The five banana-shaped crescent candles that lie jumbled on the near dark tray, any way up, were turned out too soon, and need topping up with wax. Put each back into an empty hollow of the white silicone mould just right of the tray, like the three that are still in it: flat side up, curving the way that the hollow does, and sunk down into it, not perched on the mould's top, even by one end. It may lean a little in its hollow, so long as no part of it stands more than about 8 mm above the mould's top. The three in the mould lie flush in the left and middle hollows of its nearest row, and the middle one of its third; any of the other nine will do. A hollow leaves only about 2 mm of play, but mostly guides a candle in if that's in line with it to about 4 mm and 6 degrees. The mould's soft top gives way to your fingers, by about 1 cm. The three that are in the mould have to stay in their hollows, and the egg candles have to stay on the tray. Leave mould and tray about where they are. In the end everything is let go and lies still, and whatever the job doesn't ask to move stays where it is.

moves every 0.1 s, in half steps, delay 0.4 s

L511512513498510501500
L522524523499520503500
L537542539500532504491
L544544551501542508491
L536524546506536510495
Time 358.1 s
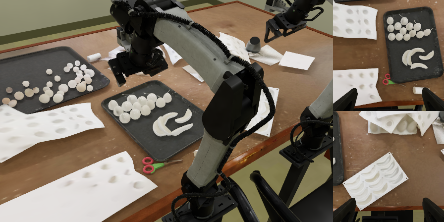C538 R599602480477588541586498552094 L478600409477587543586497551094

L535516551510538513494
L540522553511542513494
L540520546509538512500
L542524550511542511494
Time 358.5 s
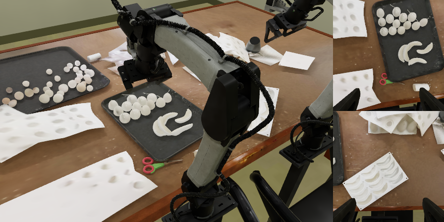C538 R599602480477588541586498552094 L483610413485590540592498540086

L543524558511544511494
L540522551510540509500
L544524556512542508494
L545534560509546507494
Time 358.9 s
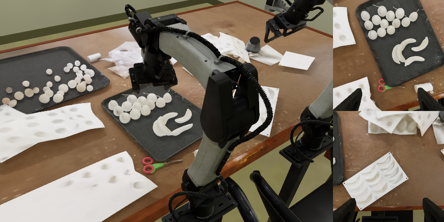C538 R599602480477588541586498552094 L488615418489590542597500525080

L541532555509542505500
L544536558509544505493
L548540561509546505493
L546536555509542505500
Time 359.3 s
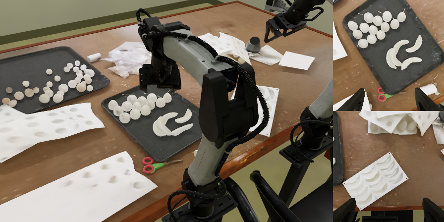C538 R599602480477588541586498552094 L494621425494589545600505505071

L547540559509544505494
L550542560509546505494
L546534555510542504500
L550540555508544503494
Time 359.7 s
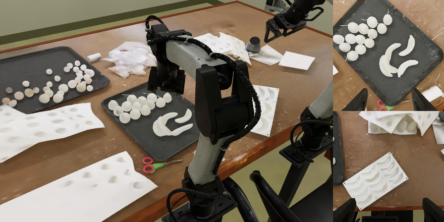C538 R599602480477588541586498552094 L501628432500589546599507486063

L551542557510546503494
L549540552508542503500
L550548549507542501494
L552548548507542501494
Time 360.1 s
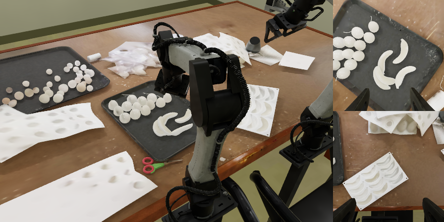C538 R599602480477588541586498552094 L506635439507589546594510468057

L551548547506542500500
L543550537502534499500
L534546525499526498500
L526540518499520496500
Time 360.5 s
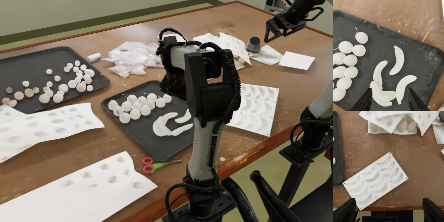C538 R599602480477588541586498552094 L512643446513588545587512452049

L525534514498518494500
L523530510498516494500
L523520508498514494500
L522516506499512496500
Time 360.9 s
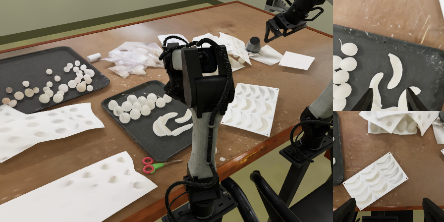C538 R599602480477588541586498552094 L516651450518589541580512441048

L521514504498510494500
L519516505498508494500
L519520505496508495500
L519520505496508495500
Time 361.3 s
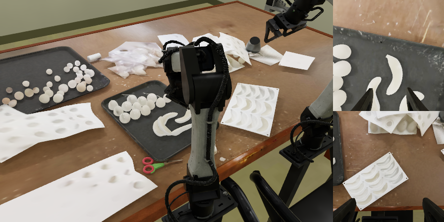C538 R599602480477588541586498552094 L516655451519590538578510438048

L519514505498508494500
L517506506500508496500
L516502507502508495500
L516500507502508495500
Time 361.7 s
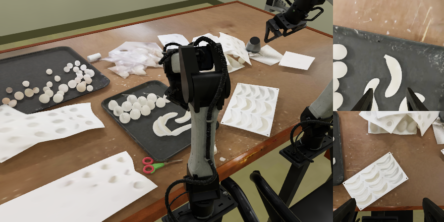C538 R599602480477588541586498552094 L517657451520591536577508437048

L517502506502508495500
L517502504502508495500
L517502504500508496500
L517502504500508496500
L517502504500508496500
L521508504499510496500
L526514505499512498500
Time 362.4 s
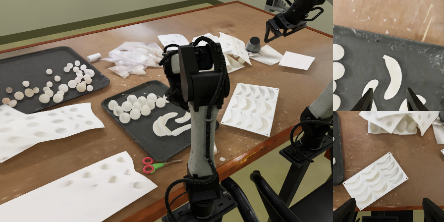C538 R599602480477588541586498552094 L517658451520591535577507437048

L525524503495510498500
L522530502495510498500
L516534498492508497500
L512534497492506497500
L513536495490506497500
L513538495490506497500
L514540492490506496500
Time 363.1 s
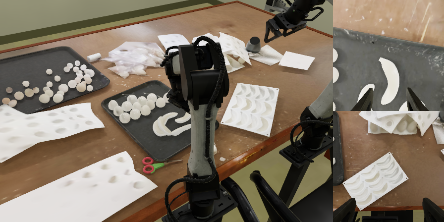C538 R599602480477588541586498552094 L519661451521592533576506435048

L514538492490506496500
L513534490490506497500
L513532490490506497500
L512524493492506497500
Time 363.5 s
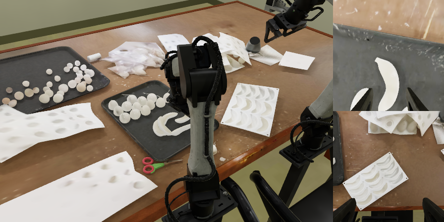C538 R599602480477588541586498552094 L519666450522593529576502435048

L513518495495506498500
L513512495497506497460
L514508497497506497460
L514508497497506497473
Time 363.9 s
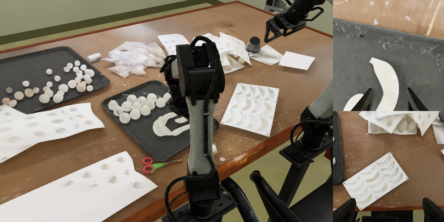C538 R599602480477588541586498552094 L519670450522594525576499435048

L513508495497506497479
L513508495497506497479
L513508495497506497479
L513484499504506499490
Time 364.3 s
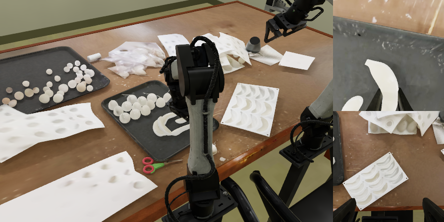C538 R599602480477588541586498552094 L519670449522594525576499435021

L512462504511506500490
L523424508522504502490
L536388514531502503490
L558388511530498501490
L574410507523490499490
L577446499514486497490
L578470495506480493490
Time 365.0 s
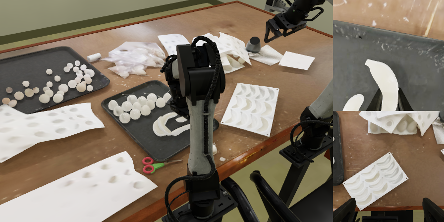C538 R599602480477588541586498552094 L520669450522594526576500435021

L575472498506476493490
L572468503508474493490
L577468504510474492490
L577470504509474490490
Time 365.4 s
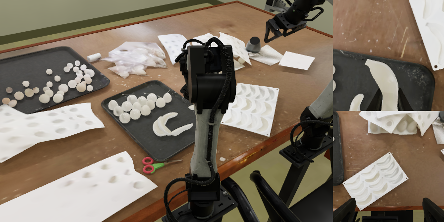C538 R599602480477588541586498552094 L533655451523590538575508434021

L574472503509474490490
L575478505509474490490
L569482507507474491490
L561486508507474491490
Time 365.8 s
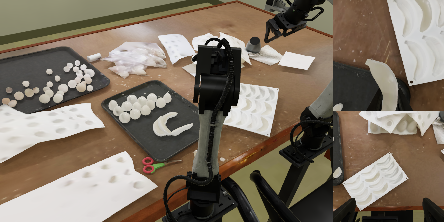C538 R599602480477588541586498552094 L547654449524589538579505439021

L539490512506478493490
L522504517503482497490
L511516517500486500490
L509522516499488503490
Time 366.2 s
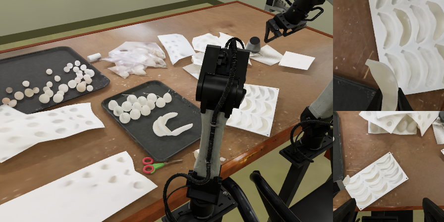C538 R599602480477588541586498552094 L560653447525589539583501444021

L510518515501492502490
L511508517503494501490
L507506519504494500490
L505506517503494503490
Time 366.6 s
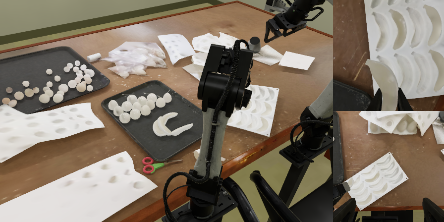C538 R599602480477588541586498552094 L564656446523589538586499450021

L505506517503496503490
L504508516
L505502517505496502490
L505496517507496501490
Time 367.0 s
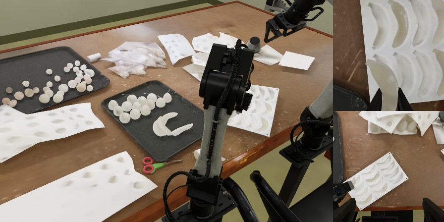C538 R599602480477588541586498552094 L565659446522591536587498451021

L505494517507496501490
L505494517507496501490
L504494516507496501490
L504494516506496500490
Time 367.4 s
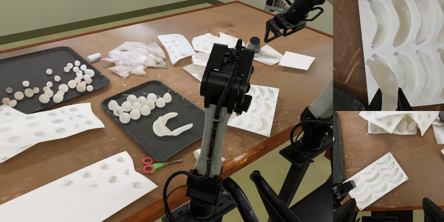C538 R599602480477588541586498552094 L565662446521591534587498451021

L504494516504496500490
L504494516504498500490
L504494516505498502490
L504492516507498501490
L504490516506498500490
L504490516506498500490
L504482522509502501490
L505474528513506501490
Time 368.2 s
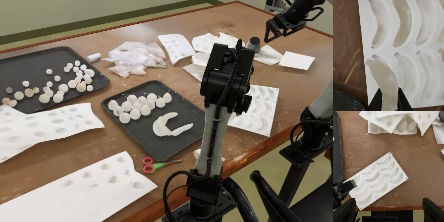C538 R599602480477588541586498552094 L565662446521592534588498452021

L505474528513506501490
L505474528513504501490
L504476526511502500490
L504476526511502500490
L504478526511502500490
L503480525511502500490
L503482523511500500490
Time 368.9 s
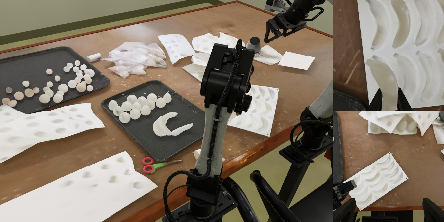C538 R599602480477588541586498552094 L565662446521591535587499450021

L503482523511500500490
L503482523509500501490
L502482521509500501490
L502482521509500501490
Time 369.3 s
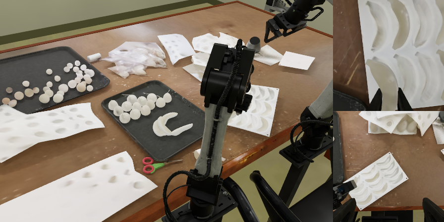C538 R599602480477588541586498552094 L565661447521591535586499450021

L500484517506500504490
L501488513503502507490
L499490509500502511490
L496498501497502514490
L497506497497502514490
L495512498496502512490
L496514501499502509490
L494514502499502509490
L497514503501502508490
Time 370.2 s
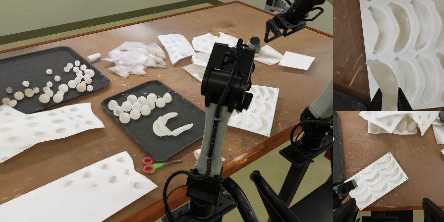C538 R599602480477588541586498552094 L566660448520591536586501450021

L497510503503502507490
L497508503502502506490
L497506503502502506490
L497506503502502506490
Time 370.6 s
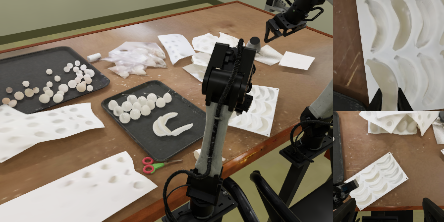C538 R599602480477588541586498552094 L565662447518592534586501449021

L497506503502502506490
L497506503502502506490
L497506503502502506490
L499504503
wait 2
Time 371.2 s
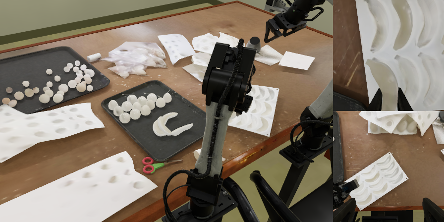C538 R599602480477588541586498552094 L565663447518592534586502449021

hold
hold
L502508499498500501490
L501518497496500501490
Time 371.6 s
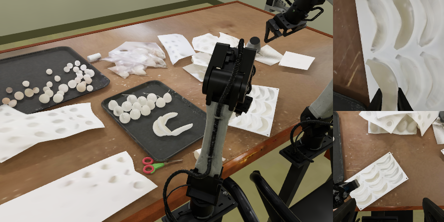C538 R599602480477588541586498552094 L565664447516593534586504449021

L500526496493500503490
L498530494493500503490
L498528494493500503490
L498524494493500503490
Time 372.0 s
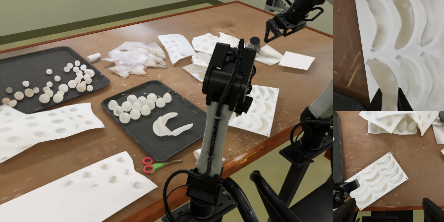C538 R599602480477588541586498552094 L565664447516593534586504448021

L498522494493500503490
L498522494493500503490
L497514493494500502490
L498510494
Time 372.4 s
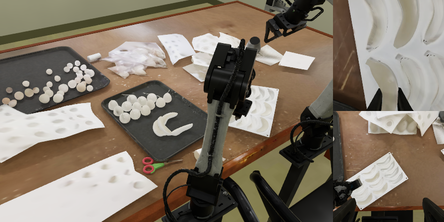C538 R599602480477588541586498552094 L565668447515594531585504448021

L497508493494500502515
L498508494496500501515
L498508494496500501513
L501508491493500499500
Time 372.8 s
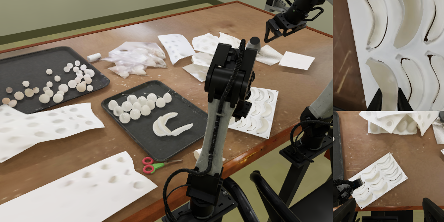C538 R599602480477588541586498552094 L565670447514594530585503448021

L503508490493502499500
L503508490493502499500
R482508492500492500500 L506482493500502496500
R465518482498484501500 L507454497507502491500
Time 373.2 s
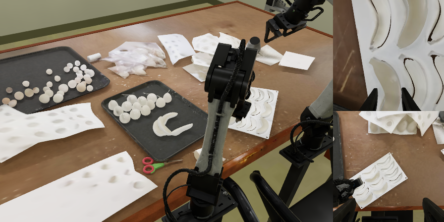C538 R599602480477588541586498552094 L564670447512594531586506449034

R451526474498478501493 L494428496513496489500
R443524471499474503493 L483402494520492486500
R443516471502474506500 L472390494522488485500
R441512472505474507494 L452402487519482488500
R438514469506472509494 L430422481512474491500
R435516468504470509500 L414442472506468493500
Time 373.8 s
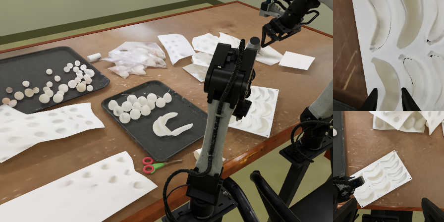C538 R595606478476590536581499558089 L564666447513593533586506449035

R452506476504478509500 L429458474502472495500
R450506477504478509495 L428462471500472496500
R444508473504476509495 L421464465500470496500
R437518465501470508500 L405460460499466496500
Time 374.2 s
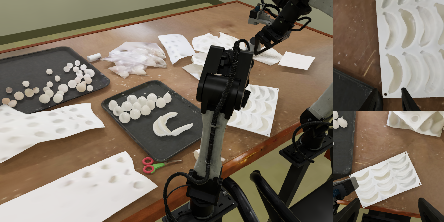C538 R587610474472591532574499567082 L561654447516588544588507452035

R450510472501476508500 L424464466499470498500
R450510477501476508495 L426466465499470498500
R445514475501474508495 L421472458499470498500
R434524468499470507500 L404470454497464497500
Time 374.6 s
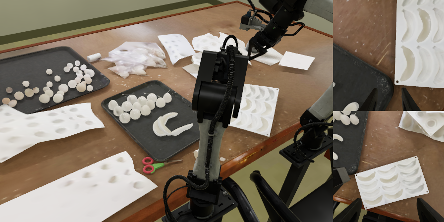C538 R579614470467590527565501576077 L549648444512587548593507465035

R447522474499476507500 L422470462499470498500
R445522477499476507494 L427470462499472498500
R443524475499474507494 L425474457499472496500
R432528469498468505500 L410470452499466496500
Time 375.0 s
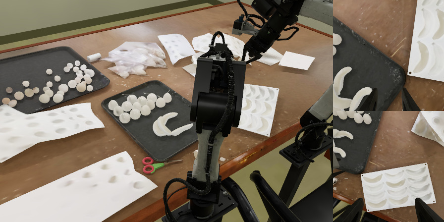C538 R571617466462590523556502583073 L538644441506586551597507477035

R445522475498474505500 L431474456499472496500
R445522475498474505495 L435474457499474496500
R441524472498472505495 L430474455499472496500
R432530465496468506500 L414470452499468496500
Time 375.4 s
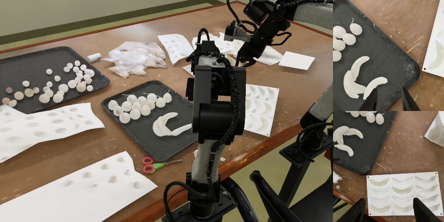C538 R564620462459589518546503589067 L526640438498585553599508490035

R445526470495474504500 L436470459501476497500
R448524471496474506495 L441466461501476497500
R442522469496472506495 L437462461503476497500
R434528464496468506500 L421454458506472498500
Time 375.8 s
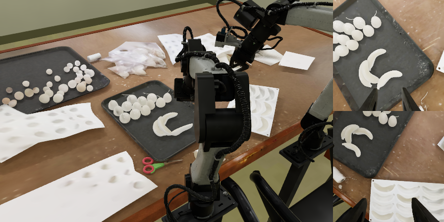C538 R556624458456589512535504594063 L515637434491585552600508504035

R446524468496472506500 L440452468506480498500
R445520470497472508494 L446448472508482499500
R442518467497472508494 L441448470508480499500
R432526460496468506500 L427448462507474497500
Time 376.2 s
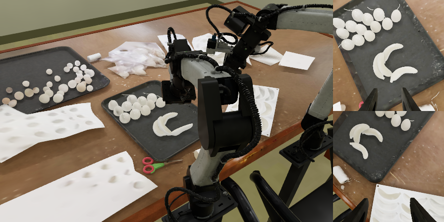C538 R550627455455589507526505596059 L505636430485586549598508515035

R444518468496472506500 L447454469507482497500
R439512471497472510495 L452454472507484497500
R430506470498470512495 L448458471505482496500
R419508463497466514500 L435454468507478495500
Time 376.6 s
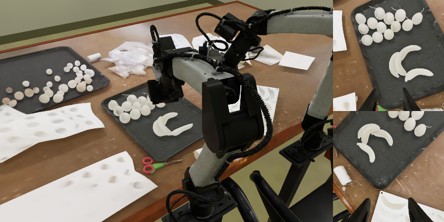C538 R542633451455589499512508599053 L491632425476585547595509531035

R414516457496462512494 L437458471507478495500
R414520457494460511494 L448466473505482496500
R419516459496464510500 L461470479504486494500
R424520461494466511500 L468470480504488494500
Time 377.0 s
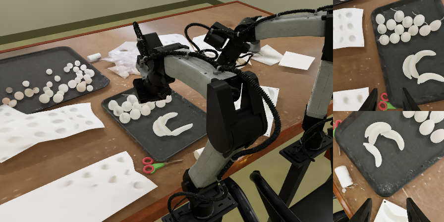C538 R534639447456590492500510600049 L480627421469583546590510543035

R433522462493468509500 L472472483505490496500
R438520464492470507500 L478474483505492496500
R452510472494476507500 L489478487505496496500
R467510477495482504495 L496480491504498494500
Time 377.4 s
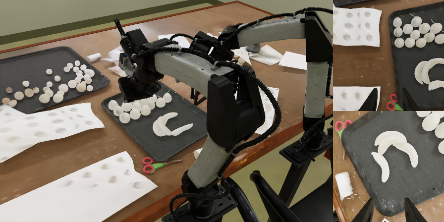C538 R523645442458589483485512598043 L470624418463583542584510553035

R479512480494488502495 L502482495504500494500
R482516481494490500500 L505482496506500493500
R483518483493490499500 L505484496507500495500
R483516483493490499500 L507482495507500495500
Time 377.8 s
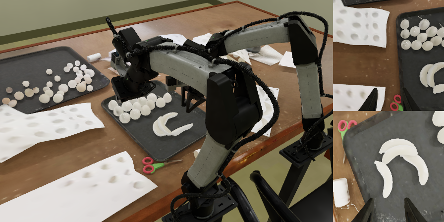C538 R517650439460589477475514596043 L466623416461583541581511557035

R483510483494492500500 L506482493505500496500
R486510482494492500500 L504482494505500496500
R489510483493492499500 L504482494505500496500
R489512483493492499500 L504482494505500496500
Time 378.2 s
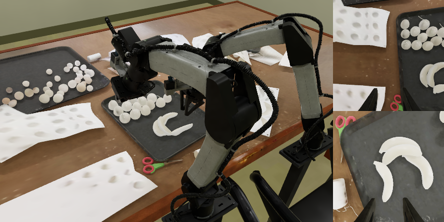C538 R516654438462589475473515595039 L466623416461583540581510557035

R489506483494494500500 L506482493505500496500
R489500483494494502500 L504482494505500496500
R489494483494494502500 L505484496505500496500
R490496485494494502500 L506486498505500496500
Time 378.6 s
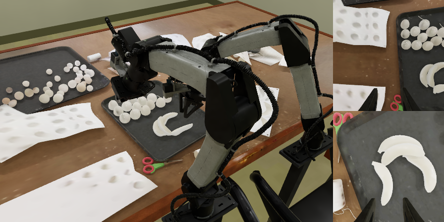C538 R515657438464590474473516595039 L466623416461583540581510557035

R490494485494494502500 L506486498505500496500
R490494485494494502500 L505486496505500496500
R490494485494494502500 L505486496
R490496485494494502500 L503486497
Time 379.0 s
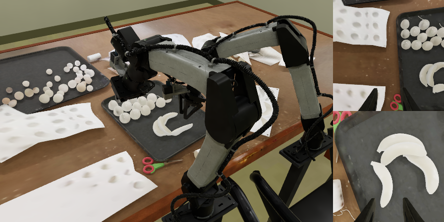C538 R515658438465590474472517595039 L466622416462583541581510557035

R490494485494494502500 L504486499
R492496486494494502500 L504486499
R495498487494494502500 L504486499
R495500487496496500500 L506486498
R496500489496496500500 L506486498
R496500489496496500500 L504486499
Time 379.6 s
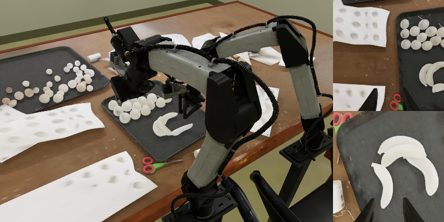C538 R515657438464590473472517594039 L466622416462583541582509557035

R496500489 L504486499
R496498489 L504486499
R496498489 L506486498
R496498489 L506488498
R497500488 L503490497
R497500488496496500500 L503492497
R498500490 L503490497
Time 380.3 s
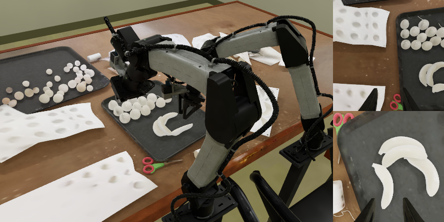C538 R514657437464589473471517594039 L466622416462583541582509557035

R498500490 L503490497
R499500492 L504490499
R501500491 L504490499
R501500491 L504490499
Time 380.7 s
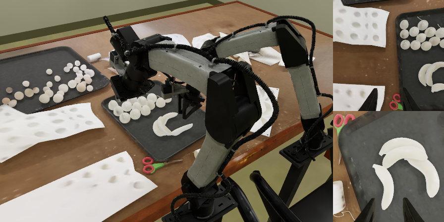C538 R514657437464589472471518594039 L466622416462583541582509557035

R493498488498496501500 L504490499
R485496484499496503500 L503492497
R488502485498496501500 L503492497
R491512488497498499500 L501494497
R495518493496500495500 L502494499
R497522497496500495500 L502494499
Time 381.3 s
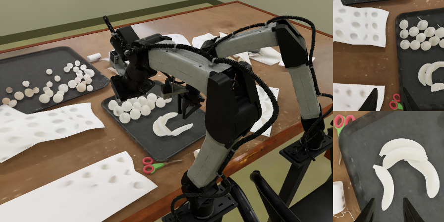C538 R514657437464589472471518594039 L466622416463583541582508557035

R499530496497500493500 L502494499
R500534496496500491500 L501492497
R502542495496500489500 L502492499
R504546494496500489500 L501492497
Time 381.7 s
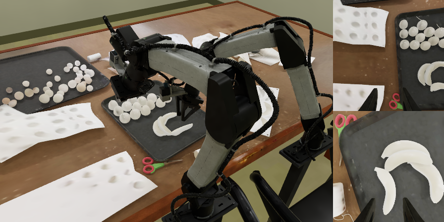C538 R513658436465589471470518594039 L466621416463583542582508557035

R504544494496500489500 L501494497
R504540494496500489500 L501494497
R504532494496500491500 L501494497
R502524495497500493500 L502494499
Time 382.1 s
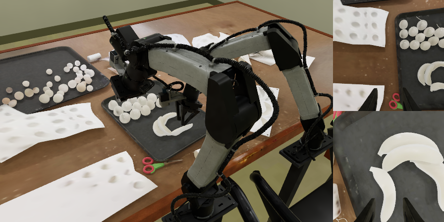C538 R513664435470590470471521593039 L466621416463583542582508557035

R500512496 L501494497
R500506496 L501494497
R500506496497500499461 L501494497
R502504495497500499461 L502494499
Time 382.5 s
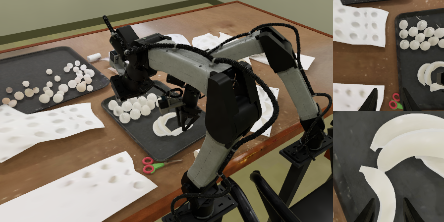C538 R515671435475591468472525593039 L466621416463583542582508557035

R503506497499500498478 L501494497
R503508497499500498479 L501494497
R503508497499500498479 L502494499
R499480498501500504490 L502494499
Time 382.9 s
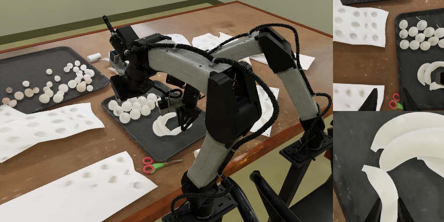C538 R514671435474591467472525592022 L466621416463583542582508557035

R497454499504500511490 L502494499
R502420510508510514490 L502494499
R507386519512520519490 L502494499
R523388532513534512490 L502494499
R540414542512548502490 L502494499
R555458547508556488490 L502496499
R564488552505560481490 L502496499
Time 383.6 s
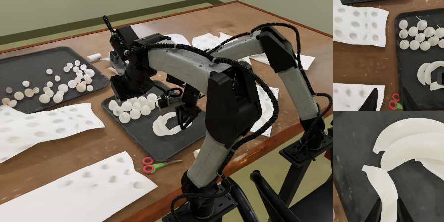C538 R514667435472590468472524593022 L466621416463583542582507557035

R567496560504564479490 L500496500
R567490560507564480490
R567482560508564482490
R568480557508564482490
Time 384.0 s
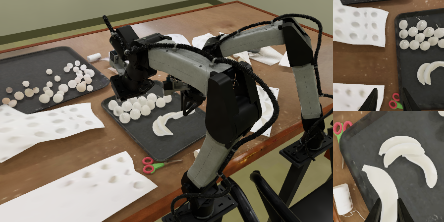C538 R516654437464590477486519597022 L466621416463583542582507557035

R573484555508566482490
R577488553508566482490
R581490552508566482490
R580488554508566482490
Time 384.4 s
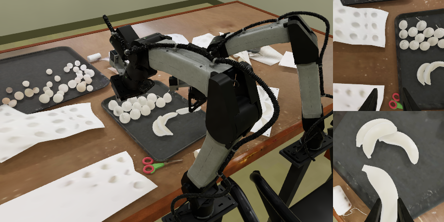C538 R523655444466593488514518597022 L466621416463583542582507557035

R580488554508566482490
R582488554509566484490
R585488552510566483490
R586488550510566483490
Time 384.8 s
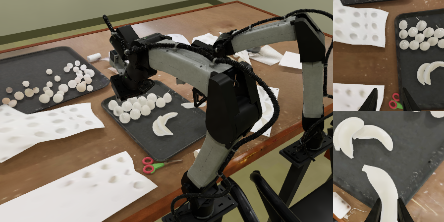C538 R529654450470595497540515590022 L466621416463583542582507557035

R586486550511566485490
R587488551513566484490
R589488551514568486490
R589488551514568486490
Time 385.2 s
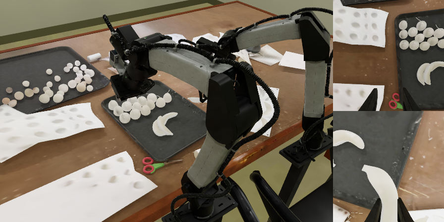C538 R536654456475597505561512578022 L466621416463583542582507557035

R590488548514566486490
R590486548516566487490
R592486547518566486490
R592486547518566486490
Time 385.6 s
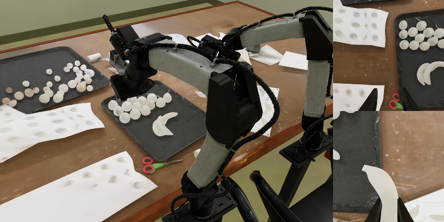C538 R543653463481597514580507559022 L466621416463583542582507557035

R592486547518566486490
R594486547519566488490
R598486545521566487490
R598484545521566487490
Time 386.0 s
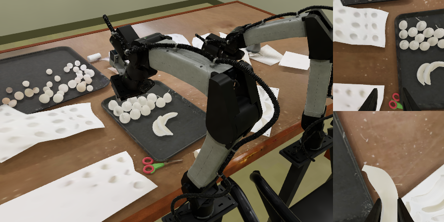C538 R551653470490597522595502532022 L466621416463583542582507557035

R597482543523566489490
R597480543523564489490
R598482541525564488490
R596480541525564488490
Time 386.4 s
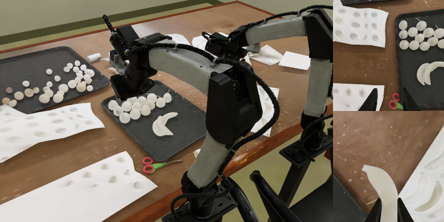C538 R559653476499596529600500505022 L466621416463583542582507557035

R598484541527564487490
R600486540527564487490
R602496539526562483490
R599504538523560482490
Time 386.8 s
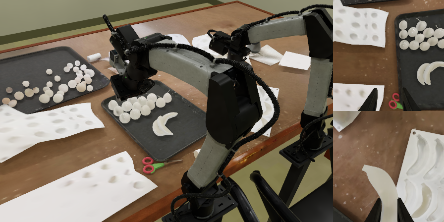C538 R566653483508593535597500477022 L466621416463583542582507557035

R581506526519546482490
R568524514508534477490
R555534504503522475490
R552540501498518473490
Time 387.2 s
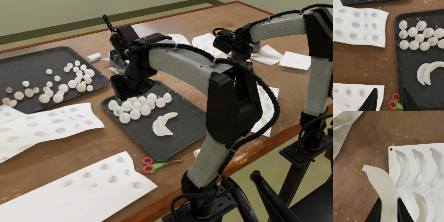C538 R574652489517591539589503455022 L466621416463583542582507557035

R552534501499516475490
R552526501501514476490
R550518502502512478490
R548516500502510478490
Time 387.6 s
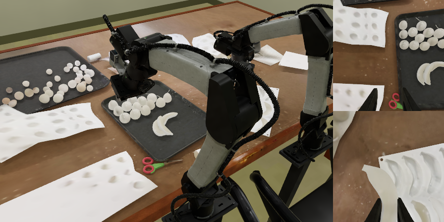C538 R579655492526589539581502442022 L466621416463583542582507557035

R547520499499510477490
R547522499499510477490
R545516499500510478490
R545508499503508480490
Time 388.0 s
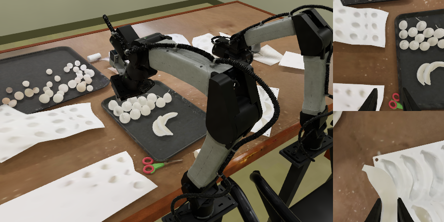C538 R580659492530589536580498440022 L466621416463583542582507557035

R544500502505508481490
R544498502506508483490
R544498502506508483490
R544498502504508483490
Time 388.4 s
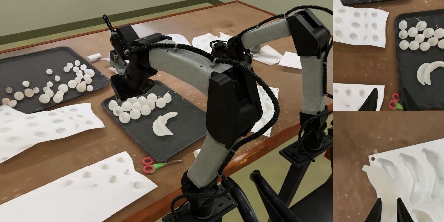C538 R580662491532589533579494440022 L466621416463583542582507557035

R544498502504508483490
R544498502504508483490
R541498501504508483490
R541498501504508483490
R538500498504506483490
R535500497502506484490
R535500495502506484490
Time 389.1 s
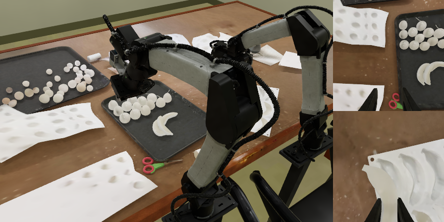C538 R580663492533589533579493439022 L466621416463583542582507557035

R533500496503506486490
R533500496503506486490
R533500496502506484490
R531500496503504486490
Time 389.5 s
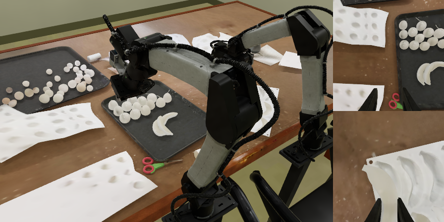C538 R582662492534588533578493438022 L466621416463583542582507557035

R531500496503504486490
R531500496503504486490
R531498496503504486490
R531498496503504486490
R529498497503504486490
R531498496503504486490
R531498496503504486490
R529498497503504486490
R529498497503504486490
R532496498500502485490 L507506508504494494500
R532492498500502483490 L515512516506486487500
R530488499500500483490 L526520528508476477500
R530486501497498482490 L532526537510470472500
R530494501497498482490 L539534545510466466500
R530504501500498483490 L539542545509462462500
R529508502500500483490 L540546546506458461500
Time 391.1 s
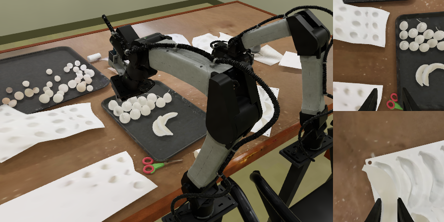C538 R582663492534588533578493438022 L467621416463583542579504561035

R529510502500500485490 L540544546505456459500
R527508502500500485490 L542544546503454460505
R527504502501500487490 L543544543502454461505
R527502502503500486490 L546548540500454461500
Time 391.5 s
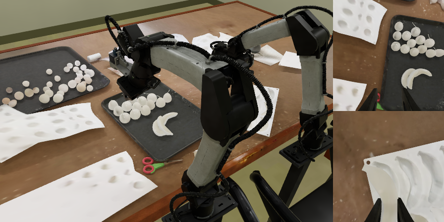C538 R582663492535588533578492438022 L471623421468584543570490571035

R527502502503500486490 L546548540497452460500
R527502502503500486490 L545550538495452461500
R527502502503500486490 L547550537493452462500
R527502502503500486490 L550552534492452462500
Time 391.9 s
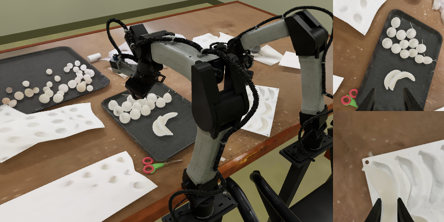C538 R582664492536588532578490439022 L477627430475587542548474584039

R522502502502500488490 L552552533490452463500
R516500502501500491490 L552552533488450464505
R510498503 L551554531486450465505
R506498500 L550556529484450465500
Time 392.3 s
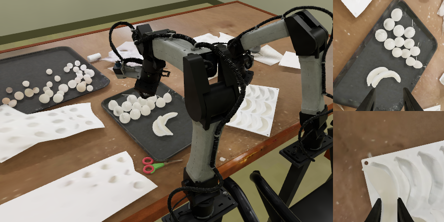C538 R583664492537587532578489439022 L483631437481590539523465591039

R506498500 L552558527482450466500
R506500498 L551560525479448468500
R504498499 L553562524477448468500
R504500499 L553570520474450472500
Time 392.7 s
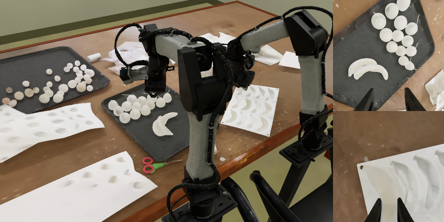C538 R585664492540585533578488438022 L488635444486592537499463593043

R504500499 L553574513472452472500
R504500499 L540566499472464479500
R504498499 L532566489473476485500
R504498499 L525566481472484490500
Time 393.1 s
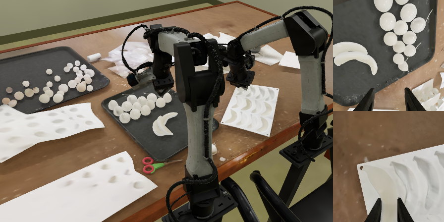C538 R585664492540585533578487438022 L494639453491594533468466589043

R504498499 L524568480470490490500
R504498499 L524568480471494492500
R504498499 L523560478474498493500
R504498499 L523554476474500495500
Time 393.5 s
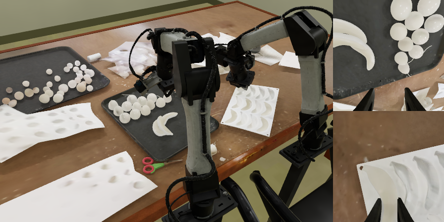C538 R585664492540585533578487438022 L498645457495596527450474582043

R504500499 L522552474474502495500
L520554475474502495500
L521556472473504496500
L521554472474504495500
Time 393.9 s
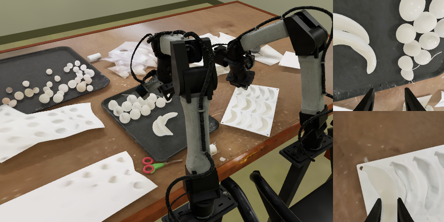C538 R585664492541585533578487438022 L499650458497597523445479581043

L521548472474504495500
L521542472477504496500
L521538472477504496500
L520536470479504496500
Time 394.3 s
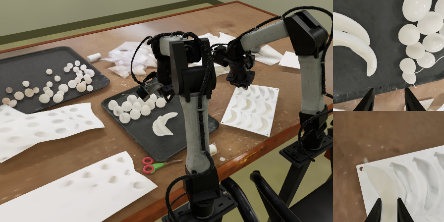C538 R586664492541585533578487438022 L499653458497598520444482581043

L520538470479504496500
L520538470479504496500
L520538470478504498500
L520538470478504498500
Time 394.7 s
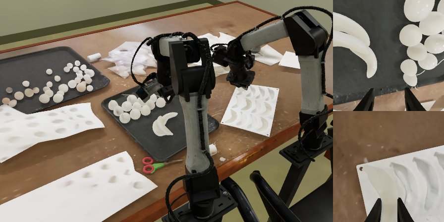C538 R586664492541585533578487438022 L499653458498598519444483581043

L519538471478504498500
L520538470479504496500
L520538470479504496500
L520538470479504496500
R501508497497500499490 L522548468473504496500
R503516497496500495490 L522558463468504495500
R505524496493500494490 L522562463465504494500
R505524496493500494490 L521554466470504495500
R505518496496500495490 L518542469474502495500
R503514497497500497490 L517536472480502497500
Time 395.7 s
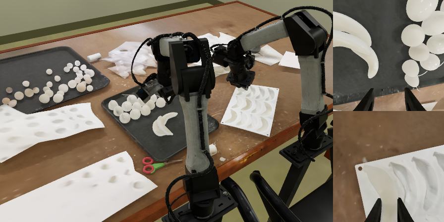C538 R586665492542585532578486439022 L499655457498599517444485582043

R503516497496500495490 L516536474482502498500
R505520496494500496490 L515538477484502498500
R504520494493500494490 L515544477484502498500
R506518493494500496490 L514548475484502498500
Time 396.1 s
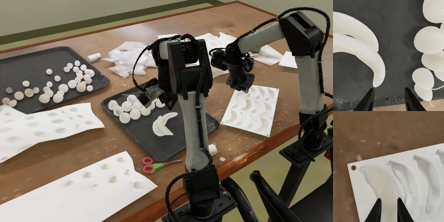C538 R587668491544585530577482439022 L500660456500600509445493583043

R506514493494500496490 L514546475484502498500
R504508494 L513542478485504500500
R504508494 L512538480487504499500
R504508494 L512538480487502499500
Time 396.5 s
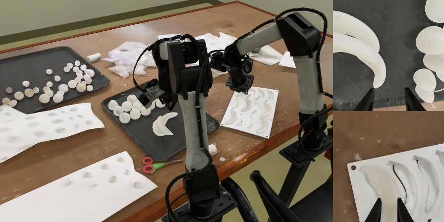C538 R587670491545584529577480439022 L501661456501600508444494583043

R506508493 L512536480487502499500
R504508494 L513536480487502499500
R504508494 L512536480487504499500
R504508494 L512536480487504499500
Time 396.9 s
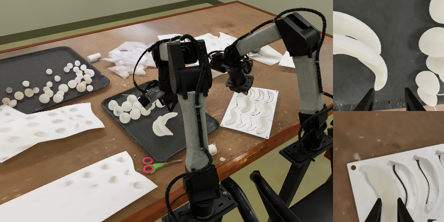C538 R587670491545584529577479440022 L501662455501600507444495583043

R498494501500500500490 L516540474484504498500
R491480506504498505490 L520544468481504497500
R488476507507498506490 L522548468480504497500
R487470510507498508490 L520550468480504497500
R487470510507498508490 L518548469480504497500
R487470510507498508490 L516548470481502497500
R488480507507500506490 L513546469481502497500
R490488506504500505490 L513548469481502497500
R490492506503500503490 L514546471481502497500
R491494506 L512544471481502497500
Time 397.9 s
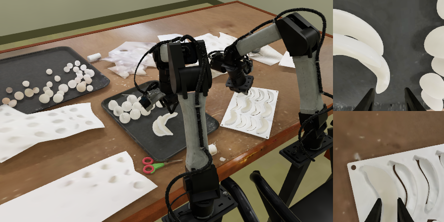C538 R587670491545584529577479440022 L502664455501600505445496583043

R491498504501500502490 L512544471481502497500
R493504503500500500490 L512544471482502498500
R493508503 L512542471482502498500
R493508503 L512544471482502498500
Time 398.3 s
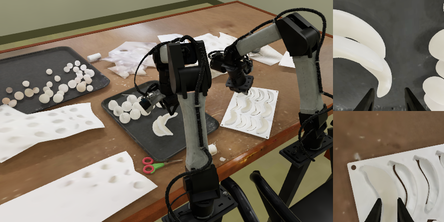C538 R587670491545584529577479440022 L502666454502600503445498583043

R493508503 L514546471481502497500
R493508503 L514542471481502497500
R493508503 L512538471484502498500
R493508503 L513534473484502498500
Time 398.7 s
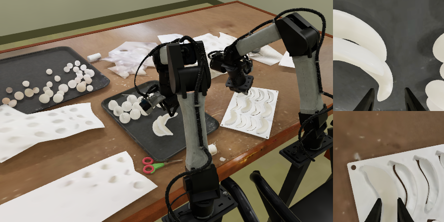C538 R587670491545584529577479440022 L502667454502600502445499583043

R493508503 L513532473484502498500
R493508503 L513532473484502498500
R493508503 L513532473484502498500
R493508503 L513532473484502498500
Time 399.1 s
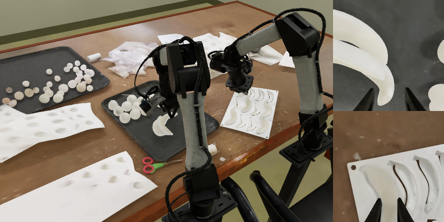C538 R587670491545584529577479440022 L502669453502600500445501583043

R493508503 L513532473484502498500
R493508503 L511528474487502499500
R493508503 L510518477488502498500
R493508503 L504508483493502499500
R493508503 L502504488
R493508503 L504504488
R493508503500500500515 L502504488496502500460
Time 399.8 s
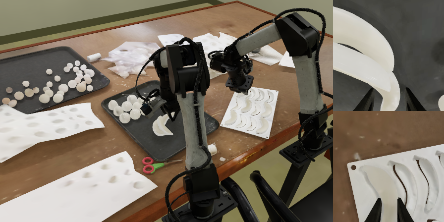C538 R587670491545584529577479440022 L503672452503600497445505584043

R493508503500500500515 L502504488496500500460
R493508503500500500513 L504504488496500500477
R484508509504500505500 L501504487494500500481
R482506509505500507500 L502504488494500500481
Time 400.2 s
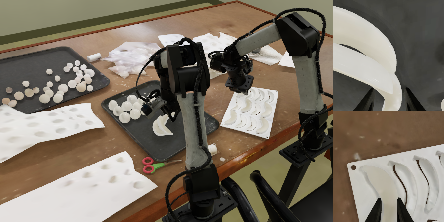C538 R587670491546584529577479440022 L503672451503600496445505584033

R482506509505500507500 L502504488494500500481
R479480513511500513500 L500478494503502501490
R476456516516500519500 L499450498510502504490
R482418526527504530500 L505414502522508506490
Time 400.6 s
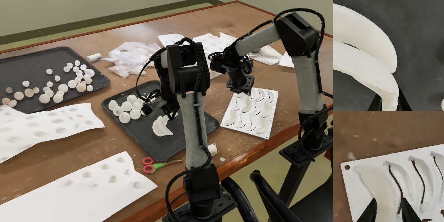C538 R588671490548583527577475441035 L504672451504600496445505584020

R490380534537508539500 L509376507532516509490
R508372542539516543500 L520374512534526510490
R528388543533522541500 L525396509530536510490
R530422533524520533500 L525436499518536508490
R533442528518520529500 L531464492510544509490
R532444526518520529500 L536468492511550511490
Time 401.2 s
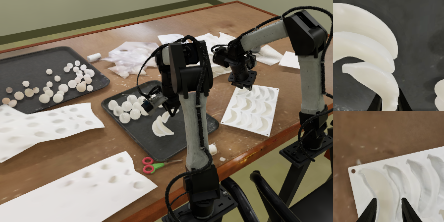C538 R589661493543584533577486437035 L505664452502600503447498585020

R525446525518516529500 L541462495513556512490
R517450521517514528500 L542456498516558513490
R497460514514506525500 L538456502518560512490
R483468511513502523500 L536462503518560512490
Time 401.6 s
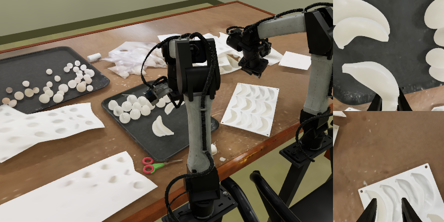C538 R598651498539584536569499427035 L510657452501600509462492592020

R478472509513500521500 L536466503516560513490
R476470510512498519500 L536466505518560512490
R478470511512498519500 L537464507518560512490
R478470511514498518500 L536464505520560513490
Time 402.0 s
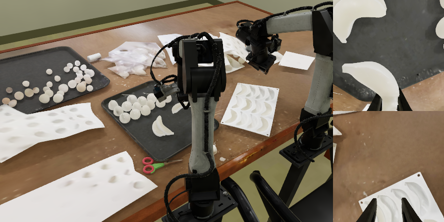C538 R604648500539585536563504422035 L518656449502600510488491599020

R478470511514498518500 L536462505520560513490
R478470511514498518500 L536464505520560513490
R478470511514498518500 L533462508520560513490
R478470511514498518500 L533464508520560513490
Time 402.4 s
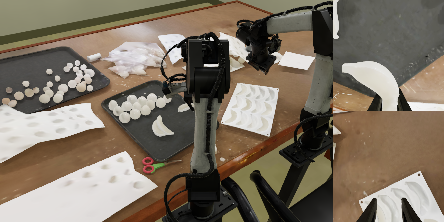C538 R604648500538585535563504422035 L526656448503599510516490598020

R480474510513500516500 L533464508520558513490
R483484511509500512500 L535464507520558513490
R487496510505500507500 L535464507520560513490
R488500509504500505500 L533464508522560513490
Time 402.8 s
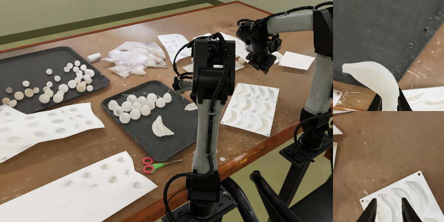C538 R603647499537586536563506422035 L534656445504599510543489590020

R491498510504500505500 L533464508522560513490
R491498510 L533464508523558515490
R491498510 L534464510524558512490
R491498510 L535464512524558512490
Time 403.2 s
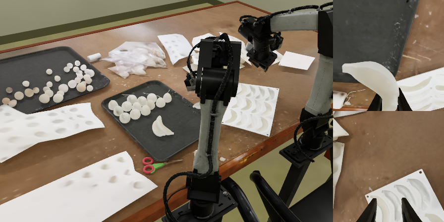C538 R602644499533586538563511423035 L542655444505599510566489574020

R491498510 L535464512524558512490
R493498509 L537462513524560512490
R494498507 L537462513526560511490
R496500506 L538462515525560509490
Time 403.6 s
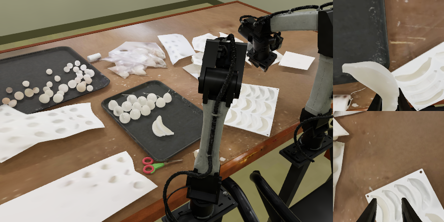C538 R602644499533586539563511423035 L549655442505599511585490552020

R497500503 L540460519525558509490
R497500503 L540460519525558509490
L543460522527558509490
L544458523526560507490
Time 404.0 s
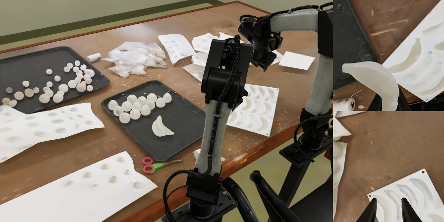C538 R602644500532586540562512423035 L557655440506599511596492527020

L547458526526560507490
L548458528528560506490
L549464526526558507490
L548470524524558507490
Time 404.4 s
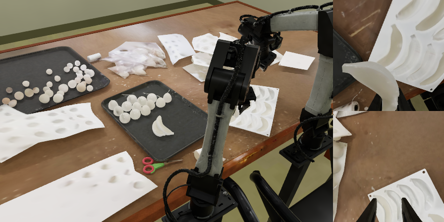C538 R601644500531586540562513423035 L564655437506599511600494499020

L550474528523558508490
L550480528523558508490
L548494524517558510490
L547504520515556511490
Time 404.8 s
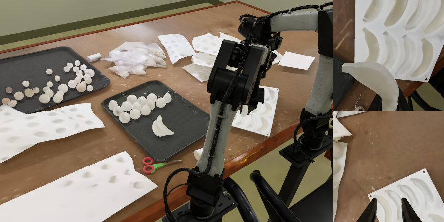C538 R601644500531586540562513423035 L571653436508599514596496471020

L533516523511542511490
L518522523508528510490
L507518527507518508490
L506510530509512505490
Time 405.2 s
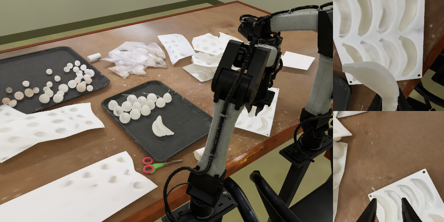C538 R601644500531586540562513423035 L578654435509599513584500446020

L507504529510510503490
L507494529511508500490
L507494529511506500490
L507494529511506500490
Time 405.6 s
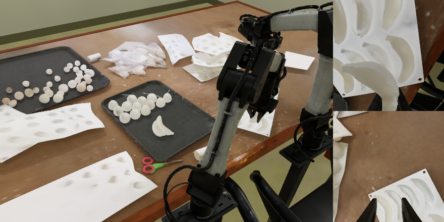C538 R601644501531586540562513423035 L581660434505600508576502436020

L507498529511504500490
L507502527510504503490
L507500527509504501490
L507494529511504500490
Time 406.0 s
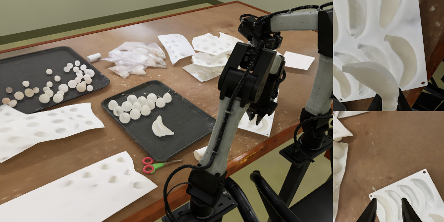C538 R601644501531586540562513423035 L581663434503600506575501434020

L507488529513504499490
L508482531514504499490
L508482531514504499490
L508482531514504499490
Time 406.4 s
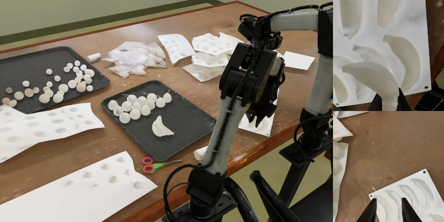C538 R601644501531586540562513423035 L580666434502600504575501434020

L508482531514504499490
L508482531514504499490
L508486525512504497490
L504492516508504499490
L501496508
L500496506
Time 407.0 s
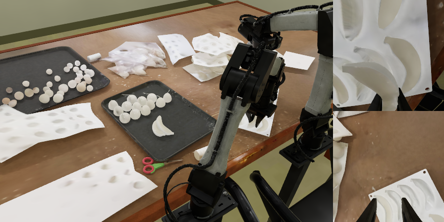C538 R601644501531586540562513423035 L581665435502600505575502434020

L502496506
L501496504
L499502503500504500490
L496506500499506503490
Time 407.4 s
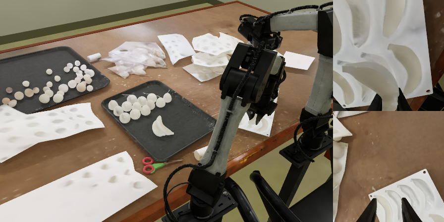C538 R601644501531586540562513423035 L581664437502600508574504433020

L495516498497506503490
L494524496493504505490
L491532495491502506490
L491534495491502506490
L494530496493502505490
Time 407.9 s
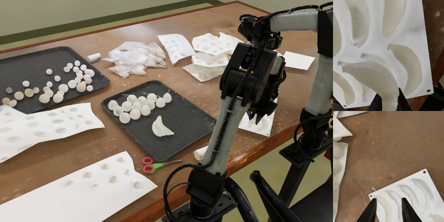C538 R601644501531586540562513423035 L581664437502600508573504432020

L492530497493500505490
L491528495493500505490
L491526495493500505490
L493520494495500504490
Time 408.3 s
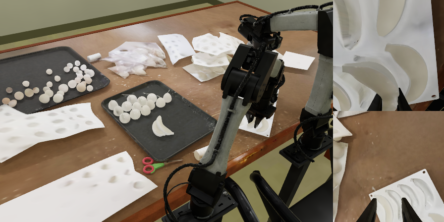C538 R601644501531586540562513423035 L581668436500600505572504431020

L491516495
L491514495495500504515
L491514495495500504515
L493514494495500504513
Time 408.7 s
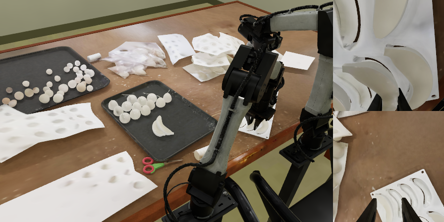C538 R601644501531586540562513423035 L581671436499600504572504431019

L496516491494500500500
L497516488493500499500
L497516488491500499500
R488500492501496502500 L501490491498500494500
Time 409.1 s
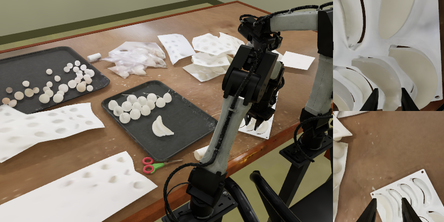C538 R601644501531586540562513423035 L580671437497600505572506430032

R474500484501492502500 L503462497504500490500
R471500481501490502500 L495434498511496485500
R467500477501488504500 L484408498519492482500
R471500477501488504500 L475392497522488478500
R472500472501488504500 L456402492520482481500
R470500467501486504500 L434424490517474483500
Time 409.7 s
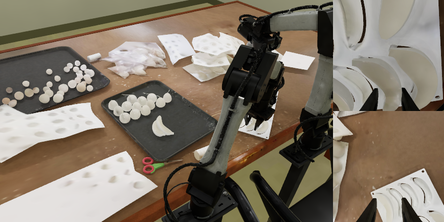C538 R600644500531586541563513424035 L580670437497600506572506430033

R466498462501484504500 L417442486514468486500
R477494468501488504500 L435460489510472487500
R477494470502488506500 L438460490511472489500
R477496468502488506500 L432462491511470489500
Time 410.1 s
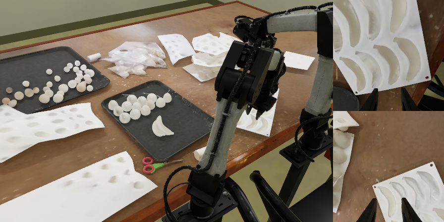C538 R594644499527586543568514428035 L577656436504599517574508433033

R468498463502486506500 L414462485512466491500
R474496467501488504500 L431466489512470491500
R475496469503488503500 L430466487512472493500
R476496467504488505500 L426470486512470493500
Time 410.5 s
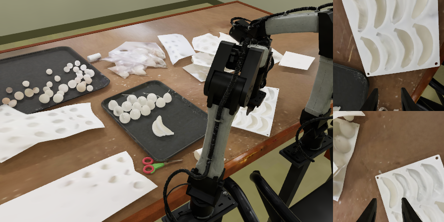C538 R589644496523587544572516432035 L567650434505598521581508442033

R470496462504484505500 L409470482510464494500
R479496468502488506500 L426472486510470494500
R477496470502488506500 L429472485511472496500
R475496469502486506500 L425478478509470496500
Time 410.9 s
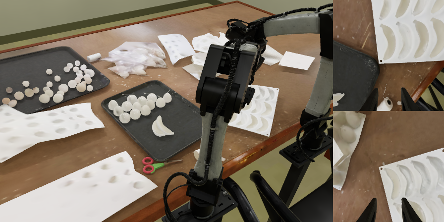C538 R584644493519587546576517437035 L556646433505597526588508453033

R466498464502484506500 L408476474509466496500
R475496469501486504500 L427478478507472497500
R477496470501488504500 L428478475508472499500
R477496470502486506500 L424482470506472500500
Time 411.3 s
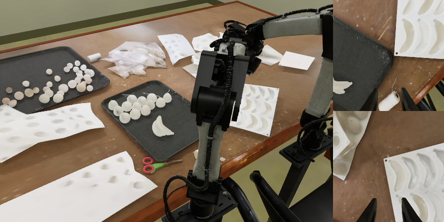C538 R579644490515586548579519442035 L546642432503595530593508464033

R469496465502484506500 L409480465506466498500
R477496470502486506500 L425482469504472499500
R477496470502486506500 L431482467504474499500
R475496469502486506500 L428486464504474499500
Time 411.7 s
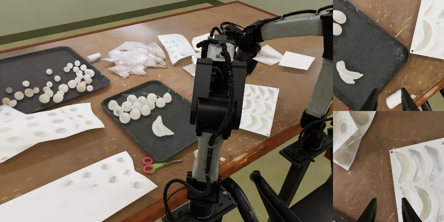C538 R573644486510586549583520448035 L534638431499593536597509479033

R469496465504484505500 L414480461506470500500
R475496469501486504500 L434484464504478500500
R478498472502486506500 L438484464504480500500
R476498473502486506500 L435486466504480499500
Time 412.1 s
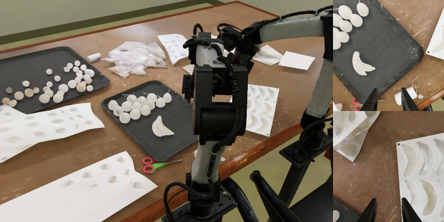C538 R568644483505586550586522453035 L522635429494592539599509494033

R468498468502482506500 L419480463506474500500
R476498471501484504500 L442482469506480498500
R476498471501484504500 L448476471508482499500
R474500472501484504500 L440470474510480498500
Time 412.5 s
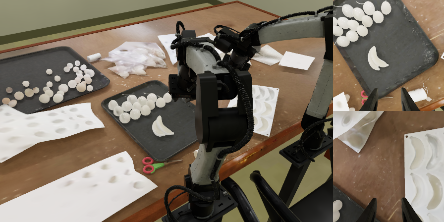C538 R563644480500586551588524459035 L510632427488591540599510509033

R466500468503480503500 L424462472513476499500
R473500474503484503500 L445464481513482499500
R470500473501482502500 L450464483513484499500
R467502472501480502500 L445466485513482499500
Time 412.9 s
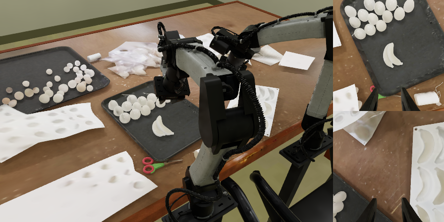C538 R558643477495585552590526465035 L498631423481590539597511523033

R460502469501478502500 L431464482513478501500
R447502465503474503500 L427466484513478501500
R438502462503472503500 L430472487511478500500
R430500459504468505500 L436472491513480499500
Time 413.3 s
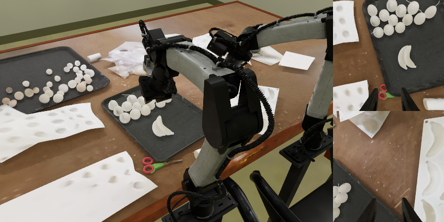C538 R553643473490585552591529470035 L486627420474588539593512536033

R426496460505468507500 L442472495513484501500
R424492461506468509500 L465478499512490502500
R422490462506468509500 L484482504511496500500
R422490460504466509500 L495484509511500500500
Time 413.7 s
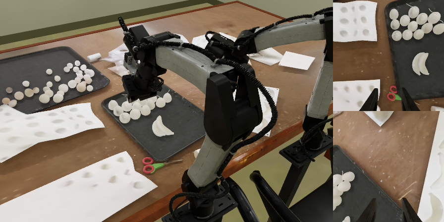C538 R546644468484585551593530480035 L473623416466587537586513549033

R421490458504466509500 L495484509511500500500
R421490458504466509500 L497484508511500500500
R420490456506466509500 L497486508511500500500
R420490456506466509500 L497486508511500500500
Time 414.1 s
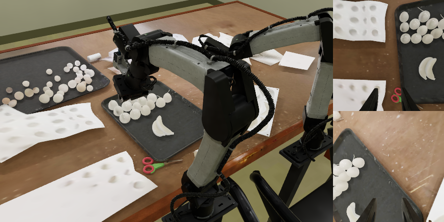C538 R536644462475584549594533492035 L468622415464586535583513554033

R420490456506466509500 L497486508511500500500
R420490456504466511500 L497486508511500500500
R422490456504464511505 L497486508511500500500
R421492454504464511505 L496486506511500500500
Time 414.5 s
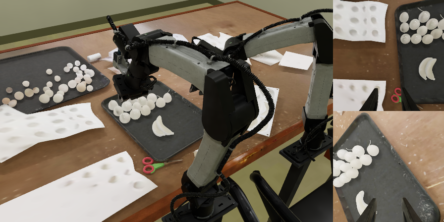C538 R525644456466582545593536505035 L468622415464586535583513554033

R419492453504464511500 L496486506509500501500
R416492452504464511500 L498488505507500501500
R418492451504464511500 L500488504505502502500
R421496454504466511500 L500488504
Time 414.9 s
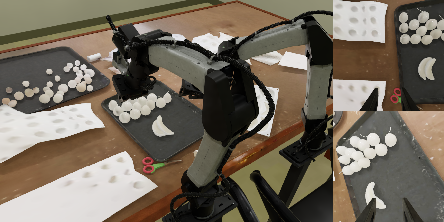C538 R515645450458581541591538518038 L468622415465586536583511554033

R423498453504466509500 L499488503
R431504456505468507500 L497488503
R439508460504470505500 L499490503
R456504470504476505500 L499490503
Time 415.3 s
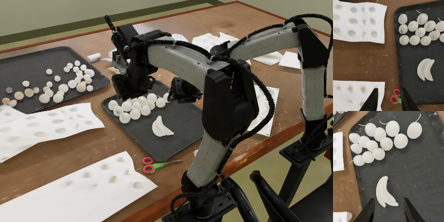C538 R505645444450579535586541530040 L468622415465586537583510555033

R468510478503482503500 L499490503
R477512485503486503500 L499490503
R480514487503488501500 L499490503
R481514486503490501500 L499490503
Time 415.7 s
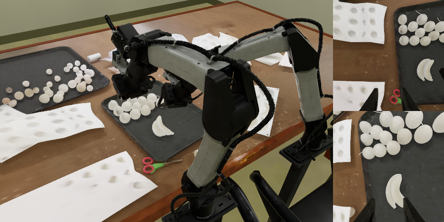C538 R496648439446579529582541539040 L468621415465586538583510555033

R481512486503490501500 L499490503
R482510488501490502500 L499490503
R482504488501490504500 L498492501
R482502488501490504500 L498492501
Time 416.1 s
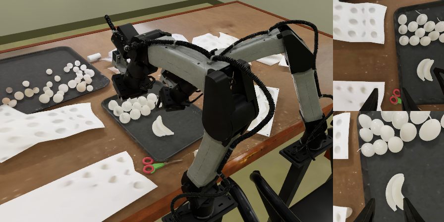C538 R495651438447580528582540542040 L468621415465586538583510555033

R482504488503490503500 L500494500
R483504490503492503500 L499496498
R485500489503492503500 L501496497
R485496489502492506500 L501496497
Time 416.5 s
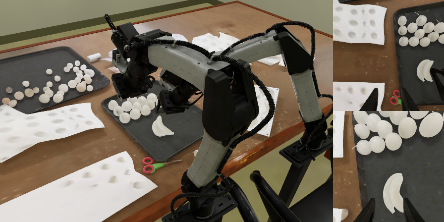C538 R495654438448581527582538542040 L468621416465585538583510554033

R485492489502492506500
R485492489502492506500
R485492489502492506500 L501496497
R485492489502492506500 L501496497
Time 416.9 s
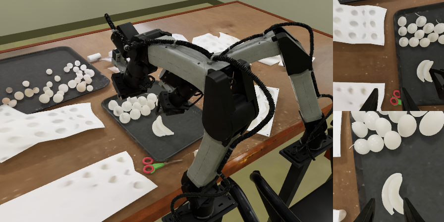C538 R495655438449582527583538542040 L468621416465585539583510554033

R485492489502492506500 L501496497
R485492489502492506500
R485492489502492506500
R486494491501492504500
R490496491501494504500
R494498496
hold
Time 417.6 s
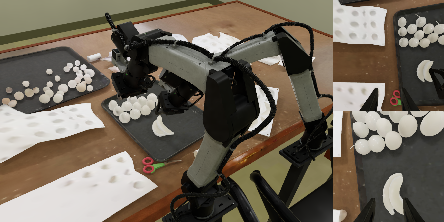C538 R495655438448581527582538542040 L468620416464585539583510554033

hold
hold
hold
hold
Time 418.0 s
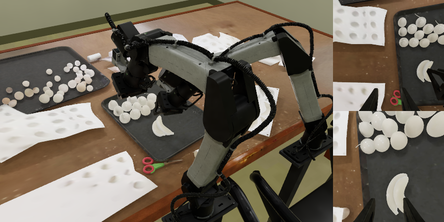C538 R493654437446580526581539544040 L468620416464585539583510554033

R502504499
R502504499
R502504499
R502504499
R502504499
R502504499
R502504499
R504518499500500494500
R507530495499500492500
R507540497500500489500
R508542499499500487500
R509542501500500489500
R509538501498500490500
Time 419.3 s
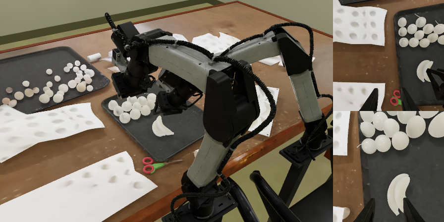C538 R493655437446580526580539545040 L468620416464585539583510554033

R507528501499500492500
R507526501499500492500
R507524501499500492500
R508524503500502494500
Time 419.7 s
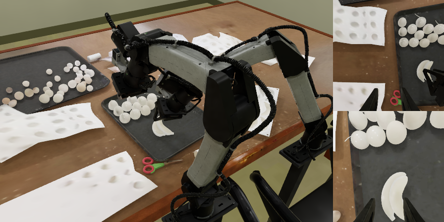C538 R493660436449583525582536545040 L468620416464585539583510554033

R507518501500502494500
R508516503
R508518503500502494500
R508514503
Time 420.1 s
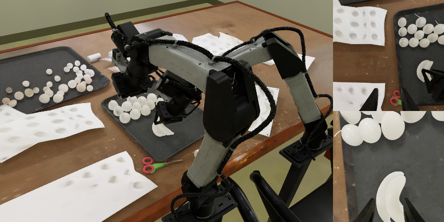C538 R494665436452584525583534545040 L468620416464585539583510554033

R507512501
R505508502
R505506502
R505506502
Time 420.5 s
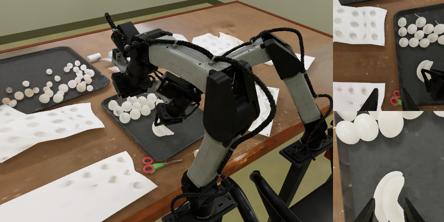C538 R494666436453585524583533545040 L468620416464585539583510554033

R505504502
R505504502
R505504502
R505504502
R505504502
R505504502
R505504502
R505502502
R505500502
R505500502
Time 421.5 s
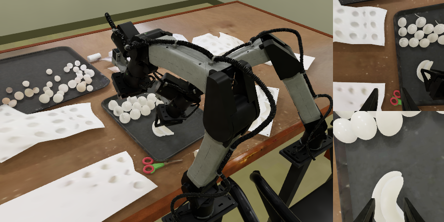C538 R494667436454585524583532545040 L468620416464585539583510554033

R505500502
R505500502
R503500503
hold
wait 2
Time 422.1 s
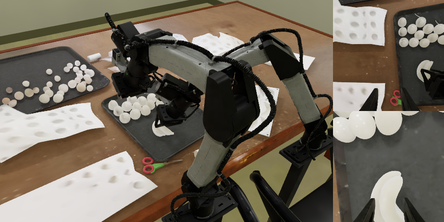C538 R494668436454586524583532545040 L468620416464585539583510554033

hold
hold
R501498502500500500460
R501500502500500500460
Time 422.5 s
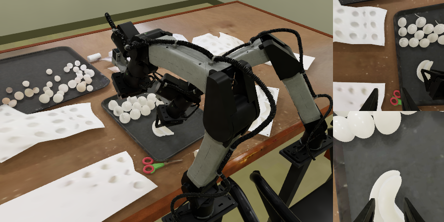C538 R495668436455586524584531545040 L468620416464585539583510554033

R501500502500500500478
R501500502500500500479
R501500502500500500479
hold
R499472503500500506490 L504506505
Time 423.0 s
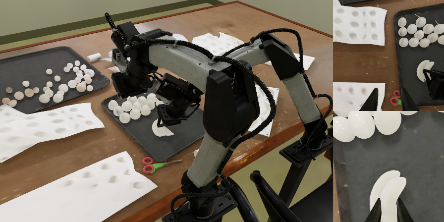C538 R495668436455586524584531545021 L468620416464585539583510554033

R494446502501500513490 L509512507
R508424510509490512490 L514520514502502499500
R522402517515482511490 L517526517
R541402522523470504490 L524526527506502500500
R558420526526462494490 L527524535509504501500
R570454535528458484490 L526524537512502502506
R578480538529456476490 L526526539513502501506
R582488532528454474490 L527526541513502501505
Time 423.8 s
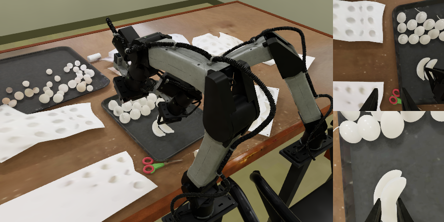C538 R495662436452584525581531550021 L469624416467586538584509553033

R578482527526450474490 L528526543513502501500
R577476525523448478490 L529526545513502501500
R575472526522448480490 L529526545513502501500
R577476525522448478490 L528528543513500501505
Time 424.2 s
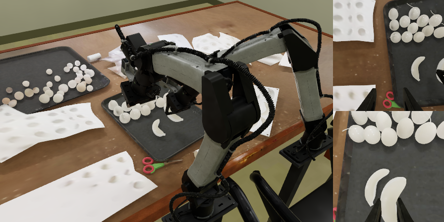C538 R502656440452584527573521565021 L474629419469587539586507551038

R578480523519446477490 L526530543511500500505
R577484521519446477490 L525534542511500500500
R579484520517444478490 L525538542510500498500
R578486518515444479490 L525546542506500498500
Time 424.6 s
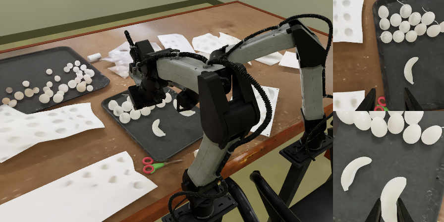C538 R514655446459587527557501582021 L479636424472586543588504548041

R578484518515444479490 L525550542505502496500
R578486518513442480490 L524548540503500497505
R579488516513442480490 L522546534503500497505
R579488516512440480490 L519544531501500497500
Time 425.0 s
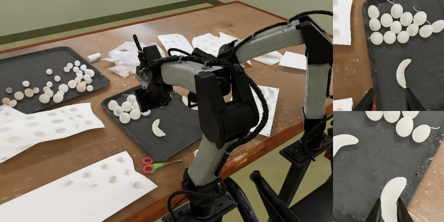C538 R524654451464589527536487592021 L484641428475585546589502546044

R581488513510440481490 L515546526499500498500
R580490511508440482490 L511546517497498497500
R579492509508438482490 L509546512494498496500
R578494508507438484490 L506542509492498497500
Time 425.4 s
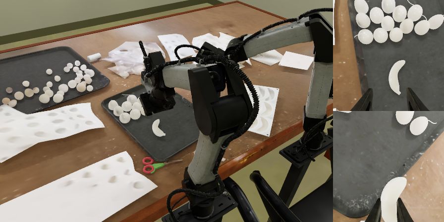C538 R533653456467591526515478596021 L488647431478586546590500544048

R580494507505436485490 L506540509492498497500
R580492507505436485490 L507536506493498499500
R578492506503436486490 L507532506495498498500
R578494501504434488490 L507526506
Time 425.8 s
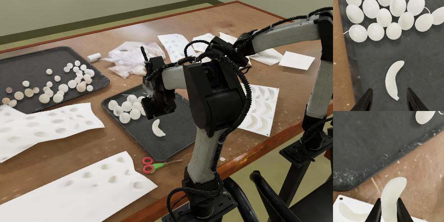C538 R545652462471593523485472595021 L489653433480588544590499543048

R579498499502434488490 L507526506496498500500
R581500498499434487490 L507524506
R577502498497432488490 L507520506
R574514492493434488490 L507516506
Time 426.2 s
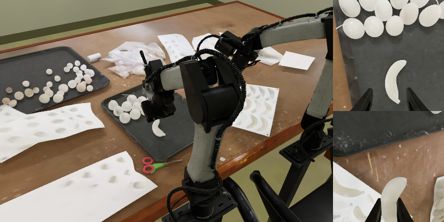C538 R555650468474594521459470586021 L489657433481590540590499544048

R566522489489438489490 L507514506
R548522479489452494490 L507514506
R531534470483466494490 L507514506
R518544463478476494490 L506514504
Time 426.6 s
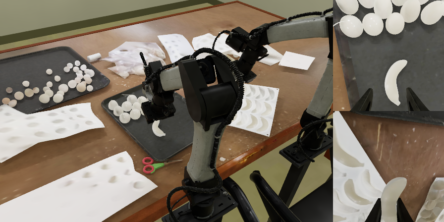C538 R567651473476596516436472571021 L489659433482590539590499544048

R517552461475486491490 L504514505
R518548463476492493490 L503514503
R516538465478494494490 L503512501
R516528465481496497490 L503512501
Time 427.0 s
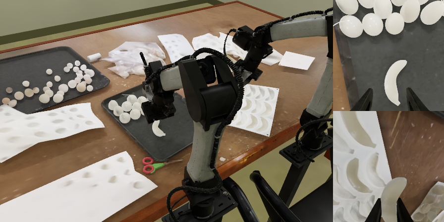C538 R572652476478597512422475557021 L489659433482590539590499544048

R516528465481496497490 L502512499
R516528465480498497490 L502512499
R516532465479498496490 L502512499
R516534465479498496490 L502512499
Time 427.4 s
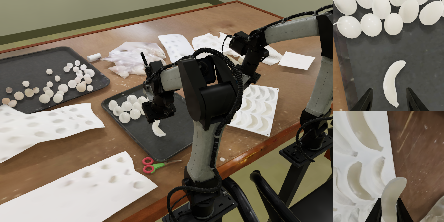C538 R573657475482598506419482555021 L489659434482590540590499544048

R517526467481498497490 L502512499
R515518468482498498490 L502512499
R515514468485498500490 L502512499
R513512469485498500490 L500510500
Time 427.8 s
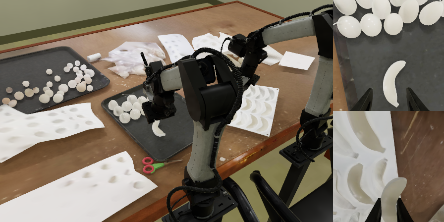C538 R573660474484599504418485556021 L490659434482590540590499544048

R513512469485498500490 L498504501
R513512469485498500490
R513512469485498500490
R513512469485498500490
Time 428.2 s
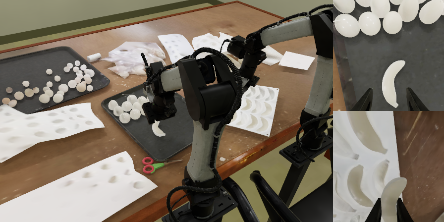C538 R573661474485599502418486556021 L490660434482590539590499544048

R514512471487498499490
R512508476489498500490
R507504486
R503500492
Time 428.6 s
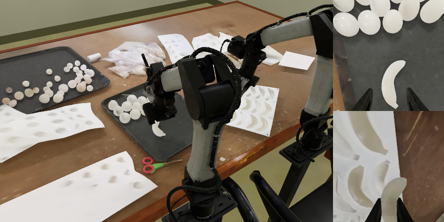C538 R573661474485599501418487556021 L490660434482590539590499544048

R502500495
R502500495
R502500495
R502500495
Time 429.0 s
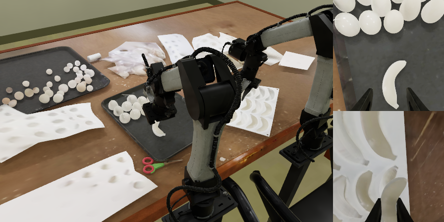C538 R575663471485599496418489556021 L490660434481590539590500544048

R504500494
R504500494
R503498497
hold
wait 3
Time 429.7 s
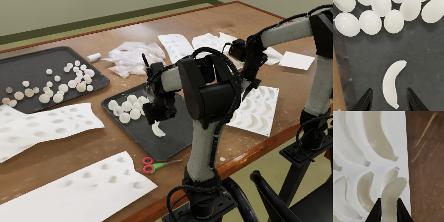C538 R575663471485599495417490556021 L490660434481590538590500544048

hold
R499502496500500500490 L501512497497500497500
R496506495499498498490 L503526497494498496500
R497516493494498496490 L504536494489498494500
R499526492491498493490 L505540491487498494500
R503536490488498492490 L504538490487500494500
R502538488487498490490 L504532490490500496500
R500532489491498493490 L503524492492500497500
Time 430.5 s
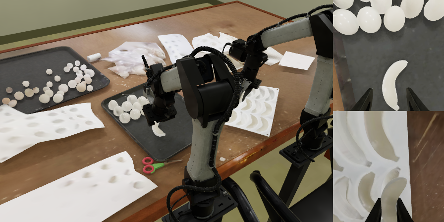C538 R575663470485599495417490556021 L490663433482591536589500545048

R501528491491498493490 L501518493494500496500
R503522490493498492490 L502512495
R503518490493498494490 L502506495
R503512490496500495515 L500502496497500499460
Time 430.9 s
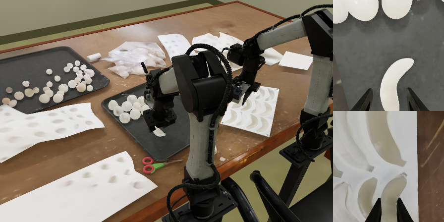C538 R576668469489599490417496556021 L491669432484594530589500545048

R503510492496500495515 L501502497497500499460
R503510490496500495513 L501502497499500498470
R503510490495500493500 L501502497499500498478
R503510490495500493500 L501502497499500498478
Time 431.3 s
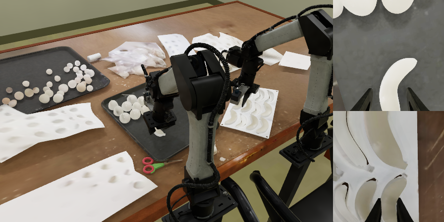C538 R576670469490599488417498555021 L491670432485595529589501545039

R505510491495500493500 L501502497499500498478
R502488495502500499500 L500478500507500501490
R497466499510500504500 L498454505515500505490
R493428505520500513500 L504416509525504509490
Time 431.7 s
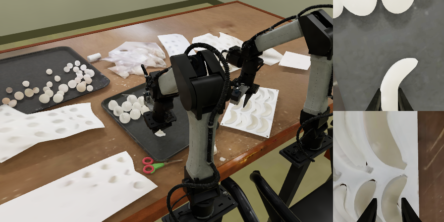C538 R575670469489599488417498555034 L491670432485595528589501545022

R489394511530500522500 L508384514537508513490
R490384513530500520500 L534392504535520512490
R490390508524500516500 L558422494528532510490
R490414506514500509500 L580462485516544507490
R490428508511500506500 L588482482509550507490
R492448507508500503500 L586494483506550504490
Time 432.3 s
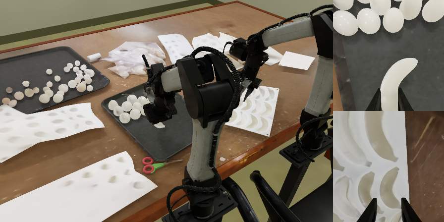C538 R575660470482598498417486555034 L490659434481589541590499544022

R494462507508500503500 L578500484503548503490
R492470507508500503500 L562502488503538501490
R490474508509500505500 L541514490499528498490
R489474511509500505500 L525520492497518497490
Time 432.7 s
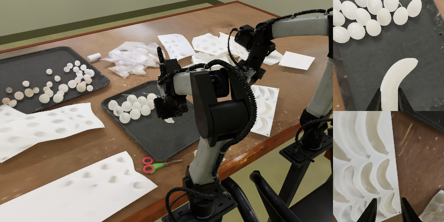C538 R574649471478598503418480554034 L501653432484585550596501528022

R487472511510500504500 L517522493495514498490
R487472511511500506500 L516522496494512496490
R485472512511500506500 L516524496494510496490
R488472513511500506500 L516522496494510496490
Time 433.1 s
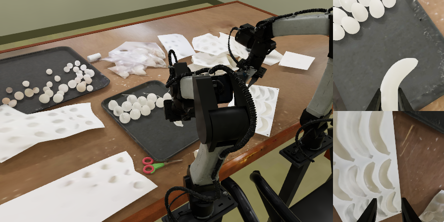C538 R575648470479598502418481554034 L509655430491586551599502513022

R486472514511500506500 L514522497494510496490
R488472513511500506500 L514522497494508496490
R486472514511500506500 L514518497496508495490
R486472514511500506500 L513510499499508496490
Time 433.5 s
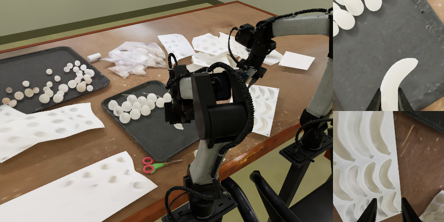C538 R575648470479598501418482554034 L509658430492588547599502512022

R486472514511500506500 L513506499500508496490
R486472514511500506500 L511504500500508496490
R486472514511500506500 L513502499500508496490
R490476513509500505500 L513502499501508497490
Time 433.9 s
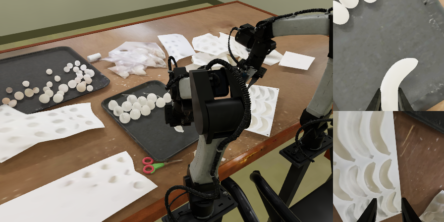C538 R575648470479598501418482554034 L509661429493590544599502511022

R495484509508500503500 L511500500503508497490
R498494505 L511500500503508497490
L511500500503508497490
L512502497500508496490
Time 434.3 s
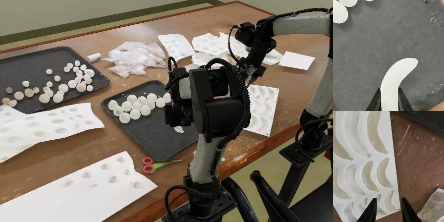C538 R574646471478597503418479554034 L509661429493590543599502511022

L512502497500508496490
L510502498501506497490
L509502496501506497490
L507502497501506497490
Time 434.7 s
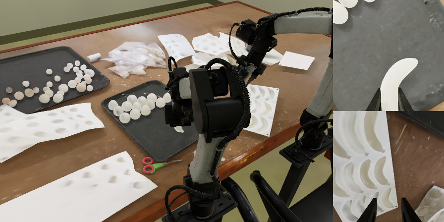C538 R574645471476597505418477553034 L509661429493590544599502511022

L507502497
L507500497
L507500497
L507500497
L507500497
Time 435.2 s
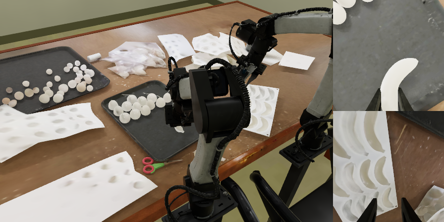C538 R574645471476597505418477553034 L510661429494590544600502510022

L507500497
L506500498
L504498500
L503496501
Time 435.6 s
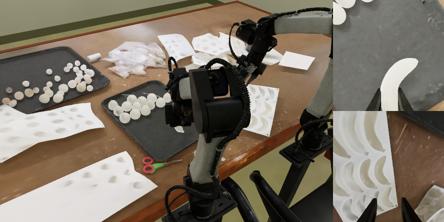C538 R574645471477597505418478553034 L510661429494590544600502509022

L501496502
L500496500
L500496500
L501508497497500499490
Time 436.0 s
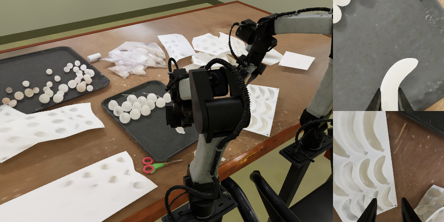C538 R574645472477597506418477553034 L511662429496590543600501508022

L502520495493500499490
L501532491488500498490
L502542488484500498490
L503544486481500497490
L501540487484500498490
L502530488488500498490
L501522491490500497490
L501516493493500499490
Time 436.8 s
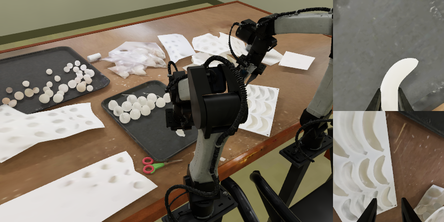C538 R574645472476597506418477553034 L511666428497592539600500507022

L500512496
L500508496496500500525
L500506496496500500525
L500506496496500500521
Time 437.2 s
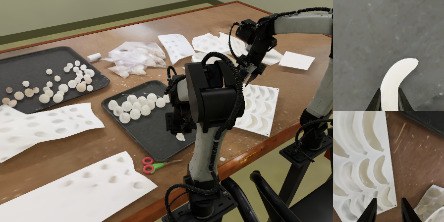C538 R574645472476597506418477553034 L511670427498594534600499507022

L501506497
L501506497
L501506497
R477500485497500503500 L499484503504500500500
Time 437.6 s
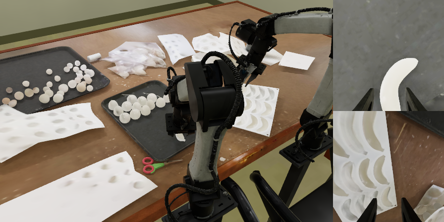C538 R574645472477597506418477553034 L511670427498594533600499507045

R455502473494498507500 L499462507514500503500
R433502462489496511500 L493436509523498504500
R423504458485498512500 L490414513530496505500
R419506459482500514500 L487414510528496506500
R411508460480500514505 L470424495521490504500
R405504460480500514505 L455430484514482503500
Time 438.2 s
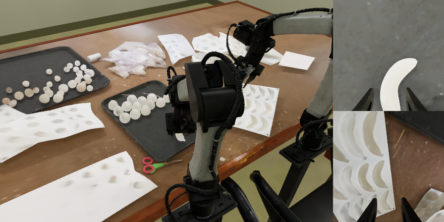C538 R570645469476597505417477551034 L511668427498593536600500507045

R399496463481500516500 L442430478510478503500
R396494462480500519500 L434428475508474503500
R398496461477502518500 L431426474506474504500
R399498458476500516500 L429430468503472503500
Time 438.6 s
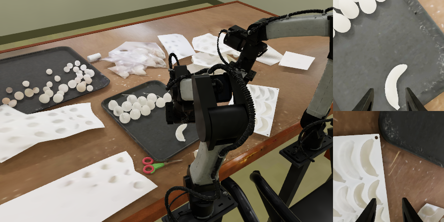C538 R562646462474597499416477549036 L510657430495587550600501507045

R397496457475500514500 L428434464501472502500
R396496455475498514500 L427436462501470502500
R398496455475498512500 L430438459498472501500
R399500452474498510505 L432440460498472501500
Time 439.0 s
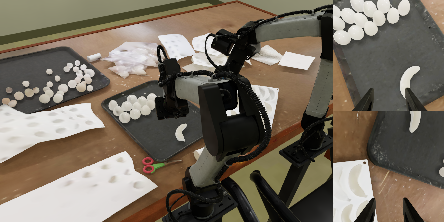C538 R548647454469595491415477548039 L499647427486583554598502522045

R399502452473498508505 L434440459498472501500
R401504451471496507500 L437446461498474501500
R403510450470496506500 L442456463496476500500
R411514449471496503500 L450464466496478500500
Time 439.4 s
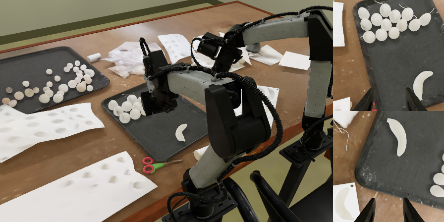C538 R534648447466592483415477547040 L487638423477582552593502537045

R423516453472496500500 L458472471495482498500
R444512462476498499500 L471480475495486498500
R461520472479500496500 L474482478496488500500
R477528479479500491500 L479484480496488500500
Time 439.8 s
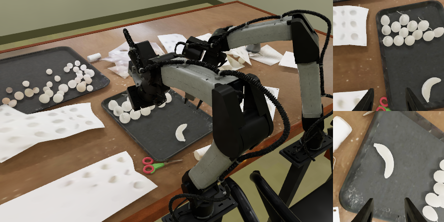C538 R520649440464589474414479546043 L477630420469581550587503549045

R481536480480500488500 L479484480496488500500
R486536480480500488500 L480482482496490500500
R492530480482500488500 L481484484497490499500
R494524481483500490500 L485486484497492499500
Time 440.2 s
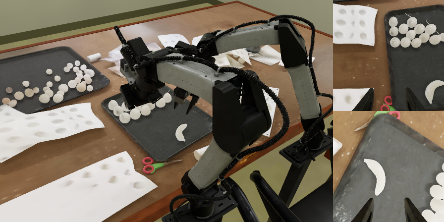C538 R512651436464587468413480545043 L473628418467581548585503553045

R495524483484500491500 L490490485496492500500
R498526484484502491500 L492490486496494500500
R499530486485502489500 L491490488498494501500
R499528486485502489500 L491490488498494501500
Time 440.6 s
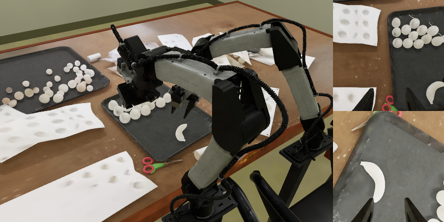C538 R510655436467588465412484545043 L471627417466581547583503555045

R499524486486500491500 L491490488498494501500
R497518486486500493500 L491490488498494501500
R497512486487500494500 L491490488498494501500
R497510486487500494500 L491490488498494501500
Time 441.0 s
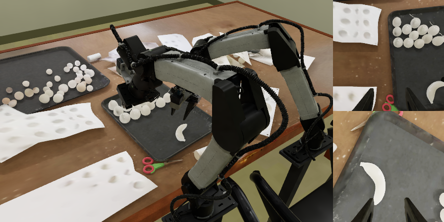C538 R510657435467588465412486546043 L471627416466582547583503555045

R497510486487500494500 L492490490498494501500
R497510486487500494500 L495494493
R497510486487500494500 L498498494
R497512486487500494500 L498500494
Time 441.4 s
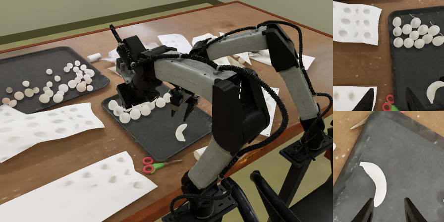C538 R510658435469588464412488546043 L471627416466582547583502556045

R499510487489500494500 L496500495
R503508490491500495500 L497500497
R501502493494500496500 L497498497
R500500494 L497498497
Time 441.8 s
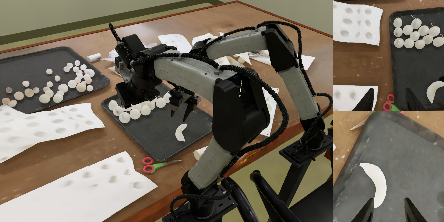C538 R510659435469588463412488546043 L471626416466582546583503556045

R500502496 L497498497
R502504495 L497500497
R502506495495500498500 L497500497
R502506495495500498500 L497500497
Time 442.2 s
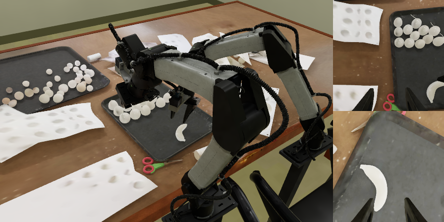C538 R510659434470587461412490546043 L471626416466582546583502556045

R502506495 L497500497
R502506495 L497500497
R502506495 L497500497
R503506497 L497500497
R503506497
R503506497
R503506497
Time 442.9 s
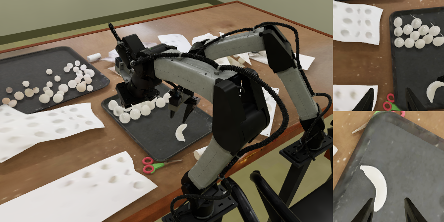C538 R509659434470587461412490546043 L471626416466582546583502556045

R503506497
R503506497
R509514494497500493500
R512520491496498489500
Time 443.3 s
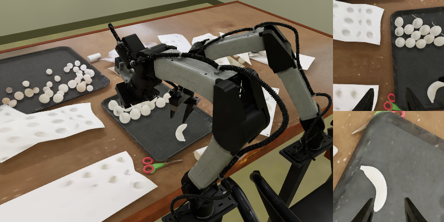C538 R509659434470587460412490546043 L470626415465582546582503557045

R512528491496498489500
R510530494496500489500
R507526495497500493500
R507524495497500493500
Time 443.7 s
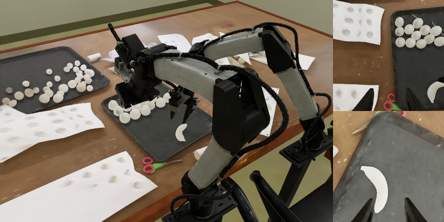C538 R510660433471587459412492546043 L470626415465582545582503557045

R507526495497500493500
R507530497497500493500
R507530497497500493500
R507526497497500493500
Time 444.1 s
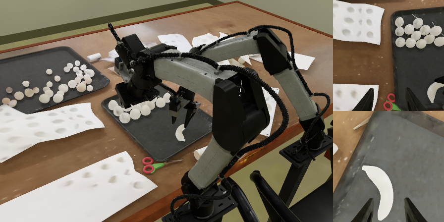C538 R511665433476587457411498546043 L470626415465582545582503557045

R507522495498500494500
R505518496
R506510498
R506508498
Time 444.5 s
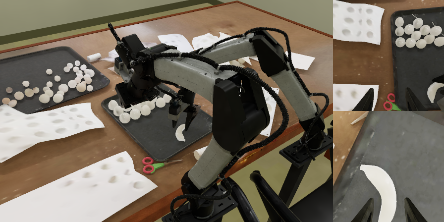C538 R512669432479587456411502546043 L470626415465582545582503557045

R506508498499500496460
R504508499499500496460
R504508499499500498477
R504508499499498498481
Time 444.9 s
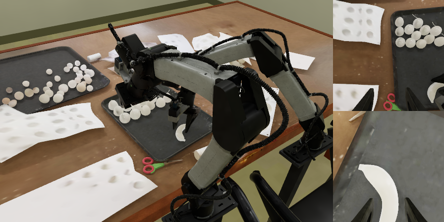C538 R512671432480587456411503546043 L470626415465582545582503557045

R504508499499498498481
R504508499499500498481
R500480500501500504490
R496452501504498511490
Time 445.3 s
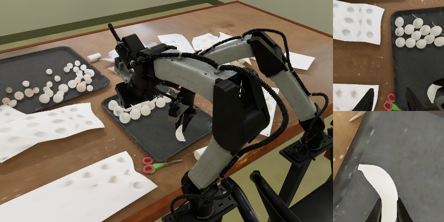C538 R512671432480587456411503546020 L470626415465582545582503557045

R502420510508510514490
R507386517512520519490
R519384527514534514490
R528402538516544507490
R536444546516552496490
R540476551513556489490
R539486560515560488490
R537480565516560491490
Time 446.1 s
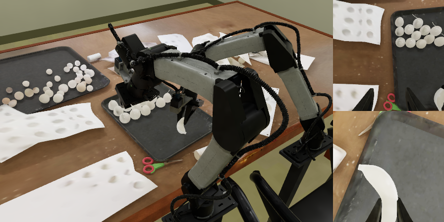C538 R514659432473587459416499554020 L470626415465582545582503557045

R535472566517560495490
R532468565518560497490
R534472564518562497490
R534474564518562497490
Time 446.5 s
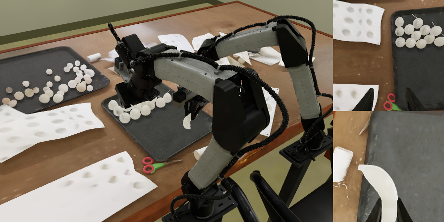C538 R520657433474590465428507569020 L470626415465582545582503557045

R537476565518562497490
R535476566518562497490
R536476568519562499490
R537476567519564499490
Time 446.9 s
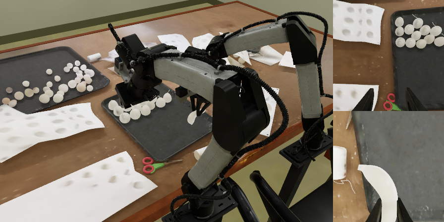C538 R527656438474593474450510586020 L470626415465582545582503557045

R539476566520564501490
R539474564520564503490
R539476564520562503490
R537476567520562503490
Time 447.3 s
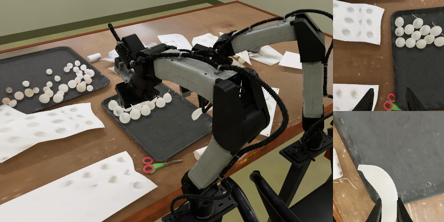C538 R534656443475596483479511597020 L470626415465582545582503557045

R537476567523564504490
R540476568523564504490
R541476565523564504490
R540476568524564506490
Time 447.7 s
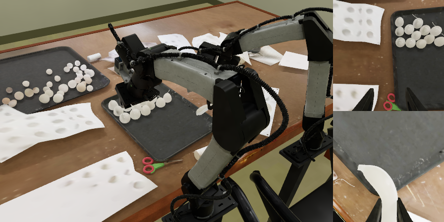C538 R540655447477597491503510599020 L470626415465582545582503557045

R542476567524564506490
R544476567526564505490
R544476568526564507490
R544476568526564507490
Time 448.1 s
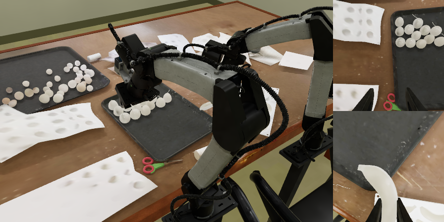C538 R547655452480598500534507594020 L470626415465582545582503557045

R544476568527564509490
R544476568529564508490
R546476568529564508490
R546474568529564508490
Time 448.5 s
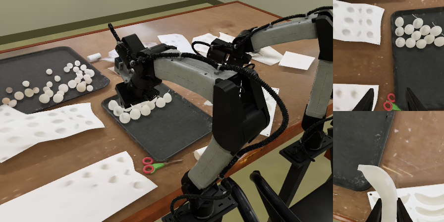C538 R552654456483598507556504583020 L470626415465582545582503557045

R549474569530566510490
R551474568532564509490
R550474566532564509490
R550474566532564509490
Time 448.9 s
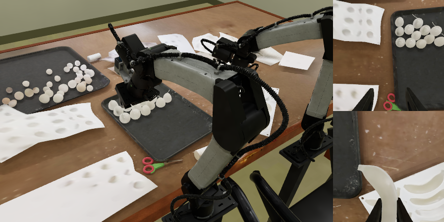C538 R559654461487598515579501562020 L470626415465582545582503557045

R551474568534564510490
R554474567534564510490
R554472567536564509490
R554470567537564511490
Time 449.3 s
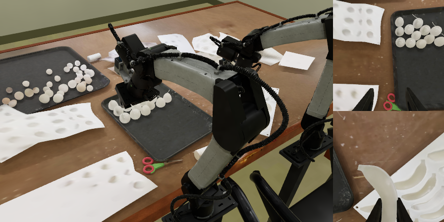C538 R565654465492597521591499541020 L470626415465582545582503557045

R554470567537564511490
R558470565537564511490
R558470565539564510490
R560470564539564510490
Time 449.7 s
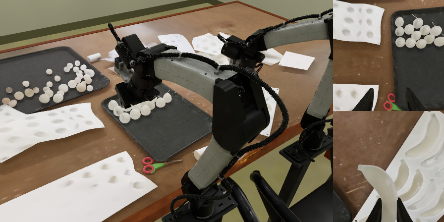C538 R571654470498596529599499510020 L470626415465582545582503557045

R560470564540562510490
R560470564540562510490
R561472562540562510490
R563472561540562510490
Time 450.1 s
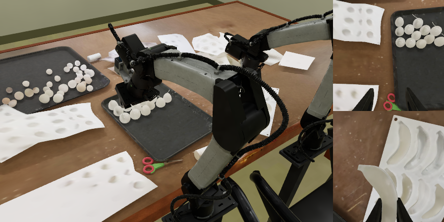C538 R577654475503594534598503483020 L470626415465582545582503557045

R565478560542562507490
R567482560541562505490
R556494549532548498490
R544504541525536492490
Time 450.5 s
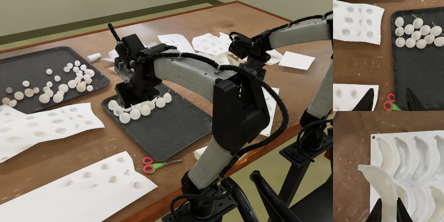C538 R583654479510591539590509458020 L470626415465582545582503557045

R537512533519524488490
R533514530516518487490
R533508528516514487490
R533504528516512487490
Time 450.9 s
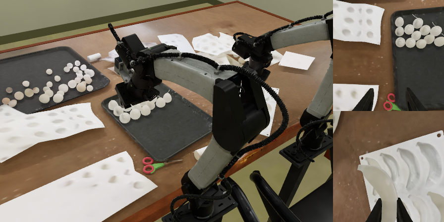C538 R589655484516589543577515438020 L470626415465582545582503557045

R532506526514510486490
R533506523513510484490
R531508524513508484490
R531500524514508486490
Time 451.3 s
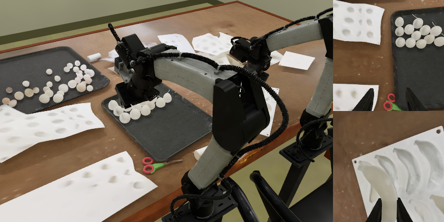C538 R589658484520589541574513434020 L470626415465582545582503557045

R529494525516508487490
R530488527517508489490
R528488528520508490490
R528486528520508490490
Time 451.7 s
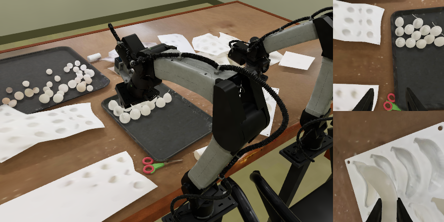C538 R590662484523590538574509433020 L470626415465582545582503557045

R527486526519508488490
R529488525517506489490
R527488526517506489490
R527488526517506489490
R527488526517506489490
R527486526517506489490
R527488526517506489490
R527488526518506491490
R526486528520506490490
R527486526518506491490
R527488526517506489490
R529488525517506489490
R527488526517506489490
R527486526517506489490
R527486526517506489490
R527488526517506489490
R527486526518506491490
R526486526518506491490
R527486526518506491490
R527488526517506489490
R527488526517506489490
R527486526514506492490
R526484526509508496490
R524482527504508499490
R519480527501506502490
R513484523
R516492517
R516502513504500494490
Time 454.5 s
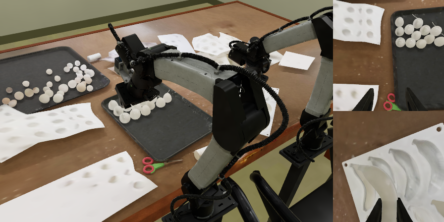C538 R591662485524590537572509432020 L470626415465582545582503557045

R519500514506500493490
R519500516508500493490
R519502516510500492490
R520502518510500492490
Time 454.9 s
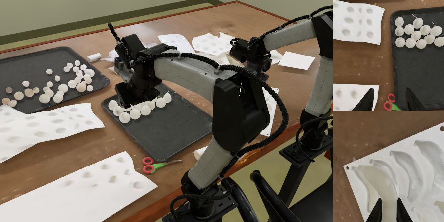C538 R591662486521592534570510430020 L470626415465582545582503557045

R520502518510500492490
R519500516510500492490
R519498516510500492490
R521498515510500492490
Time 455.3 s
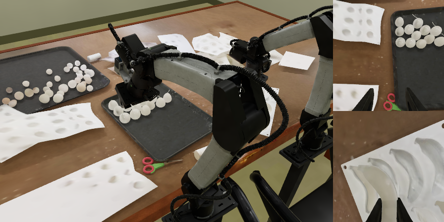C538 R591663486521592533570509430020 L470626415465582545582503557045

R520498518510500494490
R520498518510500494490
R519498516510500494490
R521498515510500492490
R521498515510500492490
R521496515510500492490
R521496515510500492490
R520496518510500494490
R520496518510500494490
R520496518510500494490
R519496516510500492490
R519496516510500492490
R519496514510500492490
R519496514510500492490
R519496514510500492490
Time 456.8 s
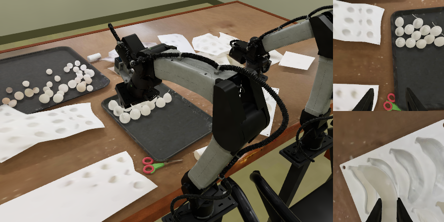C538 R591664486521592533570509429020 L470626415465582545582503557045

R519496514510500492490
R519494514510500492490
R520494513508500493490
R520494513508500493490
R519494514510500492490
R516494513510500492490
R516494513510500492490
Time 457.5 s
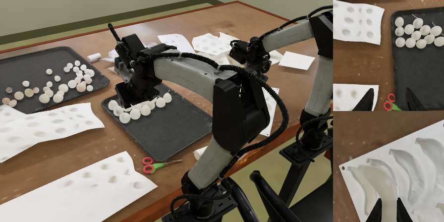C538 R591664486521592533570509429020 L470626415465582545582503557045

R516488513509500490490
R515480511509500490490
R514474514510500487490
R512466515510500487490
R515472516510500487490
R517480517510502487490
R519492514510502487490
R519496514510502487490
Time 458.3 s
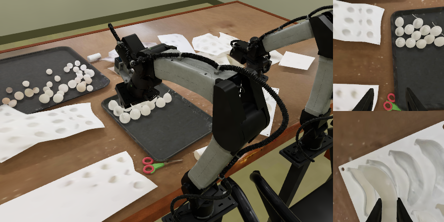C538 R591664486521592533570509429020 L470626415465582545582503557045

R519500514510502487490
R519498514511502489490
R517496515513500489490
R517494515513500489490
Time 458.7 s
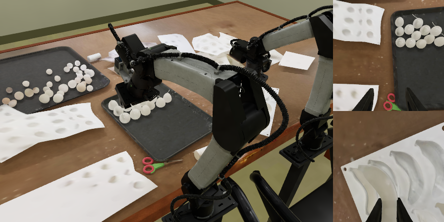C538 R591663486521592533570509429020 L470626415465582545582503557045

R519494514513502489490
R519494514511502489490
R518494512511502489490
R518494512511502489490
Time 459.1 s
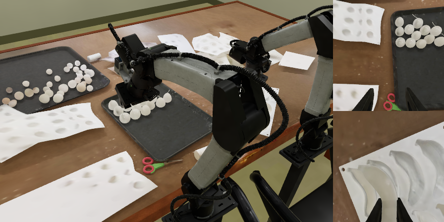C538 R591664486522592532570508429020 L470626415465582545582503557046

R518494512511500489490
R518494512511500489490
R518494512511502489490
R518494512511502489490
R518494512511502489490
R518494512511500489490
R518494512511500489490
R518494512511502489490
R518494512511502489490
R518494512511502489490
R518494512511500489490
R518494512511500489490
R518494512511502489490
R518494512511502489490
R518494512511502489490
R518494512511500489490
R518494512511500489490
R518494512511502489490
R527496513508502488490
R535496512504504488490
R532498511504502488490
R530498510504502488490
R524498507504500488490
R522498506504500488490
R524506506501500487490
R525514503499500486490
R525512503500500485490
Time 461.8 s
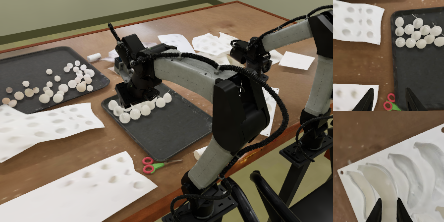C538 R592664487523592532569508429020 L470626415465582545582503557046

R525512503500498485490
R525512503499498486490
R525516503498498484490
R525512503499500486490
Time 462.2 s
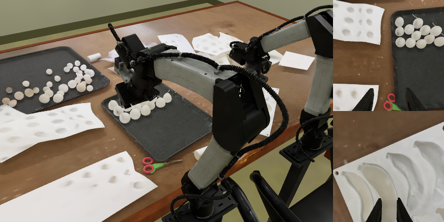C538 R593666486524592530570505428020 L470626415465582545582503557046

R526512500498500484490
R527512498498500484490
R527510498498500484490
R528506500499500486490
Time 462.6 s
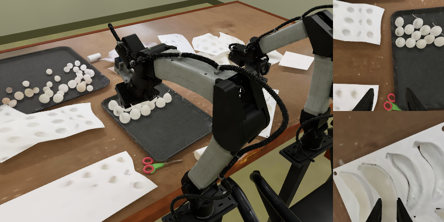C538 R593668486525592529570503429020 L470626415465582545582503557046

R528502500500500485490
R528502500500500485490
R528502500499500486490
R528502500499500486490
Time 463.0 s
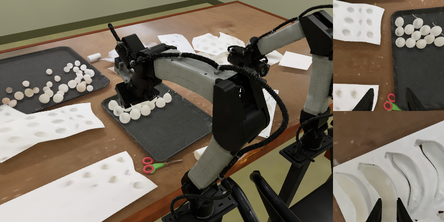C538 R593670486526593527570501428020 L470626415465582545582503557046

R526502500501500487490
R526502500500500485490
R528502500500500485490
R528502500500500485490
R523490504504498490490
R519480510508498493490
R517474510509498494490
R516470513509498496490
R516470513509498496490
R516472513509498496490
R519484510506500493490
R520496507503500490490
R521504504500500489490
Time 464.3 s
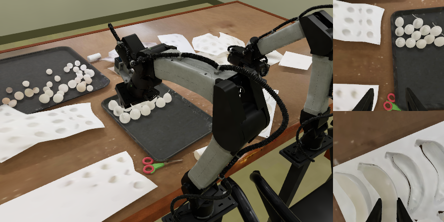C538 R593670486526593527570501429020 L470626415465582545582503557046

R523510504497500488490
R523510504499500487490
R523506504500500489490
R523506504500500489515
R523506504500500489515
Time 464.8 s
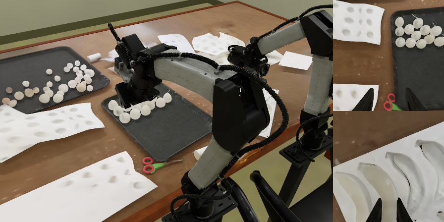C538 R593669486526593527571501429020 L470626415465582545582503557046

R523506504500500489513
R524504501497500488500
R523502499499500487500
R522500500500500489500
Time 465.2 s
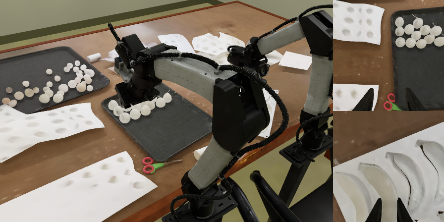C538 R593670487526593528571501429026 L470626415465582545582503557046

R517476504507500495500
R514454507515500500500
R508416510521500509500
R501380513529500519500
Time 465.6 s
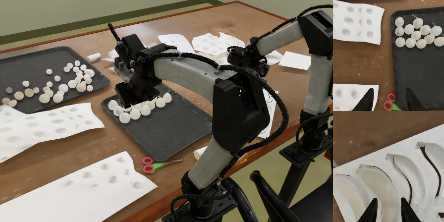C538 R593671487527593527571500429033 L470626415465582545582503557046

R487358501517498528500
R472350490503494533500
R460354481486492536500
R459364467474488538500
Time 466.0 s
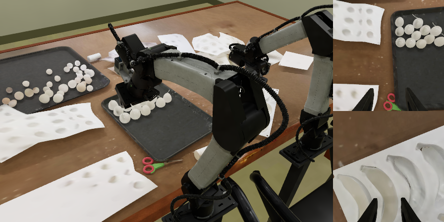C538 R593666488524592531570505429033 L470626415465582545582503557046

R463382450467486537500
R466394441465486536500
R467412440465486531500
R470426445468488528500
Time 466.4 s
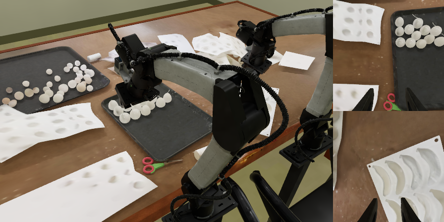C538 R589645489509594534569519430033 L470626415465582545582503557046

R477448453472490522500
R482458460477492518500
R486468471486494514500
R490476480493494509500
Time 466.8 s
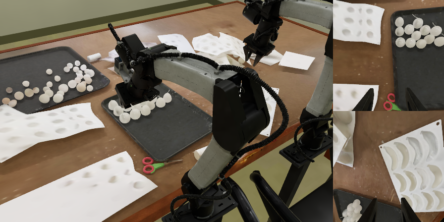C538 R583629485491597521569522431033 L470626415465582545582503557046

R492482486497496508500
R493482492500496506500
R494482496502498506500
R494480496502498506500
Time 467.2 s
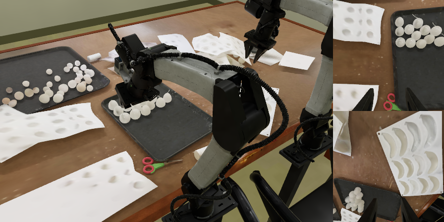C538 R581625481485598511569518430033 L470626415465582545582503557046

R494482496502498506500
R493482499502498506500
R493480499503498507500
R493480499503498507500
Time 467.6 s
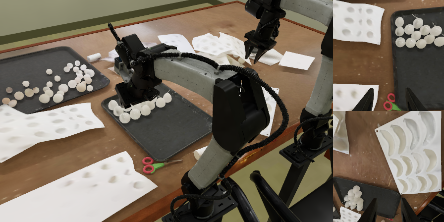C538 R581625480484598509569517430033 L470626415465582545582503557046

R493480499503498507500
R493480499504498505500
R493480499504498505500
R495482498504498505500
R495486498
R495486498
R495486498
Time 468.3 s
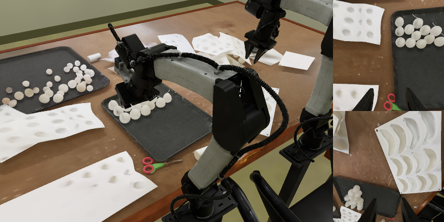C538 R581624480484598509569517430033 L470626415465582545582503557046

R494486496
R494486496
R497486497
R497486497
R497486497
R497486497
R497486497
R497488497
R499490496
R499494496
R499494496
R499494498
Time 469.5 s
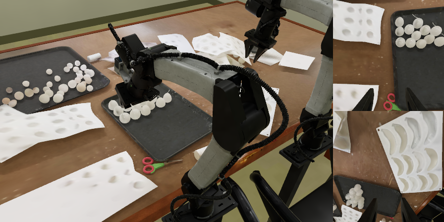C538 R581623480483598509569519430033 L470626415465582545582503557046

R499494498
R499494496
R499494498
R499492498
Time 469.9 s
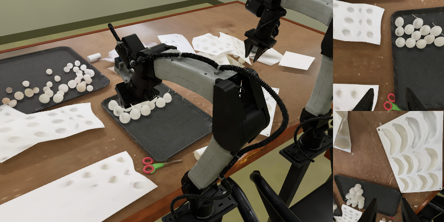C538 R581623480483598509569519430033 L470626415465582545582503557046

R499494496
R499494498
R499494498
R499494498
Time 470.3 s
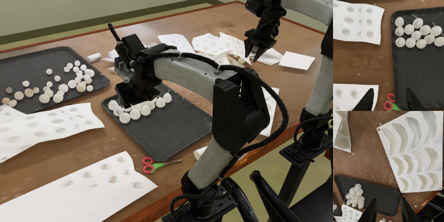C538 R581623480483598509569519430033 L470626415465582545582503557046

R499494498
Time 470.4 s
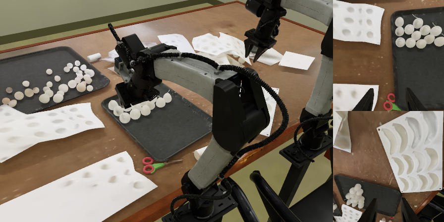C538 R581623480482598509569519430033 L470626415465582545582503557046

done
